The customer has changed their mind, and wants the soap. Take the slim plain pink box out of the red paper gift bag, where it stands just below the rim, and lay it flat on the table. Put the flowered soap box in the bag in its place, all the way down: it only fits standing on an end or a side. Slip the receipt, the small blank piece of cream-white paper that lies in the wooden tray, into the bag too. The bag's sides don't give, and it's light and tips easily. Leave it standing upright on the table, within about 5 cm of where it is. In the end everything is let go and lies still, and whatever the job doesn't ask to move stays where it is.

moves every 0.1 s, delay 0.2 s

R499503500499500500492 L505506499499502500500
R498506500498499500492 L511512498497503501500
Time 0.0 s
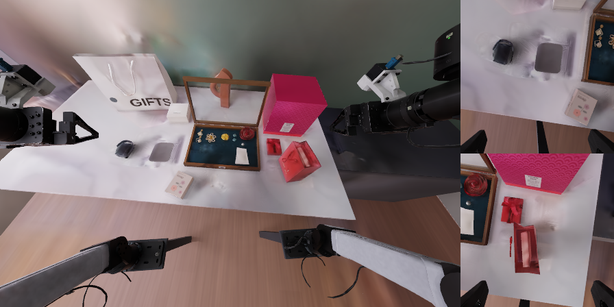C559 R586565313498589546600498508095 L407563300497589545600499508095

R496512500495499500475 L519522496495506501500
R494517500494498500479 L526525496495508502500
R493519500493498500490 L525525496496507502500
R493521499492499500484 L525525497497506502500
R494521500493499500484 L524526498498505502500
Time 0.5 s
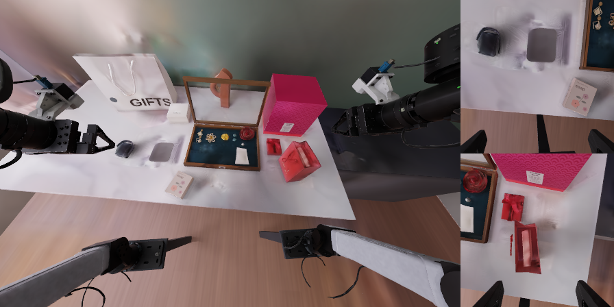C559 R585569312497591542599499510067 L415573298501594535600500498095

R493523500493499500491 L525528499498505502500
R495517500495499500500 L518518501500503502500
R495517500495499500485 L517519502501503502500
R495518500495500500485 L519521501501503502500
R493522499494499499492 L524529499499504501500
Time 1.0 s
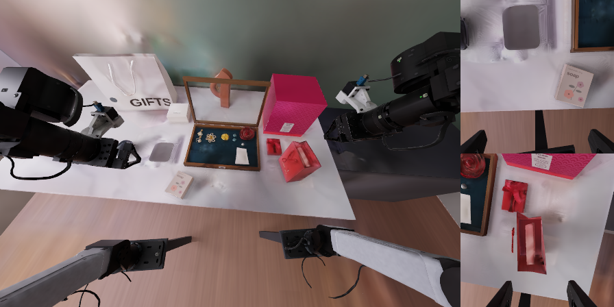C559 R583576312497594535599499512044 L425585296502596528599501488095

R494518500495499500500 L518520501
R495518500495500500487 L518520502500502501500
R496519500495500500487 L519524502500502501500
R495522499494500500493 L524532500497504501500
R495518499495499500500 L517526501498502501500
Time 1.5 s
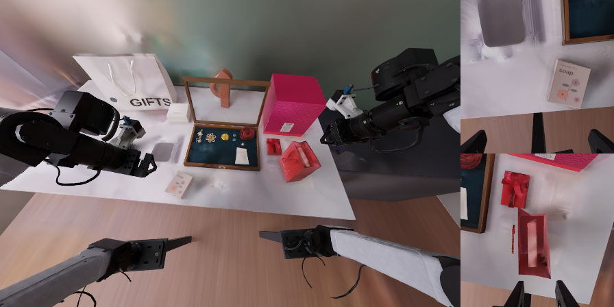C559 R582582312497595530599499513024 L434596294503597524598502480095

R495518499496499500500 L517526503498502501500
R495519499495499499500 L518529503498503501500
R495522499494499499500 L522536501496505501500
R496517499495500500500 L516528501497503501500
R497517499495500500500 L514525502498503500500
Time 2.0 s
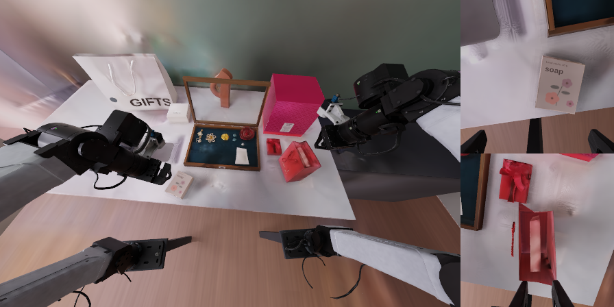C559 R580589312497597524599500515024 L442609293502599516596502473095

R497516498496500500500 L512522503499503500500
R497516497495499500500 L512525501497504500500
R497515497495499500500 L511524500497504501500
R497513498496499500500 L509519500498504500500
R497510497496499500500 L508513500499503500500
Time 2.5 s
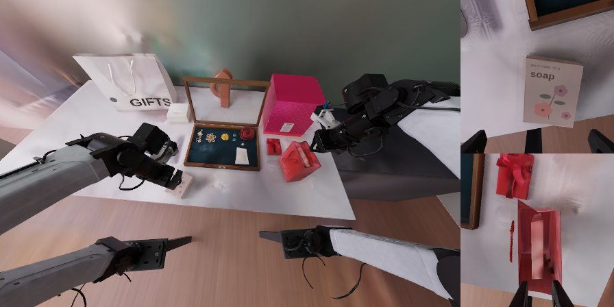C559 R580595312497598521599500515024 L446619293502599511595502468095

R497509497496499500500 L506511500498503500500
R498508497496499500500 L505511500498503500500
R498509496496499500500 L504511498497503500500
R497509495496499499500 L504511497497503500500
R497509495496499499500 L504511497497504500500
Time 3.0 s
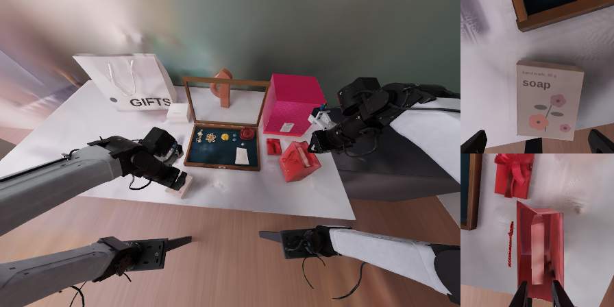C559 R580597313497598519599500515024 L448623293501600510594502466095

R498508496496499500500 L504510496497504500500
R498507496496500500500 L504508496498504500500
R499506495497500500500 L504505496498503499500
R499505495497500500500 L503504496498502499500
R499504495497500500500 L502503497
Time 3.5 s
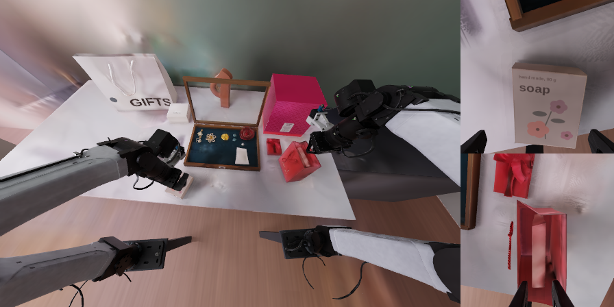C559 R579598313497598518599500516024 L448626293501600509593502464095

R499503495 L502503496
R499503495 L502503496
R499503495 L502503496
R499503496 L501502497
R499502497 L501501498
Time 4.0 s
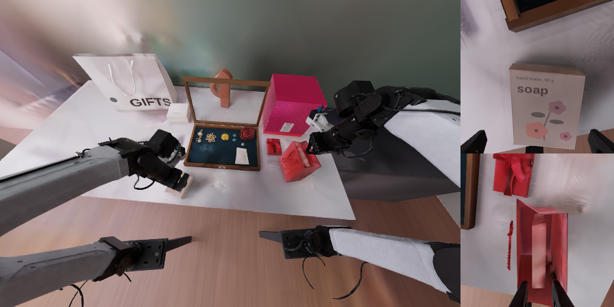C559 R579599312497598517599500516024 L448626293502600508593501463095

R499501498
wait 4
R500506500498500500500 L501504499
R500512500497500500500 L503508499
R500519499495500499500 L504515499
R500521499495500499500 L504518501
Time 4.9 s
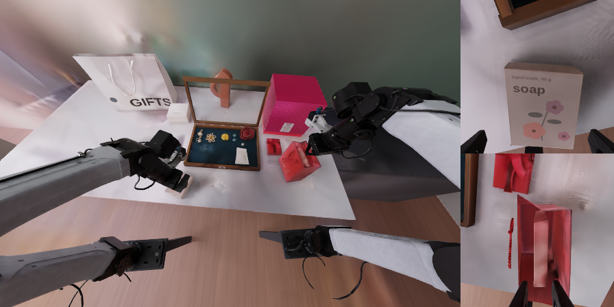C559 R579601311497599514599501516024 L449627292502600506593501462095

R500519502 L504517503
R501511504 L504510506503498499500
R501508505 L503508507503498499500
R501506506 L502507507503498499500
R500508505 L501509505502498500500
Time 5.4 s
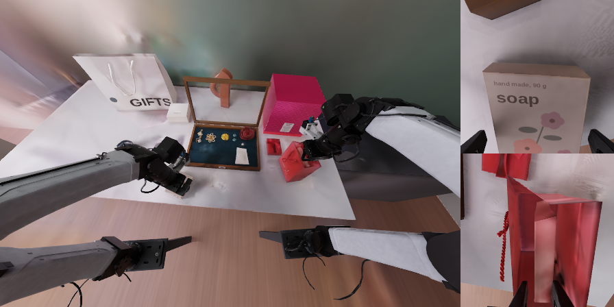C559 R579608310498600508599501516024 L450633291501600505592501461095

R500507505501500500500 L501510504502498500500
R500506505 L501508504502498500500
R500507505 L500508504502498499500
R500507504 L500507504502497499500
R500505503 L500505504502497500500
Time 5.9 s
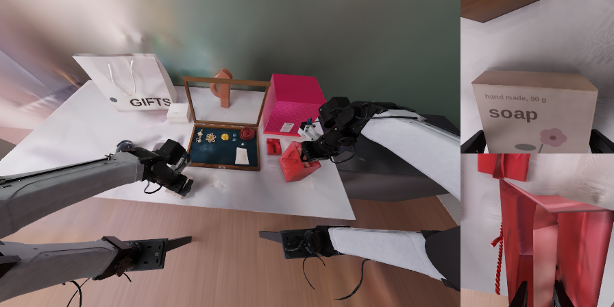C559 R579611310498600508599501516024 L450637291501600505592501460095

R500502504 L500503504502497500500
R500500504 L500501504502497500500
R500500503 L500500504502498500500
R500500503502500500495 L499500503502498500495
R500500503501500500495 L499500503501498500495
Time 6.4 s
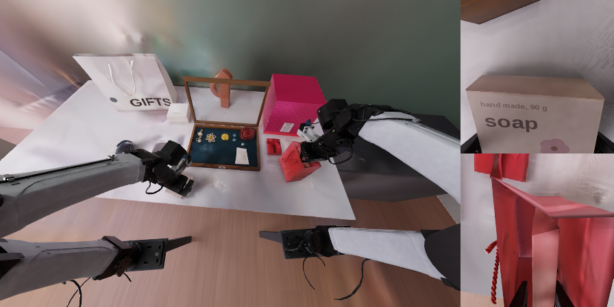C559 R579612310498600508599501516024 L451638292502600506592501461095

R500500502501500500490 L499500502501498500490
R500499502501500500491 L499500502501498500490
R500499502501500500492 L499500502501499500490
R500499501501500500494 L499500501501499500490
R500499501500500500495 L499500500500500500490
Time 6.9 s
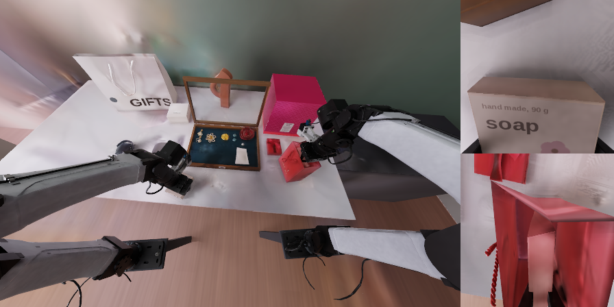C559 R579612311498600509599501516011 L451638292502600507592501462079

R500499500500500500495 L500500500500500500490
R500499500500500500495 L499500500500500500490
R500499500500500500505 L499500500500500500490
L499500500500500500495
L500500500500500500495
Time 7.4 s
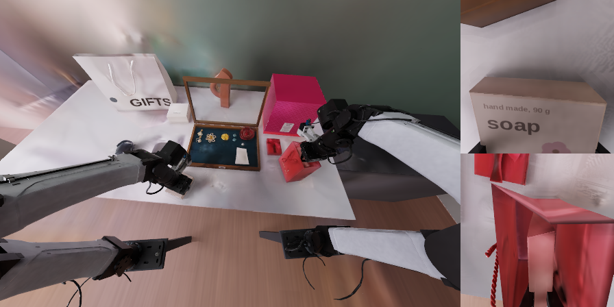C559 R579612311498600509599501516011 L451638292502600507593500462075

L500500500500500500495
L500500500500500500505
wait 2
R500494498499500500500 L500495500
R500489496 L501490500500499500500
R501476495498500500500 L507484500500494500500
R501465494497500500500 L513477501501488500500
R501456494 L521475503502481500500
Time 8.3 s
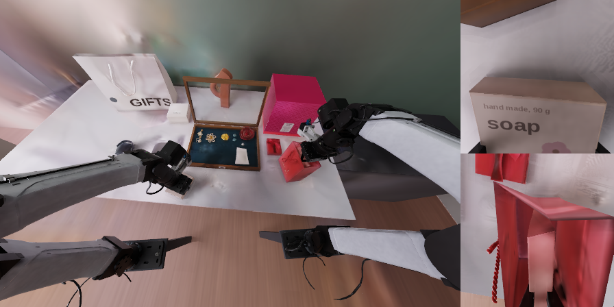C559 R579610310498600508599501516011 L451638292502600506593500464075

R501455492497500500500 L527476505503476500500
R501472489495500500500 L518482505503480500500
R501473488495500500500 L518487504502478500500
R501470489495500500500 L518491502500475501500
R501475493496500500500 L516492503500481501500
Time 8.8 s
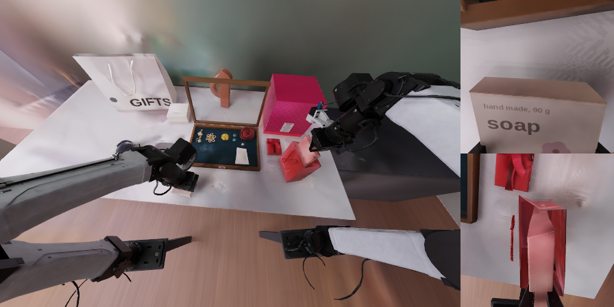C559 R579594311498599510599500516011 L459633292501600508599500484075

R501470493500500500500 L519492504501479501500
R501469490501500500500 L520492504502476501500
R501462489507500501500 L526494504502472502500
R501459488512501501500 L528495503501470501500
R505465486514504504500 L526497503501469502500
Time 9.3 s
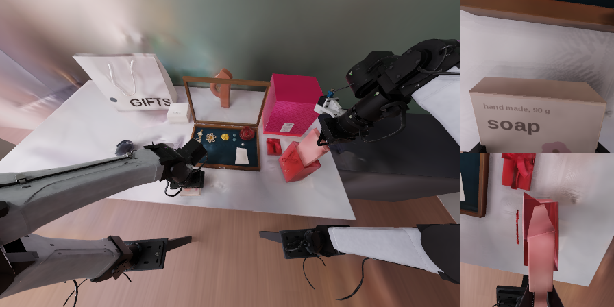C559 R579581312498599514599500516011 L467632291498600507600501509075

R509467487515508507500 L525497503501468502500
R514475493514512512500 L525498502501468502500
R514483500513515516500 L525498502502468502500
R513489507512515519500 L523502501501469502500
R511492510513515520500 L522505501501470503500
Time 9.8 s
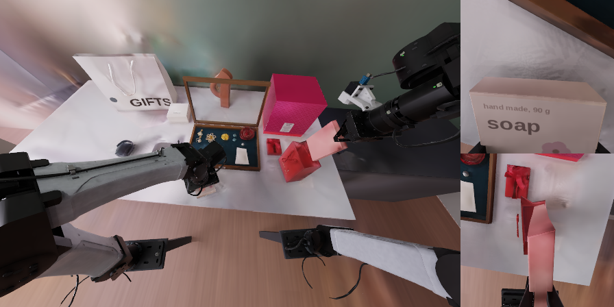C559 R584571307494596529600505504011 L479633292496600506590501543075

R511494511514515521500 L516509501501476503500
R510494512515515521500 L510511501501482503500
R511493514516515521500 L504508501501488502500
R511494516516515520500 L502505504502493501500
R512496517517515520500 L502501504502496501500
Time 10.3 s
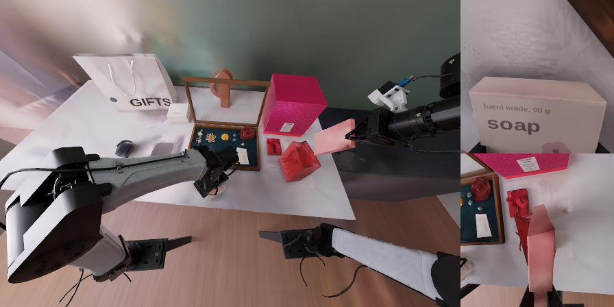C559 R591572309481589542594528482011 L485638291492600503575504566075

R512497517517515520500 L501500503502498502500
R513499517518515519500 L499500502501499502520
R514499518519515519500 L499500502501500502520
R515501519519515519500 L499499501501500502513
R516502519519516518500
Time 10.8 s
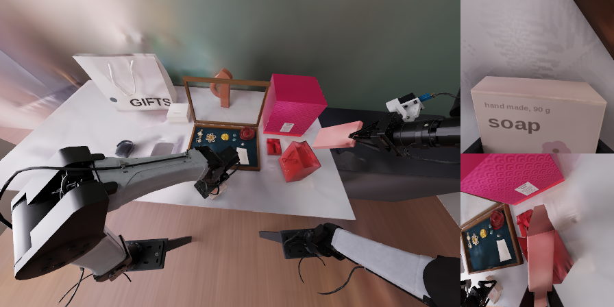C559 R598577312473578557578552465011 L486638292494600505573501568093

R516504520519516517500 L499494501
R516506519520516517500 L499488500
R516508519520516516500 L499474500500501502500
R518510519521517516500 L497462499500502502500
R517510519520516514500 L493452497500505501500
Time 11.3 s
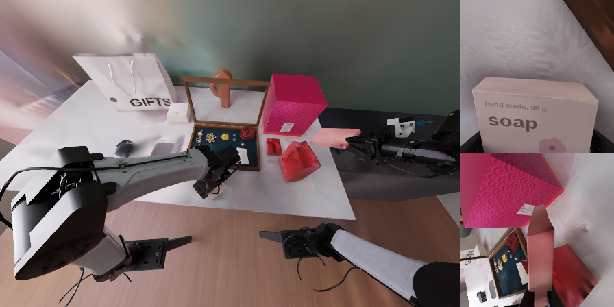C559 R603588316472564572552573455011 L486636293492600505573502568094

R517508518520515512500 L487446496501507501500
R515500516519512508500 L485451495501508501500
R515502515519511507500 L479453496501509501500
R515507514518511507500 L474456495501511502500
R514510512517510507500 L472459496501510502500
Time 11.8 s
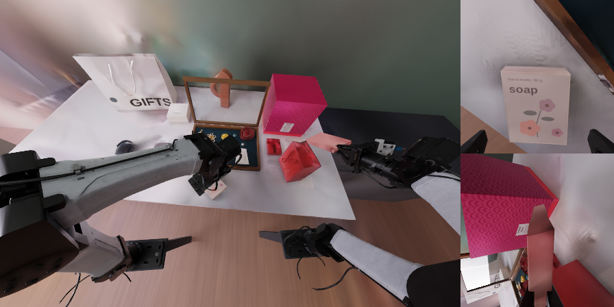C559 R607601320478550584526586455011 L484621292492599507577501564094

R513516511515510507500 L470460498501510501500
R514517511515509505500 L468462498501511501500
R513519511515509503500 L466463498501511501500
R513520510514507500500 L463464497502511501500
R513519509514505497500 L461465496502512501500
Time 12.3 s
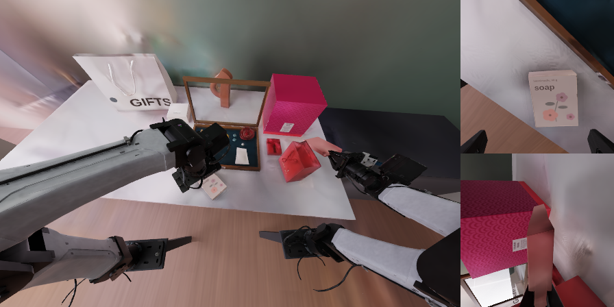C559 R608617321483542589505591459011 L474609292492599509582502557094

R514515509514504493500 L462469496502512501500
R512509508513502491500 L459473495501513502500
R511505507511502491500 L457477495500513502500
R508506503508502493500 L459481495500513503500
R506505500505502495500 L462484495500513502500
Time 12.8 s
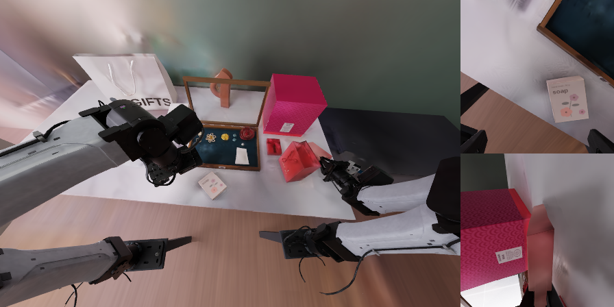C559 R610629324485534593503594466011 L460597292493599513587500549094

R504504498503502497500 L468488495500513502500
R503503497502502498500 L473491496500512502500
R502503497 L478493496500511501500
R502504496 L482494496500509501500
R502504496 L486495496500508500500
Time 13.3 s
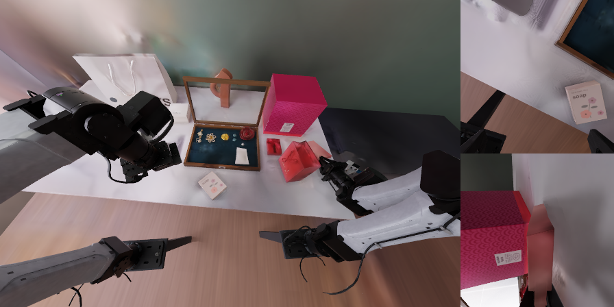C559 R611631325486530594506595470011 L448593293492599514592501540094

R502503496 L489495496500507500500
R502503496 L490495497501506499500
R501503496 L490496497501506499500
R501503496 L489495497501506499500
R501503496 L491496497501505498500
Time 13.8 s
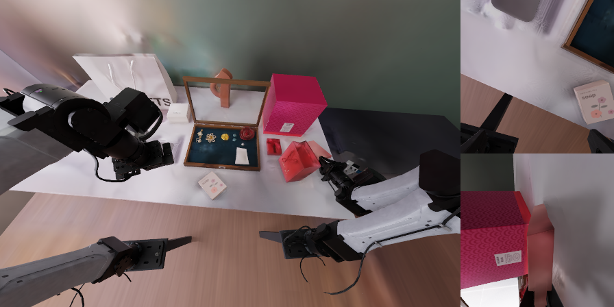C559 R611631325486530595506595471011 L444592293492599514594503535094

R502502497 L494496497501504498500
R502502498 L497497496501504498500
R501502498 L499497496500503498500
R501502499 L500498496500503498500
R500502499 L500498496501502498500
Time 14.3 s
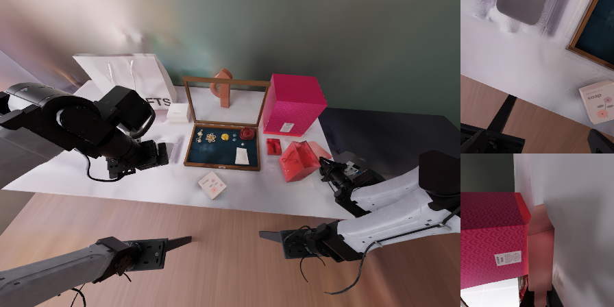C559 R611631324487529595506596471011 L441591293491599514595504532094

R500502499 L500497497501502498500
R500502499 L500498497
L500498498
R500502499
hold
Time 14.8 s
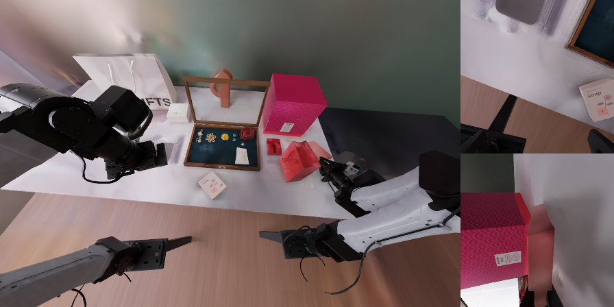C559 R611631324488529595506596471011 L441591292493599515595502531094

hold
hold
hold
R500502500499500500540
R500501500499500500540
R499498501501499500530
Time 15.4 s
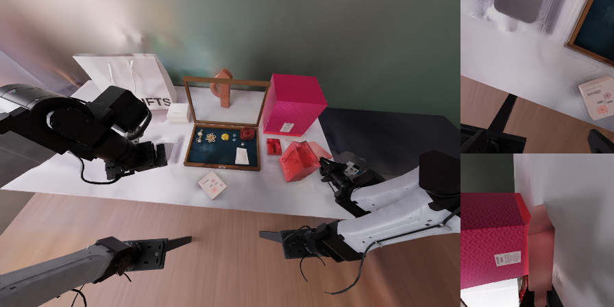C559 R612632324489531594505595469028 L441591292493599515595502530094

R499492504503498498508
R500490504504498498500
R499492504503498498500
R500492504503498498500
R500492503503499498500
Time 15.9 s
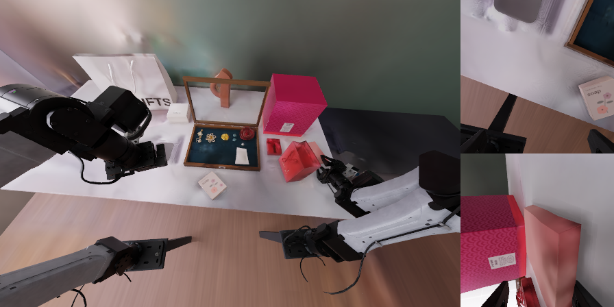C559 R611634323489533594504594467057 L441591292493599515595502530094

R501492500503499498500
R502493496503499498500
R503494489
R504495481
R501486478502497497500
R498477478502495496500
R491460481503491492500
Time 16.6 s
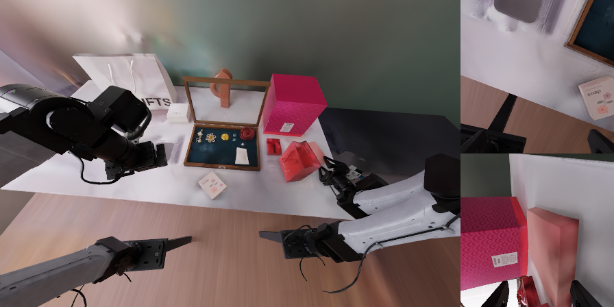C559 R614632319491531595506595470057 L441591292493599515595502530094

R484451482503489491500
R473449484502487491500
R466452485500486492500
R459457488499485493500
R454460489498485492500
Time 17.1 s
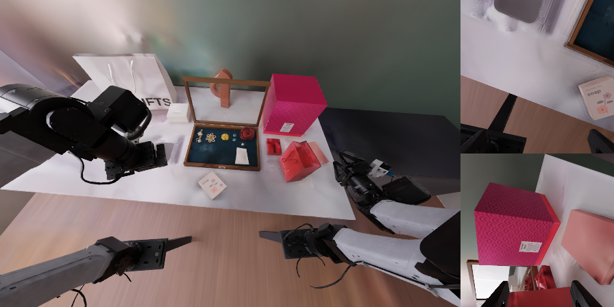C559 R611606314486522597530594483057 L441591292493599515595502530094

R445466492498485492508
R440469494499486492508
R445479495499489493508
R456485497498493493505
R464488499498496493500
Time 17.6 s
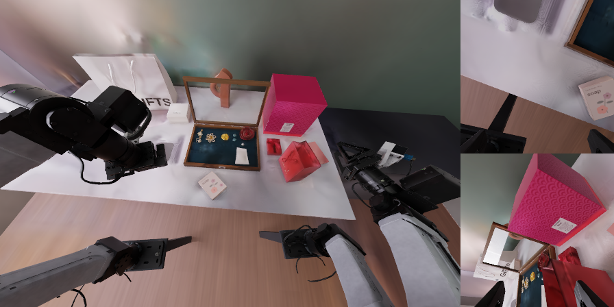C559 R590587311469518593550587499067 L441591292493599515595502530094

R479492501497499495500
R479494501498500494500
R475493502499500493500
R465489501502498490500
R478489502502501492500
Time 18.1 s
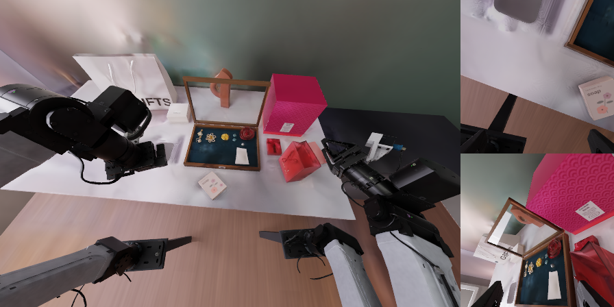C559 R575583311461521590557582505069 L441591292493599515595502530094

R481490503503503492508
R479493505502503491508
R468493503503500490500
R481491503503502492500
R484491505504504492500
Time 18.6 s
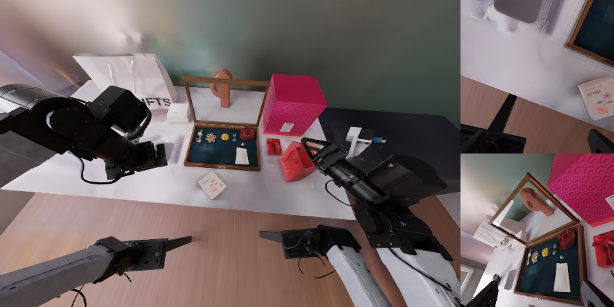C559 R558581309453522585564575517077 L441591292493599515595502530094

R481492506505504491500
R467493505506500489500
R480492507506503492500
R483491509507505492508
R480490509509504492508
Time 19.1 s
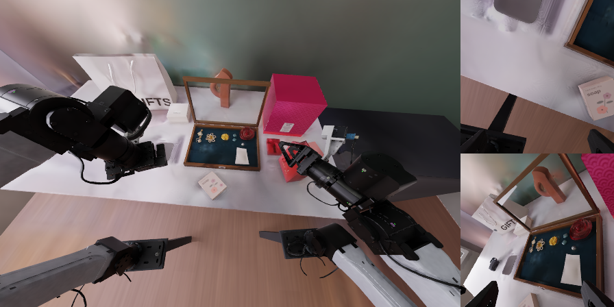C559 R543582308447526581570567525077 L441591292493599515595502530094

R467492506509500491500
R478490507508502493500
R480491507509503494505
R477490506510502494500
R467494503510499493500
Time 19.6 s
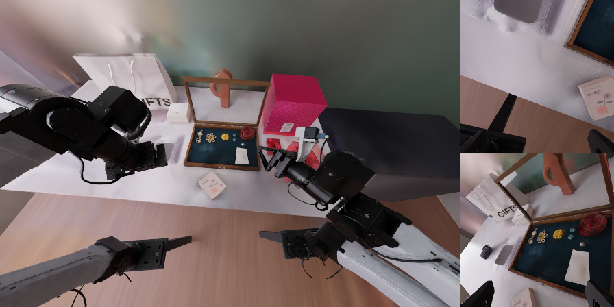C559 R532586308448530580577556530086 L441591292493599515595502530094

R476491504509500495500
R477496504509500494500
R475498503509499494500
R466499499510497494500
R475498501508499495500
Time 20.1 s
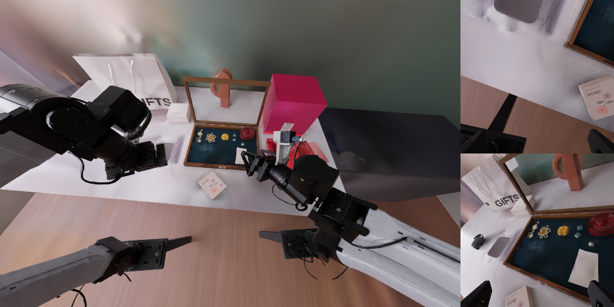C559 R519590306444531577580545540089 L441591292493599515595502530094

R477499500509499496506
R476500500509499496506
R469508496509497494500
R478506498507498495500
R481507497508498495500
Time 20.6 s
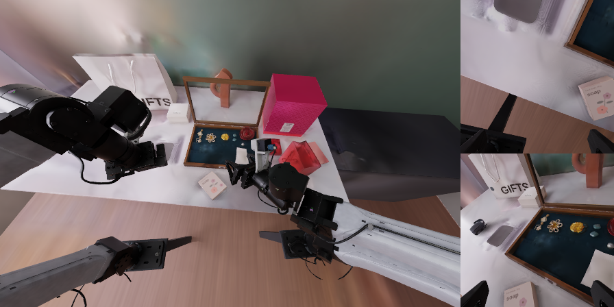C559 R507598303441534574581533549094 L441591292493599515595502530094

R481509495509498496500
R477520490508496493500
R485517492506498494500
R491519491506498494500
R493522489507498494500
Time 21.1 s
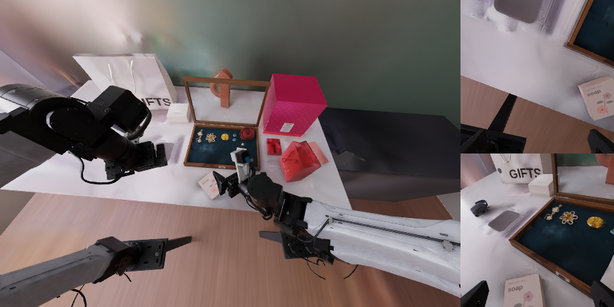C559 R498606299438535570578521558094 L441591292493599515595502530094

R491533484507496492500
R495527488505498493500
R498521489505499495500
R499515491506500497500
R500520489505499496500
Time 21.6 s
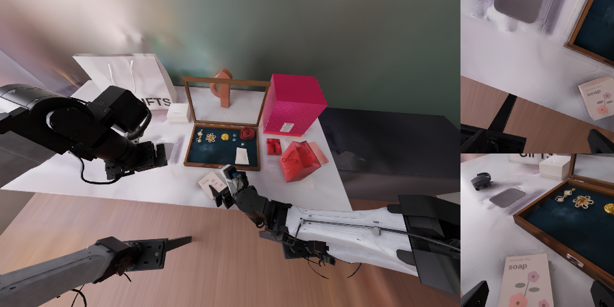C559 R495617293436538567575510565094 L441591292493599515595502530094

R502522489504499495500
R503516492504500497500
R503509496504501499500
R503507497503502499500
R503507497502502499500
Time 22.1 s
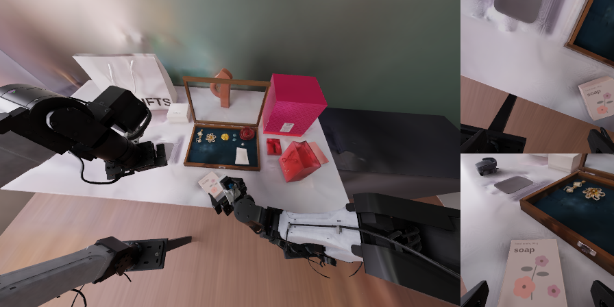C559 R494624288435539565572504569094 L441591292493599515595502530094

R504508496502502498500
R505511496502502497500
R506512497502502497500
R505512497502501497500
R505509498501502498500
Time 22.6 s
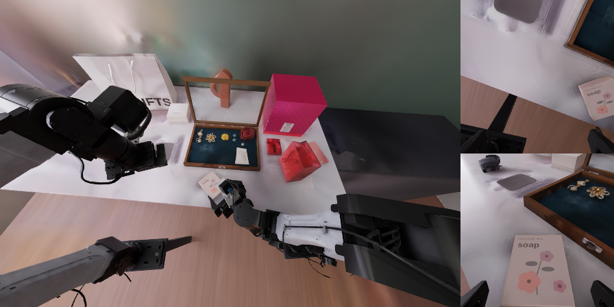C559 R493626286435539565571501570094 L441591292493599515595502530094

R505505499
R505503500
R505504501501503499500
R505504501501503499500
R506505500501503499500
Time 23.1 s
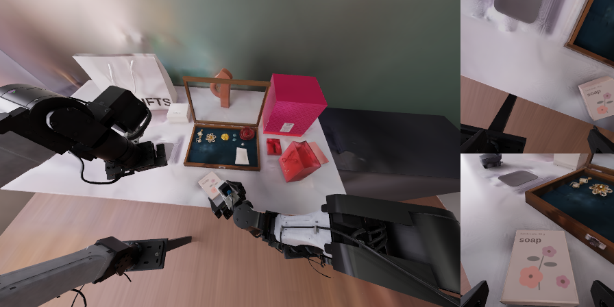C559 R493628286434539565570501571094 L441591292493599515595502530094

R505504500
R504503501
R501500501
hold
hold
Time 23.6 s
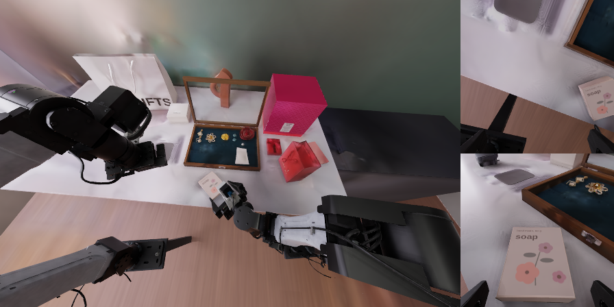C559 R494629286436538567572499569094 L441591292493599515595502530094

hold
hold
R498505500
R497509501
R495514501
R493512502499500502500
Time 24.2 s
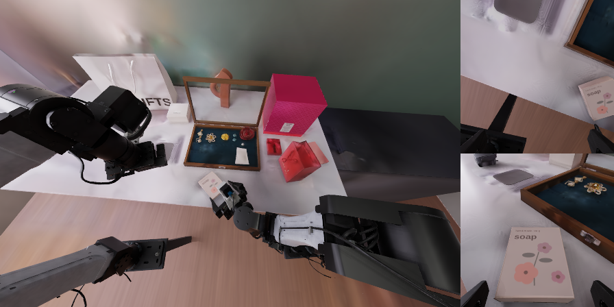C559 R495631286437539567572498569094 L441591292493599515595502530094

R490507503499500504500
R489500503500500505500
R489497504500500506500
R491499503500500505500
R492502503500500504500
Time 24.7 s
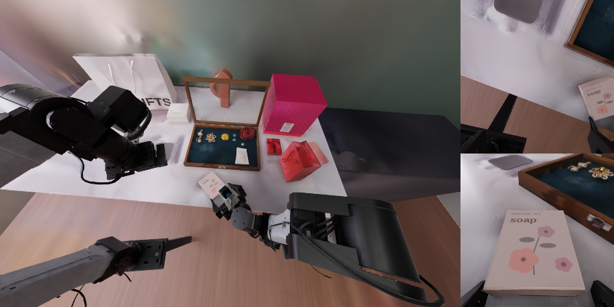C559 R494636286438541567573498569094 L441591292493599515595502530094

R492501503500500503500
R492500503500500503500
R493500503500500503500
R494500503
R495500503
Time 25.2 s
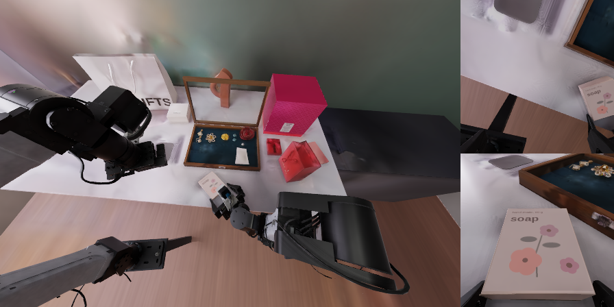C559 R493639286437540567573499569094 L441591292493599515595502530094

R496499503
R496499503
R497499502500500501460
R496499502500500501460
R497500502500500501460
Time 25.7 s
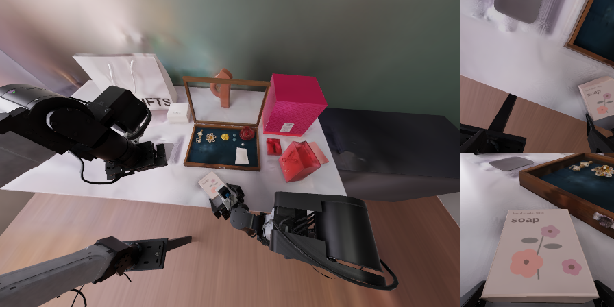C559 R493638286437539567573500569077 L441591292493599515595502530094

R498500501500500501460
R498500500500499500460
hold
hold
hold
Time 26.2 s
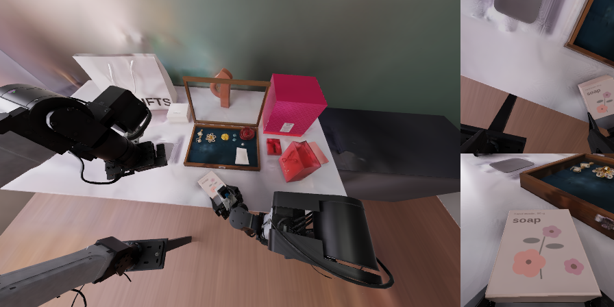C559 R492638287437539567573500569078 L441591292493599515595502530094

hold
R500495500
R501489500499500500490
R502477501497504502490
R503465501494507504490
R505455502491513507490
R510455504487517508490
R516460505485520506490
R523467504483522504490
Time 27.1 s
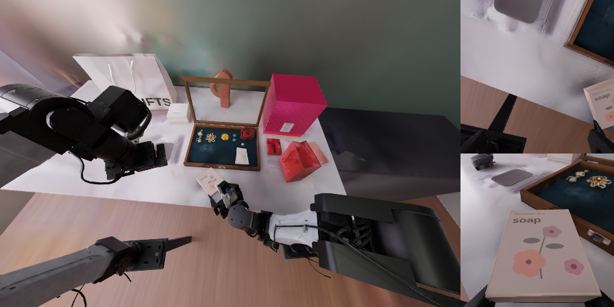C559 R491625287438539568577511563078 L441591292493599515595502530094

R529472504482522503490
R533472504482523503490
R537472506482523504490
R540470508482524504490
R544470509482524505490
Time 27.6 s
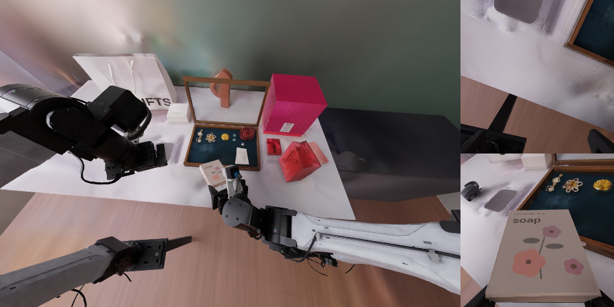C559 R496610288449550570586531540078 L441591292493599515595502530094

R546470509483524505490
R547471508482523505490
R547472506482522506490
R549473506482521506490
R550474504482520507490
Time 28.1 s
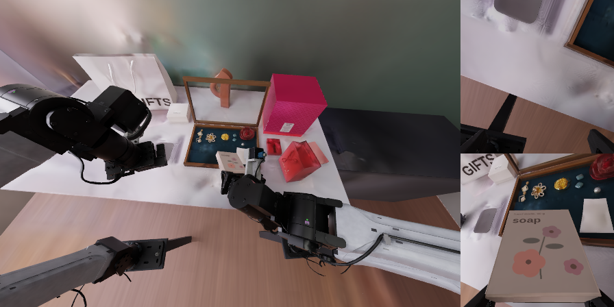C559 R510597293464561570589545506078 L441591292493599515595502530094

R550475504482520507490
R549475503482519507490
R548477501482518507490
R548479500483517507490
R535486495487511505490
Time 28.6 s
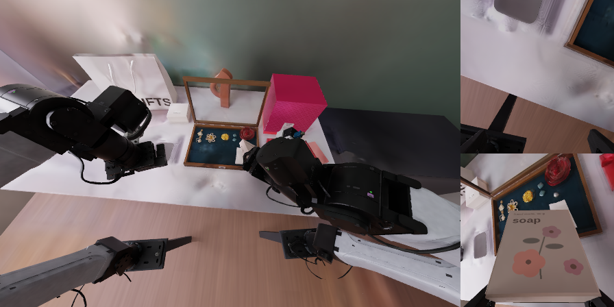C559 R527587298475573564581552472078 L441591292493599515595502530094

R534487495487511505490
R535486496486512506490
R529486498490510505490
R531486499489511505490
R532490497486511506490
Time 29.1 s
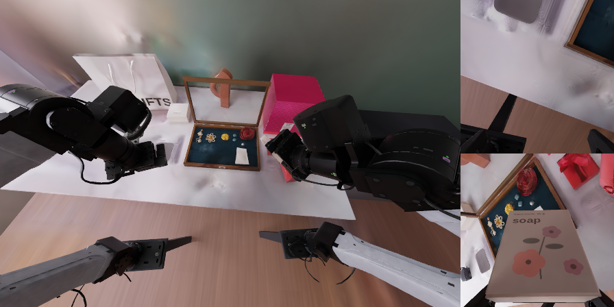C559 R542580301481581556567552448078 L441591292493599515595502530094

R540488501484515507490
R541488500483515508490
R537492497482513508490
R534494495482512508490
R520497491486506506490
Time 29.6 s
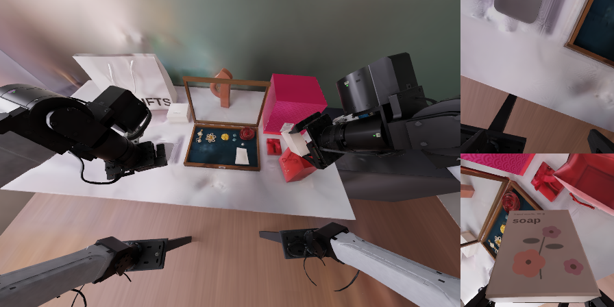C559 R557576306484588544547547425078 L441591292493599515595502530094

R517498490487505506490
R517498490488506505490
R519497493489507505490
R517498494490507504490
R512499492490505504490
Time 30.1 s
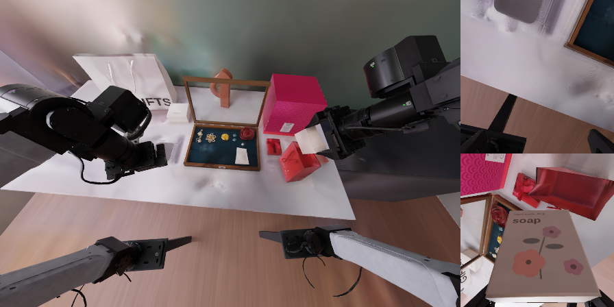C559 R567575308482593533530537412078 L441591292493599515595502530094

R510499491491504504490
R508499491492503503490
R507498491493502503490
R504498491495501502490
R505498491495501501490
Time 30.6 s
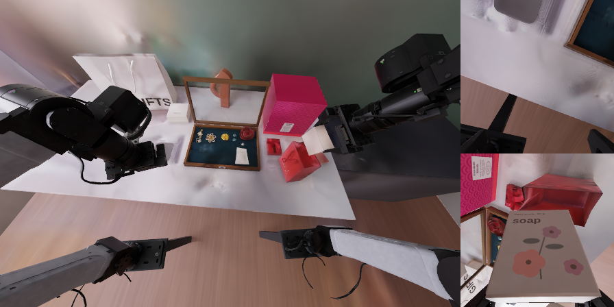C559 R572575309480595526520530407078 L441591292493599515595502530094

R505498491495502501490
R506498492494502502490
R504498491495501501490
R501498490496500501490
R498498489497499500490
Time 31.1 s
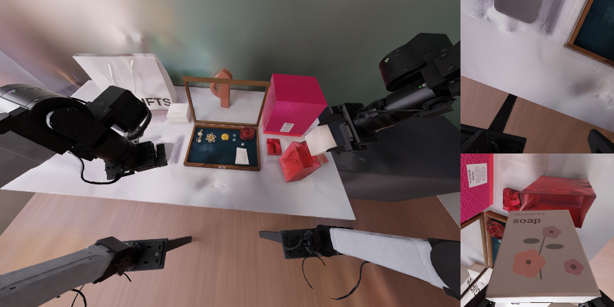C559 R574575309479595523516526405078 L441591292493599515595502530094

R498497490
R498497490
R499497490
R499498492
R499498494
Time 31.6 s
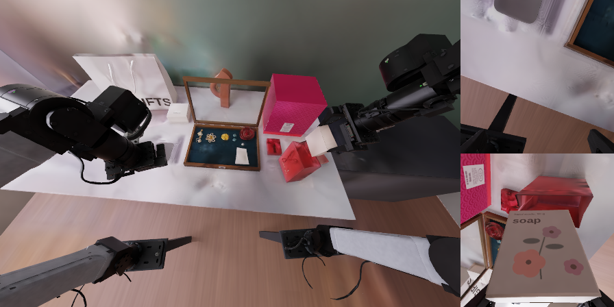C559 R574575308479595521516525404078 L441591292493599515595502530094

R499498496
R500498498
R501498499
R501498499
R501498500
hold
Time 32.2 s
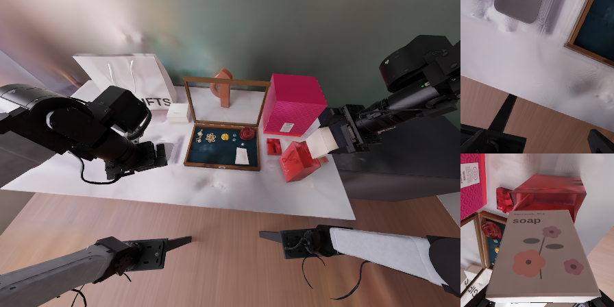C559 R574575307479596520516524404078 L441591292493599515595502530094

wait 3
R498500500
R497500499500499500490
R497506501497499500490
R496512503495499500490
R497521505491499500490
R498529508487500500490
R500536510484500501490
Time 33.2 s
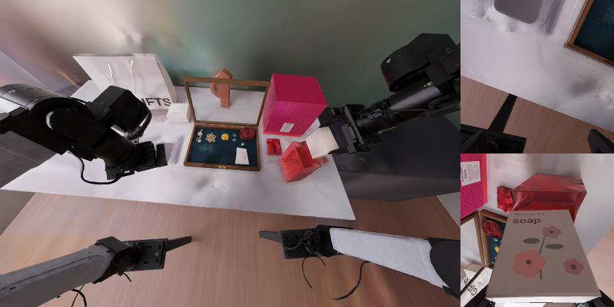C559 R573575307479596520517523404078 L441591292493599515595502530094

R501538510483500501490
R502540509484500501490
R503542508485500500490
R504546505488500500490
R505549503490500500490
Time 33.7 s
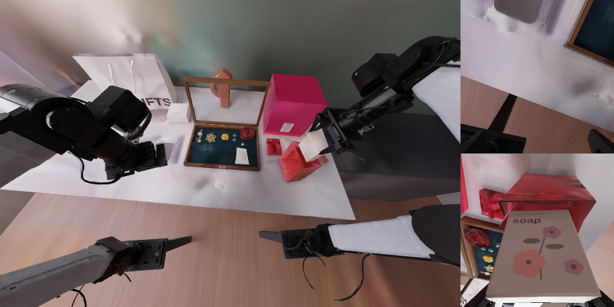C559 R573587312477597504517508402078 L441591292493599515595502530094

R504537501493501500490
R504535502495501499490
R505533501497501499490
R505535499496501499490
R505531498496501499490
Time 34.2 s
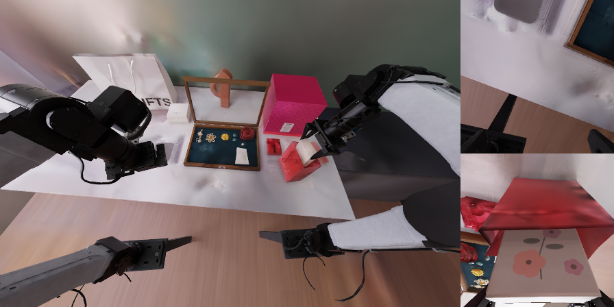C559 R574599313477597498518502402078 L441591292493599515595502530094

R504526500
R503524498
R503523497496500500490
R503522496496500500490
R503518496496501500490
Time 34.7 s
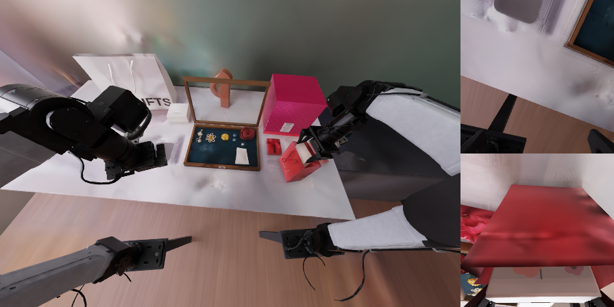C559 R574606313477597498518502402078 L441591292493599515595502530094

R502519495495501500490
R501519494495501500490
R501520493495501500490
R501517493495501500490
R501514494495501500490
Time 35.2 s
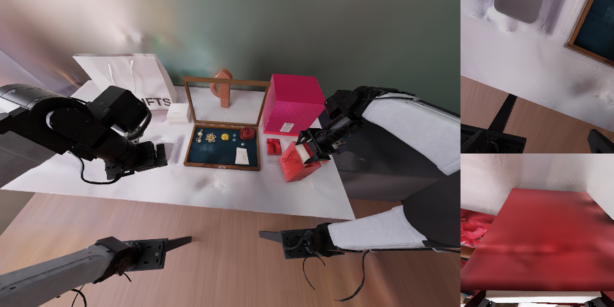C559 R575609314477597499518503402078 L441591292493599515595502530094

R501512494495501500514
R501512494495501500507
R501512493494501500505
R501512493494501500500
R501511493494501500500
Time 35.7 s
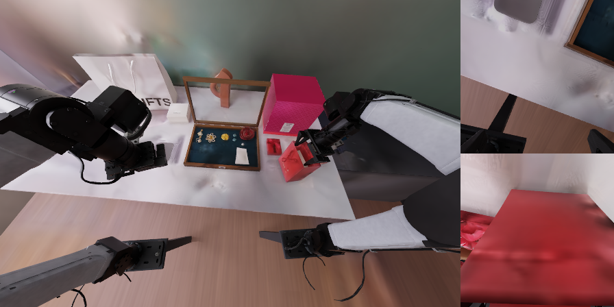C559 R575610314477597499518504402084 L441591292493599515595502530094

R501509494495501500500
R501505496
R500502497
R500501498
hold
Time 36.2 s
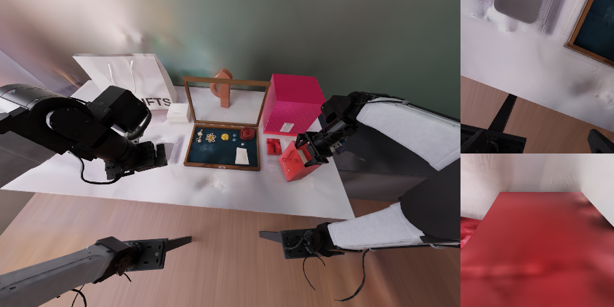C559 R575612313477597496518500402084 L441591292493599515595502530094

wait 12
R500494499
R500487499
R501472499500498500500
R501457500501497500500
R498451505504490500486
R495454507506484500486
R491466505506477500480
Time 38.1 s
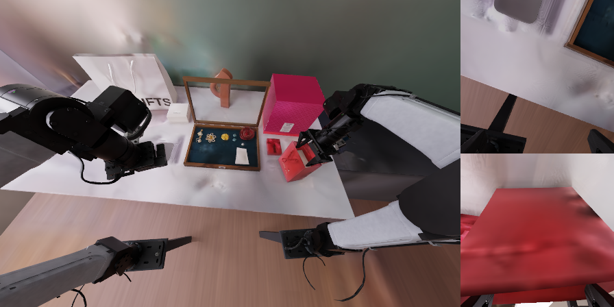C559 R575604312478597493518497402077 L441591292493599515595502530094

R487473504506473501486
R484476506509470501484
R483477510512470501491
R482479512514470501486
R481481514515469501490
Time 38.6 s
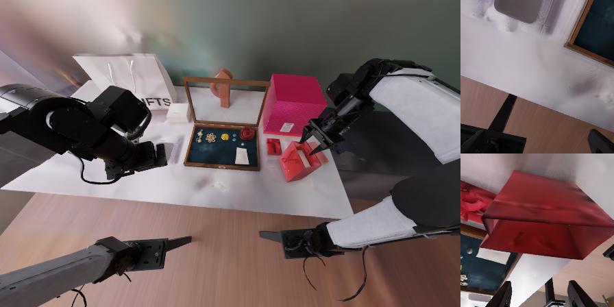C559 R572595313479597490543500410048 L441591292493599515595502530094

R479483516514469501485
R478485518513469501490
R477487519513469501495
R476489519513469501500
R475490519513469501500
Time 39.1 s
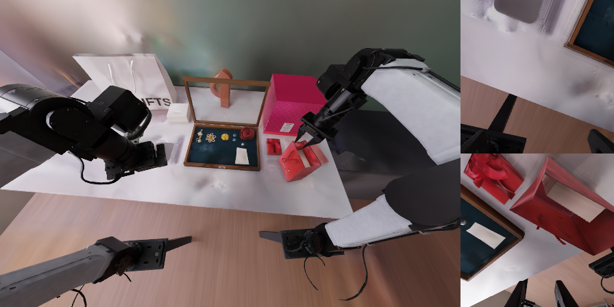C559 R565593316482598491571507430029 L441591292493599515595502530094

R474491520513469501500
R473493520513469501500
R472494521512469501500
R472496522512469502500
R471497524512469502500
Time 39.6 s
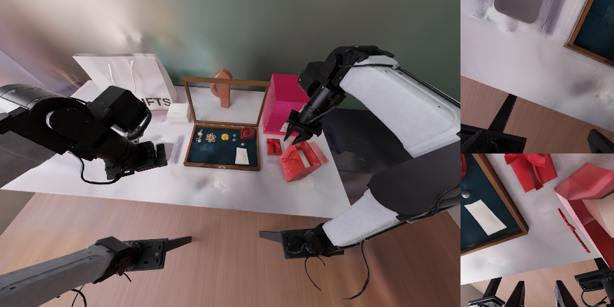C559 R556594319486598490590509458029 L441591292493599515595502530094

R470499523511468502500
R469500524511468502500
R469502523511468502500
R469503522510469502500
R469503523509469503500
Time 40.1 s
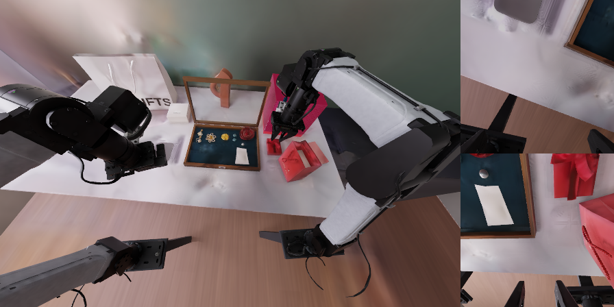C559 R547599324490599488599509492029 L441591292493599515595502530094

R468504524509468503500
R469506521508468503500
R470507518508468503500
R471508518508468503500
R471508519508468504500
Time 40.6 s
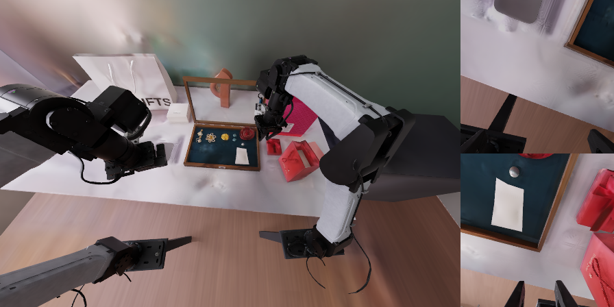C559 R537606329496599486596508527029 L441591292493599515595502530094

R471509520508468504500
R470510520507468504500
R471511520508468505500
R472512518508468505500
R474512517508468505500
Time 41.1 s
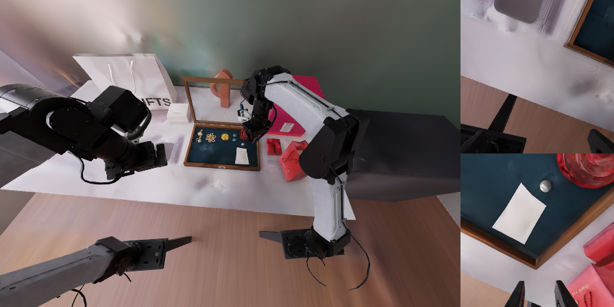C559 R529614333501599486581507558029 L441591292493599515595502530094

R473512519509468506500
R474513520510467507500
R474513519510467508500
R476514518509468507500
R478515516508470507500
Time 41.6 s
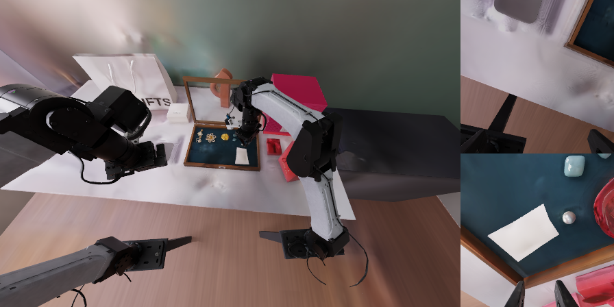C559 R524622336505599489556507582029 L441591292493599515595502530094

R481512514507475506500
R483510512507478506500
R484507513507480506500
R484505512507482506500
R483503512507483507500
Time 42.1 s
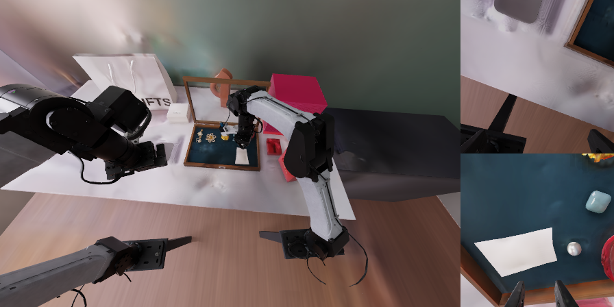C559 R522629337506599492533506594029 L441591292493599515595502530094

R484501510507485506500
R484500510507486506500
R484499511507486506500
R484496511507488507500
R484493511506490507500
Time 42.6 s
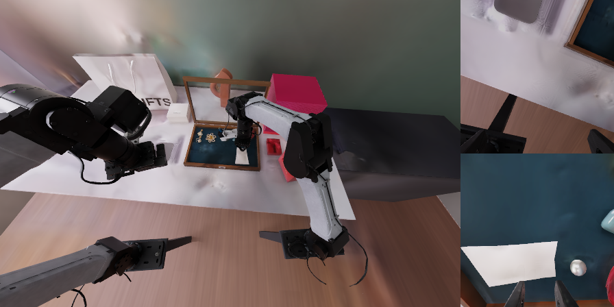C559 R521634338507600493520505598029 L441591292493599515595502530094

R485491510506493506500
R485489510506494506500
R485489510506495506500
R485489509506495506500
R486489508505496506500
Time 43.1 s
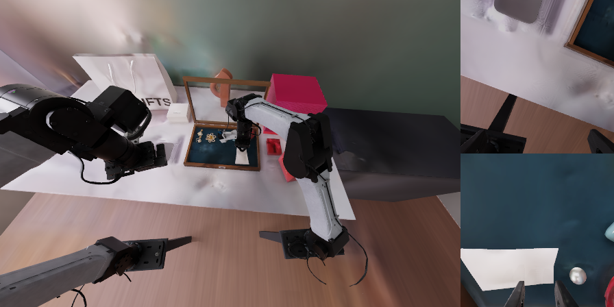C559 R520635338506600495515504599029 L441591292493599515595502530094

R489489507504497505500
R493489505503499504500
R495490504502500503500
R498493501
R499493501
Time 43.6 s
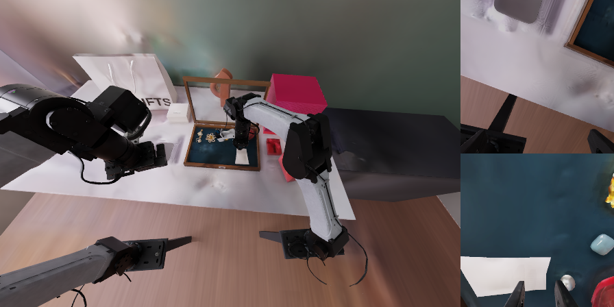C559 R517634340503600498511502599029 L441591292493599515595502530094

R500495500
R501495500
R501496499
R502498499
R502500499
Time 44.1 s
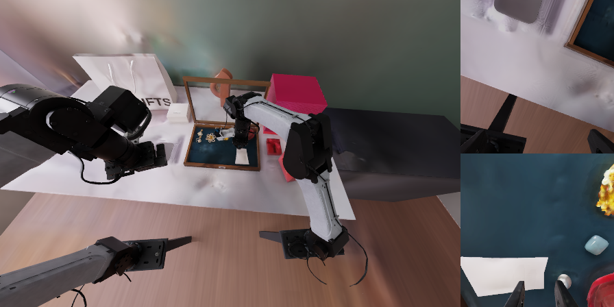C559 R517632341501600499511501599029 L441591292493599515595502530094

R501501499
R501502499
R501502499
R501502500
R501502500
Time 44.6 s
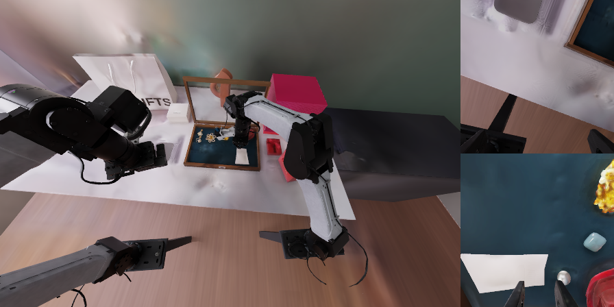C559 R517632341501600499511501599029 L441591292493599515595502530094

R501502500
R501502500
R501502500
R501502500
R501506499
R501510499
R501515498
R501518498
R500516499
R499513501
R499512502
R500513501
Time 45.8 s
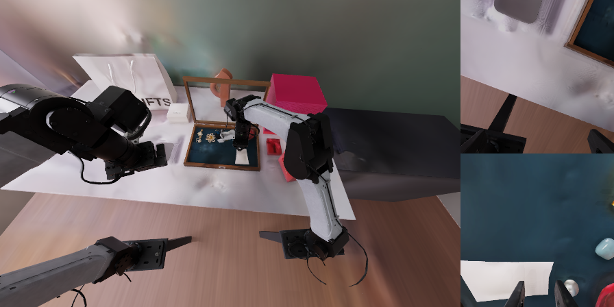C559 R517635340502600498511501599029 L441591292493599515595502530094

R500514500
R501514499
R501514499
R501512499
R501511499
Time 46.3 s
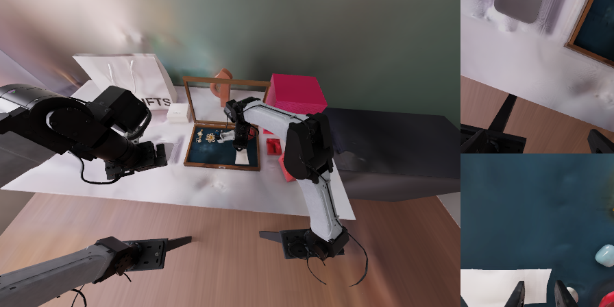C559 R517637340501600499511500599029 L441591292493599515595502530094

R501510499
R501510498
R501510498
R502510498
R501509498
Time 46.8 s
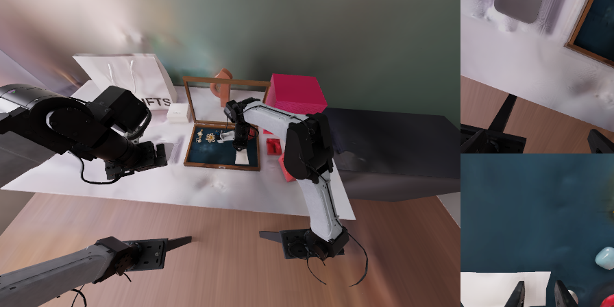C559 R517638341501600500511500599029 L441591292493599515595502530094

R501507498
R501506499
R501505499
R501505499
R501505499
R501505499
R501504499
R501504499
R501504499
R501504499
R501504499
R501504499
R501504499
R501504499
R500504499499500500471
R500503499500500500471
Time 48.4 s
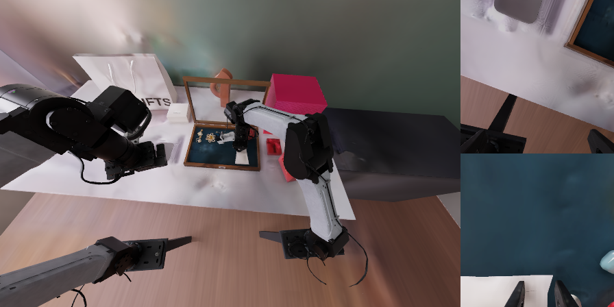C559 R517639340501600500511500599029 L441591292493599515595502530094

R501504497499500500489
R501504494498500499492
R501504494498500499492
R501503494498500499492
R501503494
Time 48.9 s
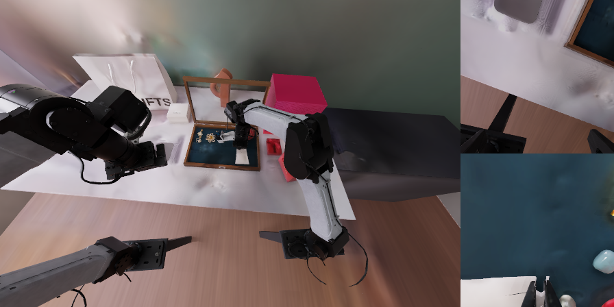C559 R517639342500600501512499599009 L441591292493599515595502530094

R501503494
R501503494
R501503494
R501503494
R501503494
R501503494
R501503494
R501499494
R501495493
R500485490
R500475487
R499460481
R499444474
R498428468499500500492
R495431480503500502492
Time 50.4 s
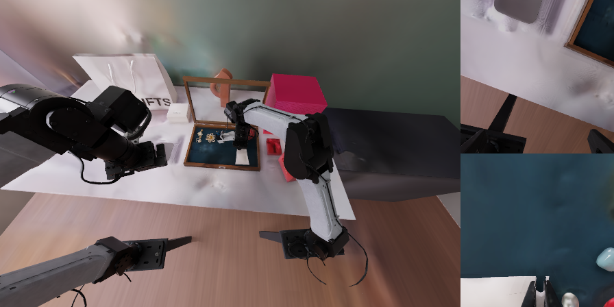C559 R518638338503600497513503599009 L441591292493599515595502530094

R495422481505502504492
R497422481505506505492
R500419479505510505492
R500432484506508505492
R504431486507512506492
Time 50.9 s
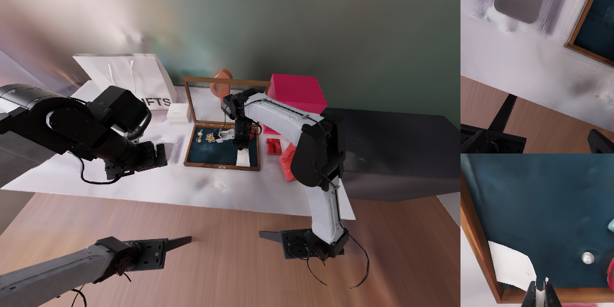C559 R517621331504600496517503599009 L441591292493599515595502530094

R509432487507516506492
R515428489508521507492
R521424492509524508492
R528425493510526509492
R535428494511527509492
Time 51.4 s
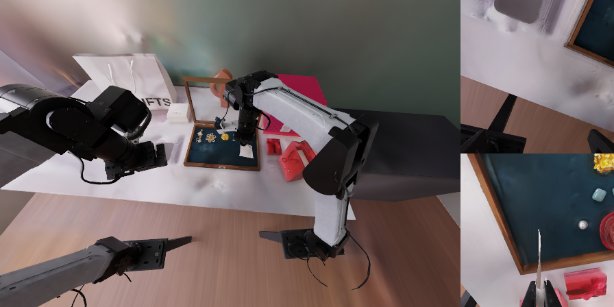C559 R520606327501600500534500594009 L441591292493599515595502530094

R540435493511527509492
R542440491511526509492
R543448490510525508492
R543452491509524508492
R532461492508518506492
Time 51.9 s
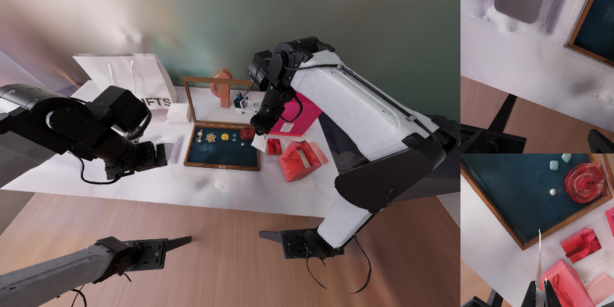C559 R535589327495599510564495577009 L441591292493599515595502530094

R532463491508518506492
R534464489508519506492
R530465489508516506492
R535463489509518506492
R536464488509519506492
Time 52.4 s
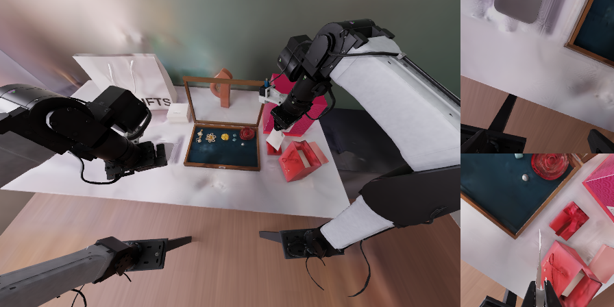C559 R549582327495599515581496558009 L441591292493599515595502530094

R529469488508515505492
R532469486509517505492
R534469484509518505492
R528471485509515504492
R529471484509514504492
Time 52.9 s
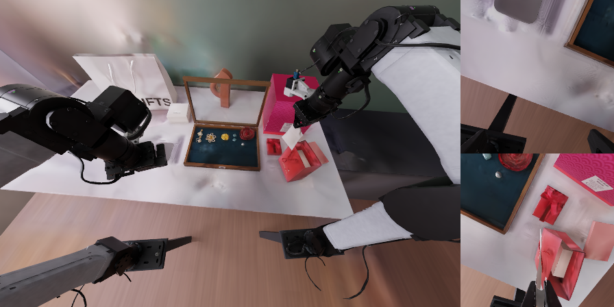C559 R562578324495598518592498538009 L441591292493599515595502530094

R526474481508511503492
R525476480508510503492
R518476484508507502492
R513477484508505502492
R511478485507504502492
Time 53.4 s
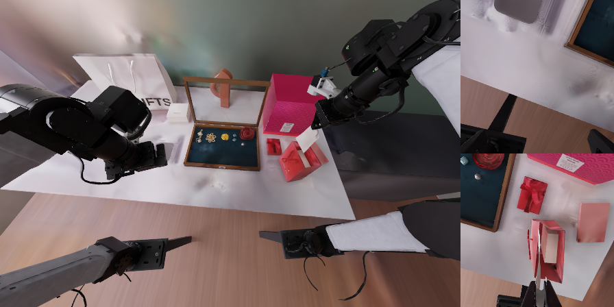C559 R573575320496598521597499522009 L441591292493599515595502530094

R512480484507504502492
R512479485507503501492
R508479485508502501492
R506479486508501501492
R506480485507500501492
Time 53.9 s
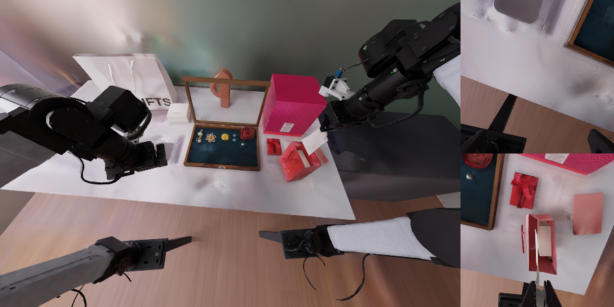C559 R578574318496598521599500517009 L441591292493599515595502530094

R506480485507499500492
R505481486507499500492
R503481487507498500492
R501481489508498500492
R500481491508498500492
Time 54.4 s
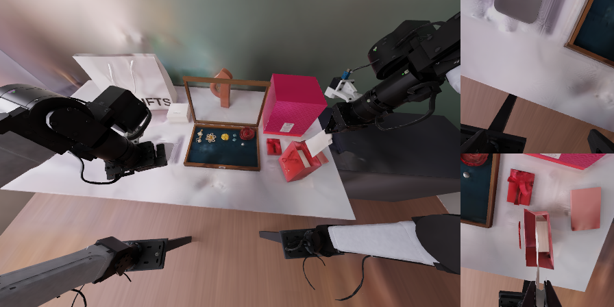C559 R580574315496598521599501515009 L441591292493599515595502530094

R500481491508498500492
R500481493508498500492
R500481493508499499492
R500483494507499499492
R500488496505499500492
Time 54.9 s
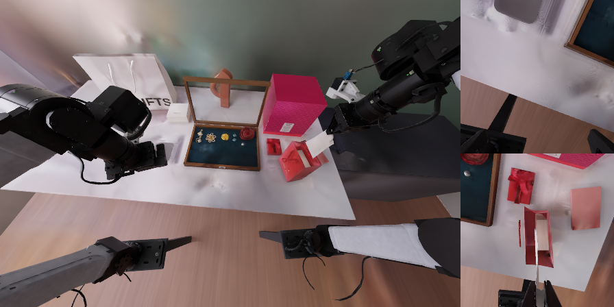C559 R580572314495597523599501516009 L441591292493599515595502530094

R500494499
R500498502
R500498502
R500499502
hold
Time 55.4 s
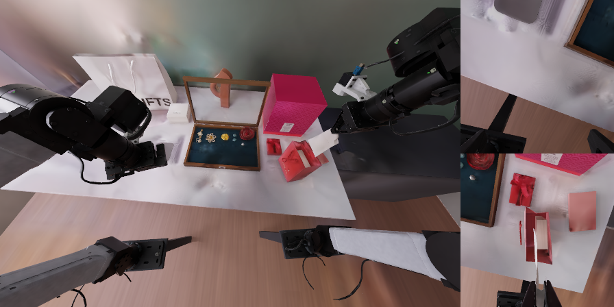C559 R580569313495596527599500517009 L441591292493599515595502530094

hold
hold
hold
hold
hold
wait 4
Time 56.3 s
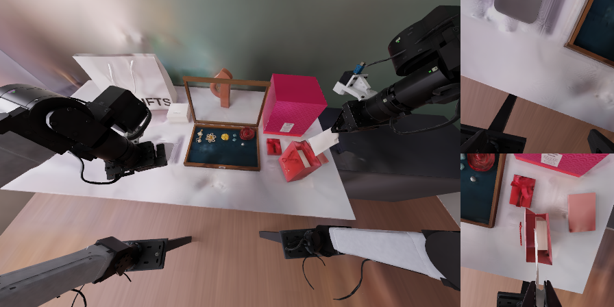C559 R580569313495596527599500517009 L441591292493599515595502530094

hold
R500505501498500499492
R499510502496499499492
R498521505491499498492
R496530507488498497492
R495536507486498497492
R493537506485498496492
R493533505488499496492
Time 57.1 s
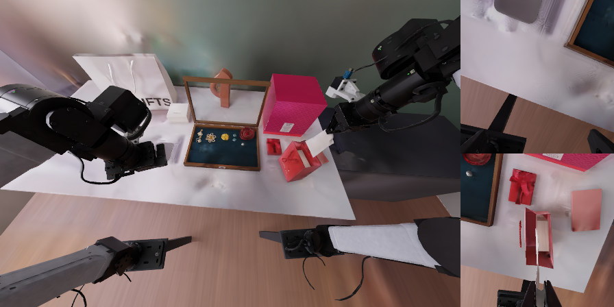C559 R579576316495598517598502518009 L441591292493599515595502530094

R493530504490500496492
R494530501493500496492
R495531500495501497492
R498536500497501498492
R500539501499501500492
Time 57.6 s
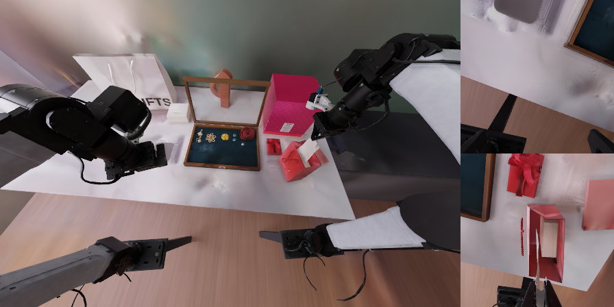C559 R576589317496600505598503520009 L441591292493599515595502530094

R502538502500501505492
R504531503501500508492
R504521505502500509492
R502518504502499507492
R498517502501498505492
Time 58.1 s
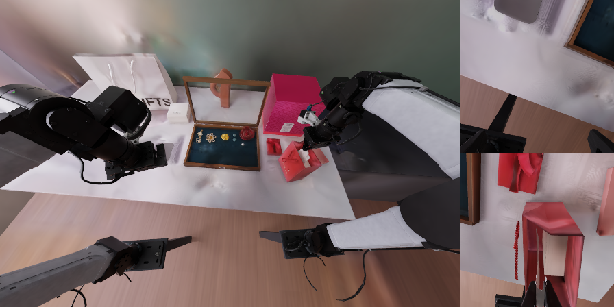C559 R578603317491600501598508517009 L441591292493599515595502530094

R497517499500497504492
R498515499500498503492
R499514498
R499511498
R499511497
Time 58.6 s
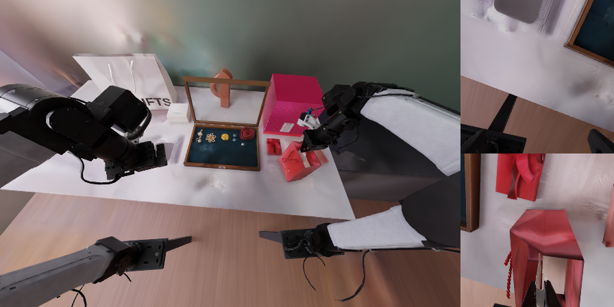C559 R578608318487599503598512518009 L441591292493599515595502530094

R499512497
R499514496
R499511496
R499508496
R499506496498499501514
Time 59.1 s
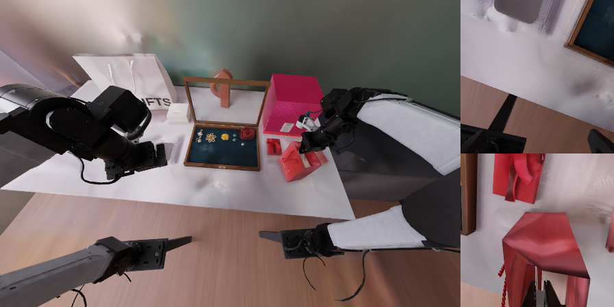C559 R578610318487599503597513519009 L441591292493599515595502530094

R499506495497499501512
R499506494497499501510
R499505495
R499504495
R499503496
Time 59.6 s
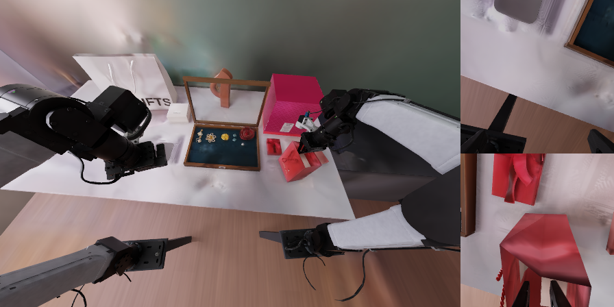C559 R578611318486599503597513519020 L441591292493599515595502530094

R500502496
R500501497
hold
hold
hold
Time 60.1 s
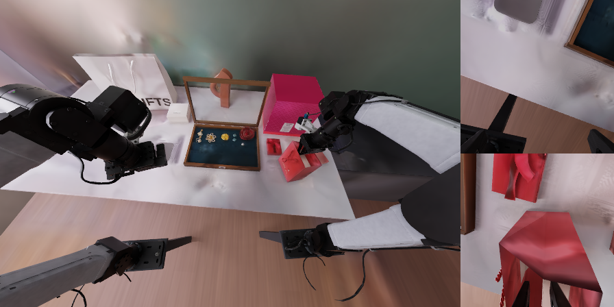C559 R578612318485599502597514519020 L441591292493599515595502530094

hold
hold
hold
hold
hold
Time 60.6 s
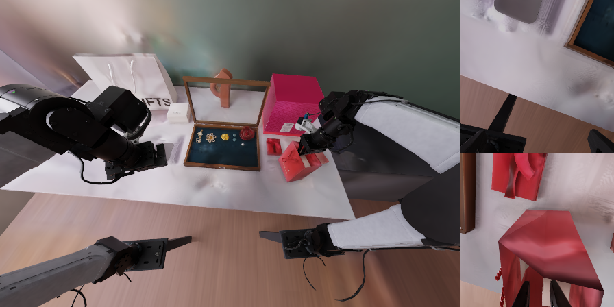C559 R578612317485599501597514519020 L441591292493599515595502530094

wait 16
R500493500
R501486500
R502472499502500498500
R503458500505500497500
R504451496510501494519
R505448489515501490519
R506447480519501491540
R506447476521502493531
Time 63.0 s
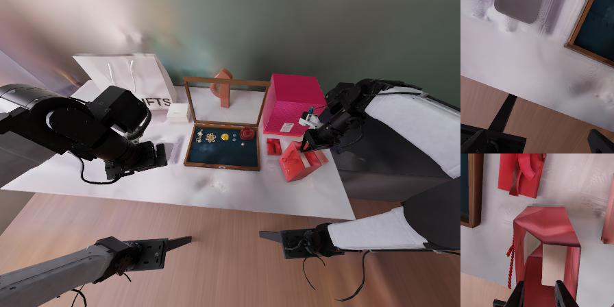C559 R579601316489599506598510519039 L441591292493599515595502530094

R505460477517502496516
R504471481513501498500
R503485491507501499500
R503494497504501499500
R502497501
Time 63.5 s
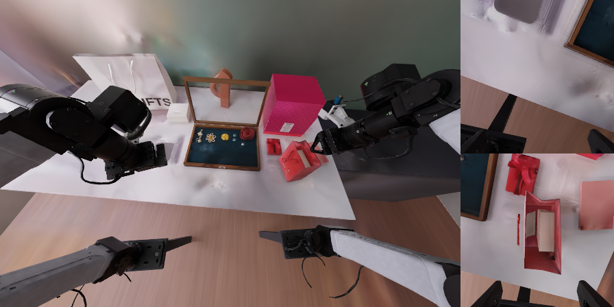C559 R580585307494596526598501520070 L441591292493599515595502530094

R501496502
R501495503504500500500
R501495503504500500500
R501495503504500499500
R500495503503500500500
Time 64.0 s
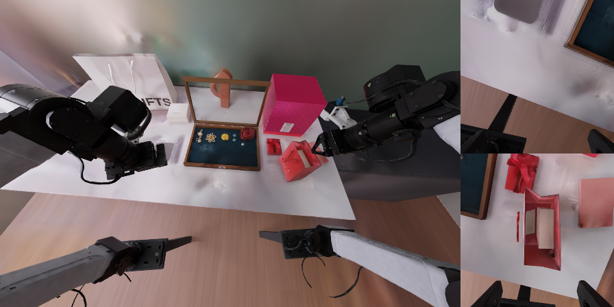C559 R580586307494596526598501519069 L441591292493599515595502530094

R500497502
R500499502
R500499502
hold
hold
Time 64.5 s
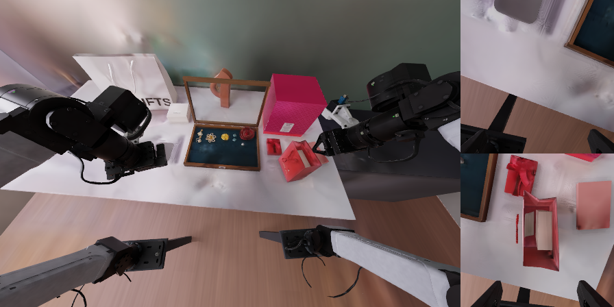C559 R581585307494596528598500519070 L441591292493599515595502530094

hold
hold
hold
hold
hold
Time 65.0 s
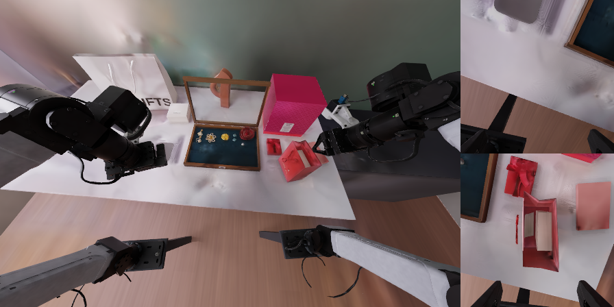C559 R581585308494596529598500519070 L441591292493599515595502530094

hold
hold
hold
hold
hold
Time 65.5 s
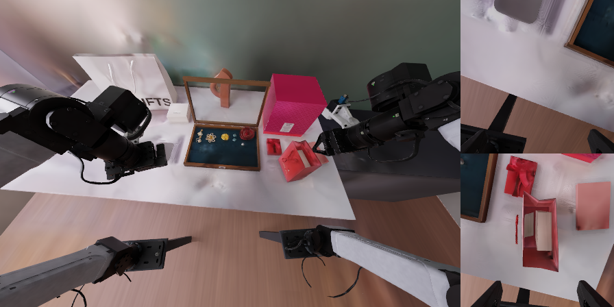C559 R581585308494596529598500519070 L441591292493599515595502530094

hold
hold
hold
hold
hold
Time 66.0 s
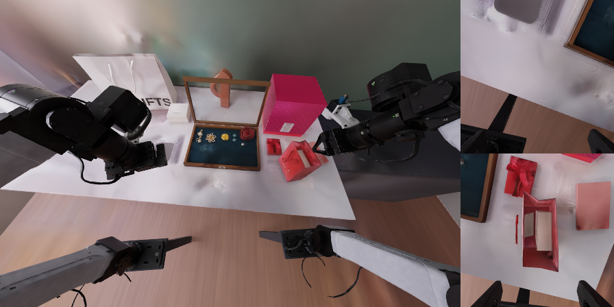C559 R581585308494596529598500519070 L441591292493599515595502530094

done
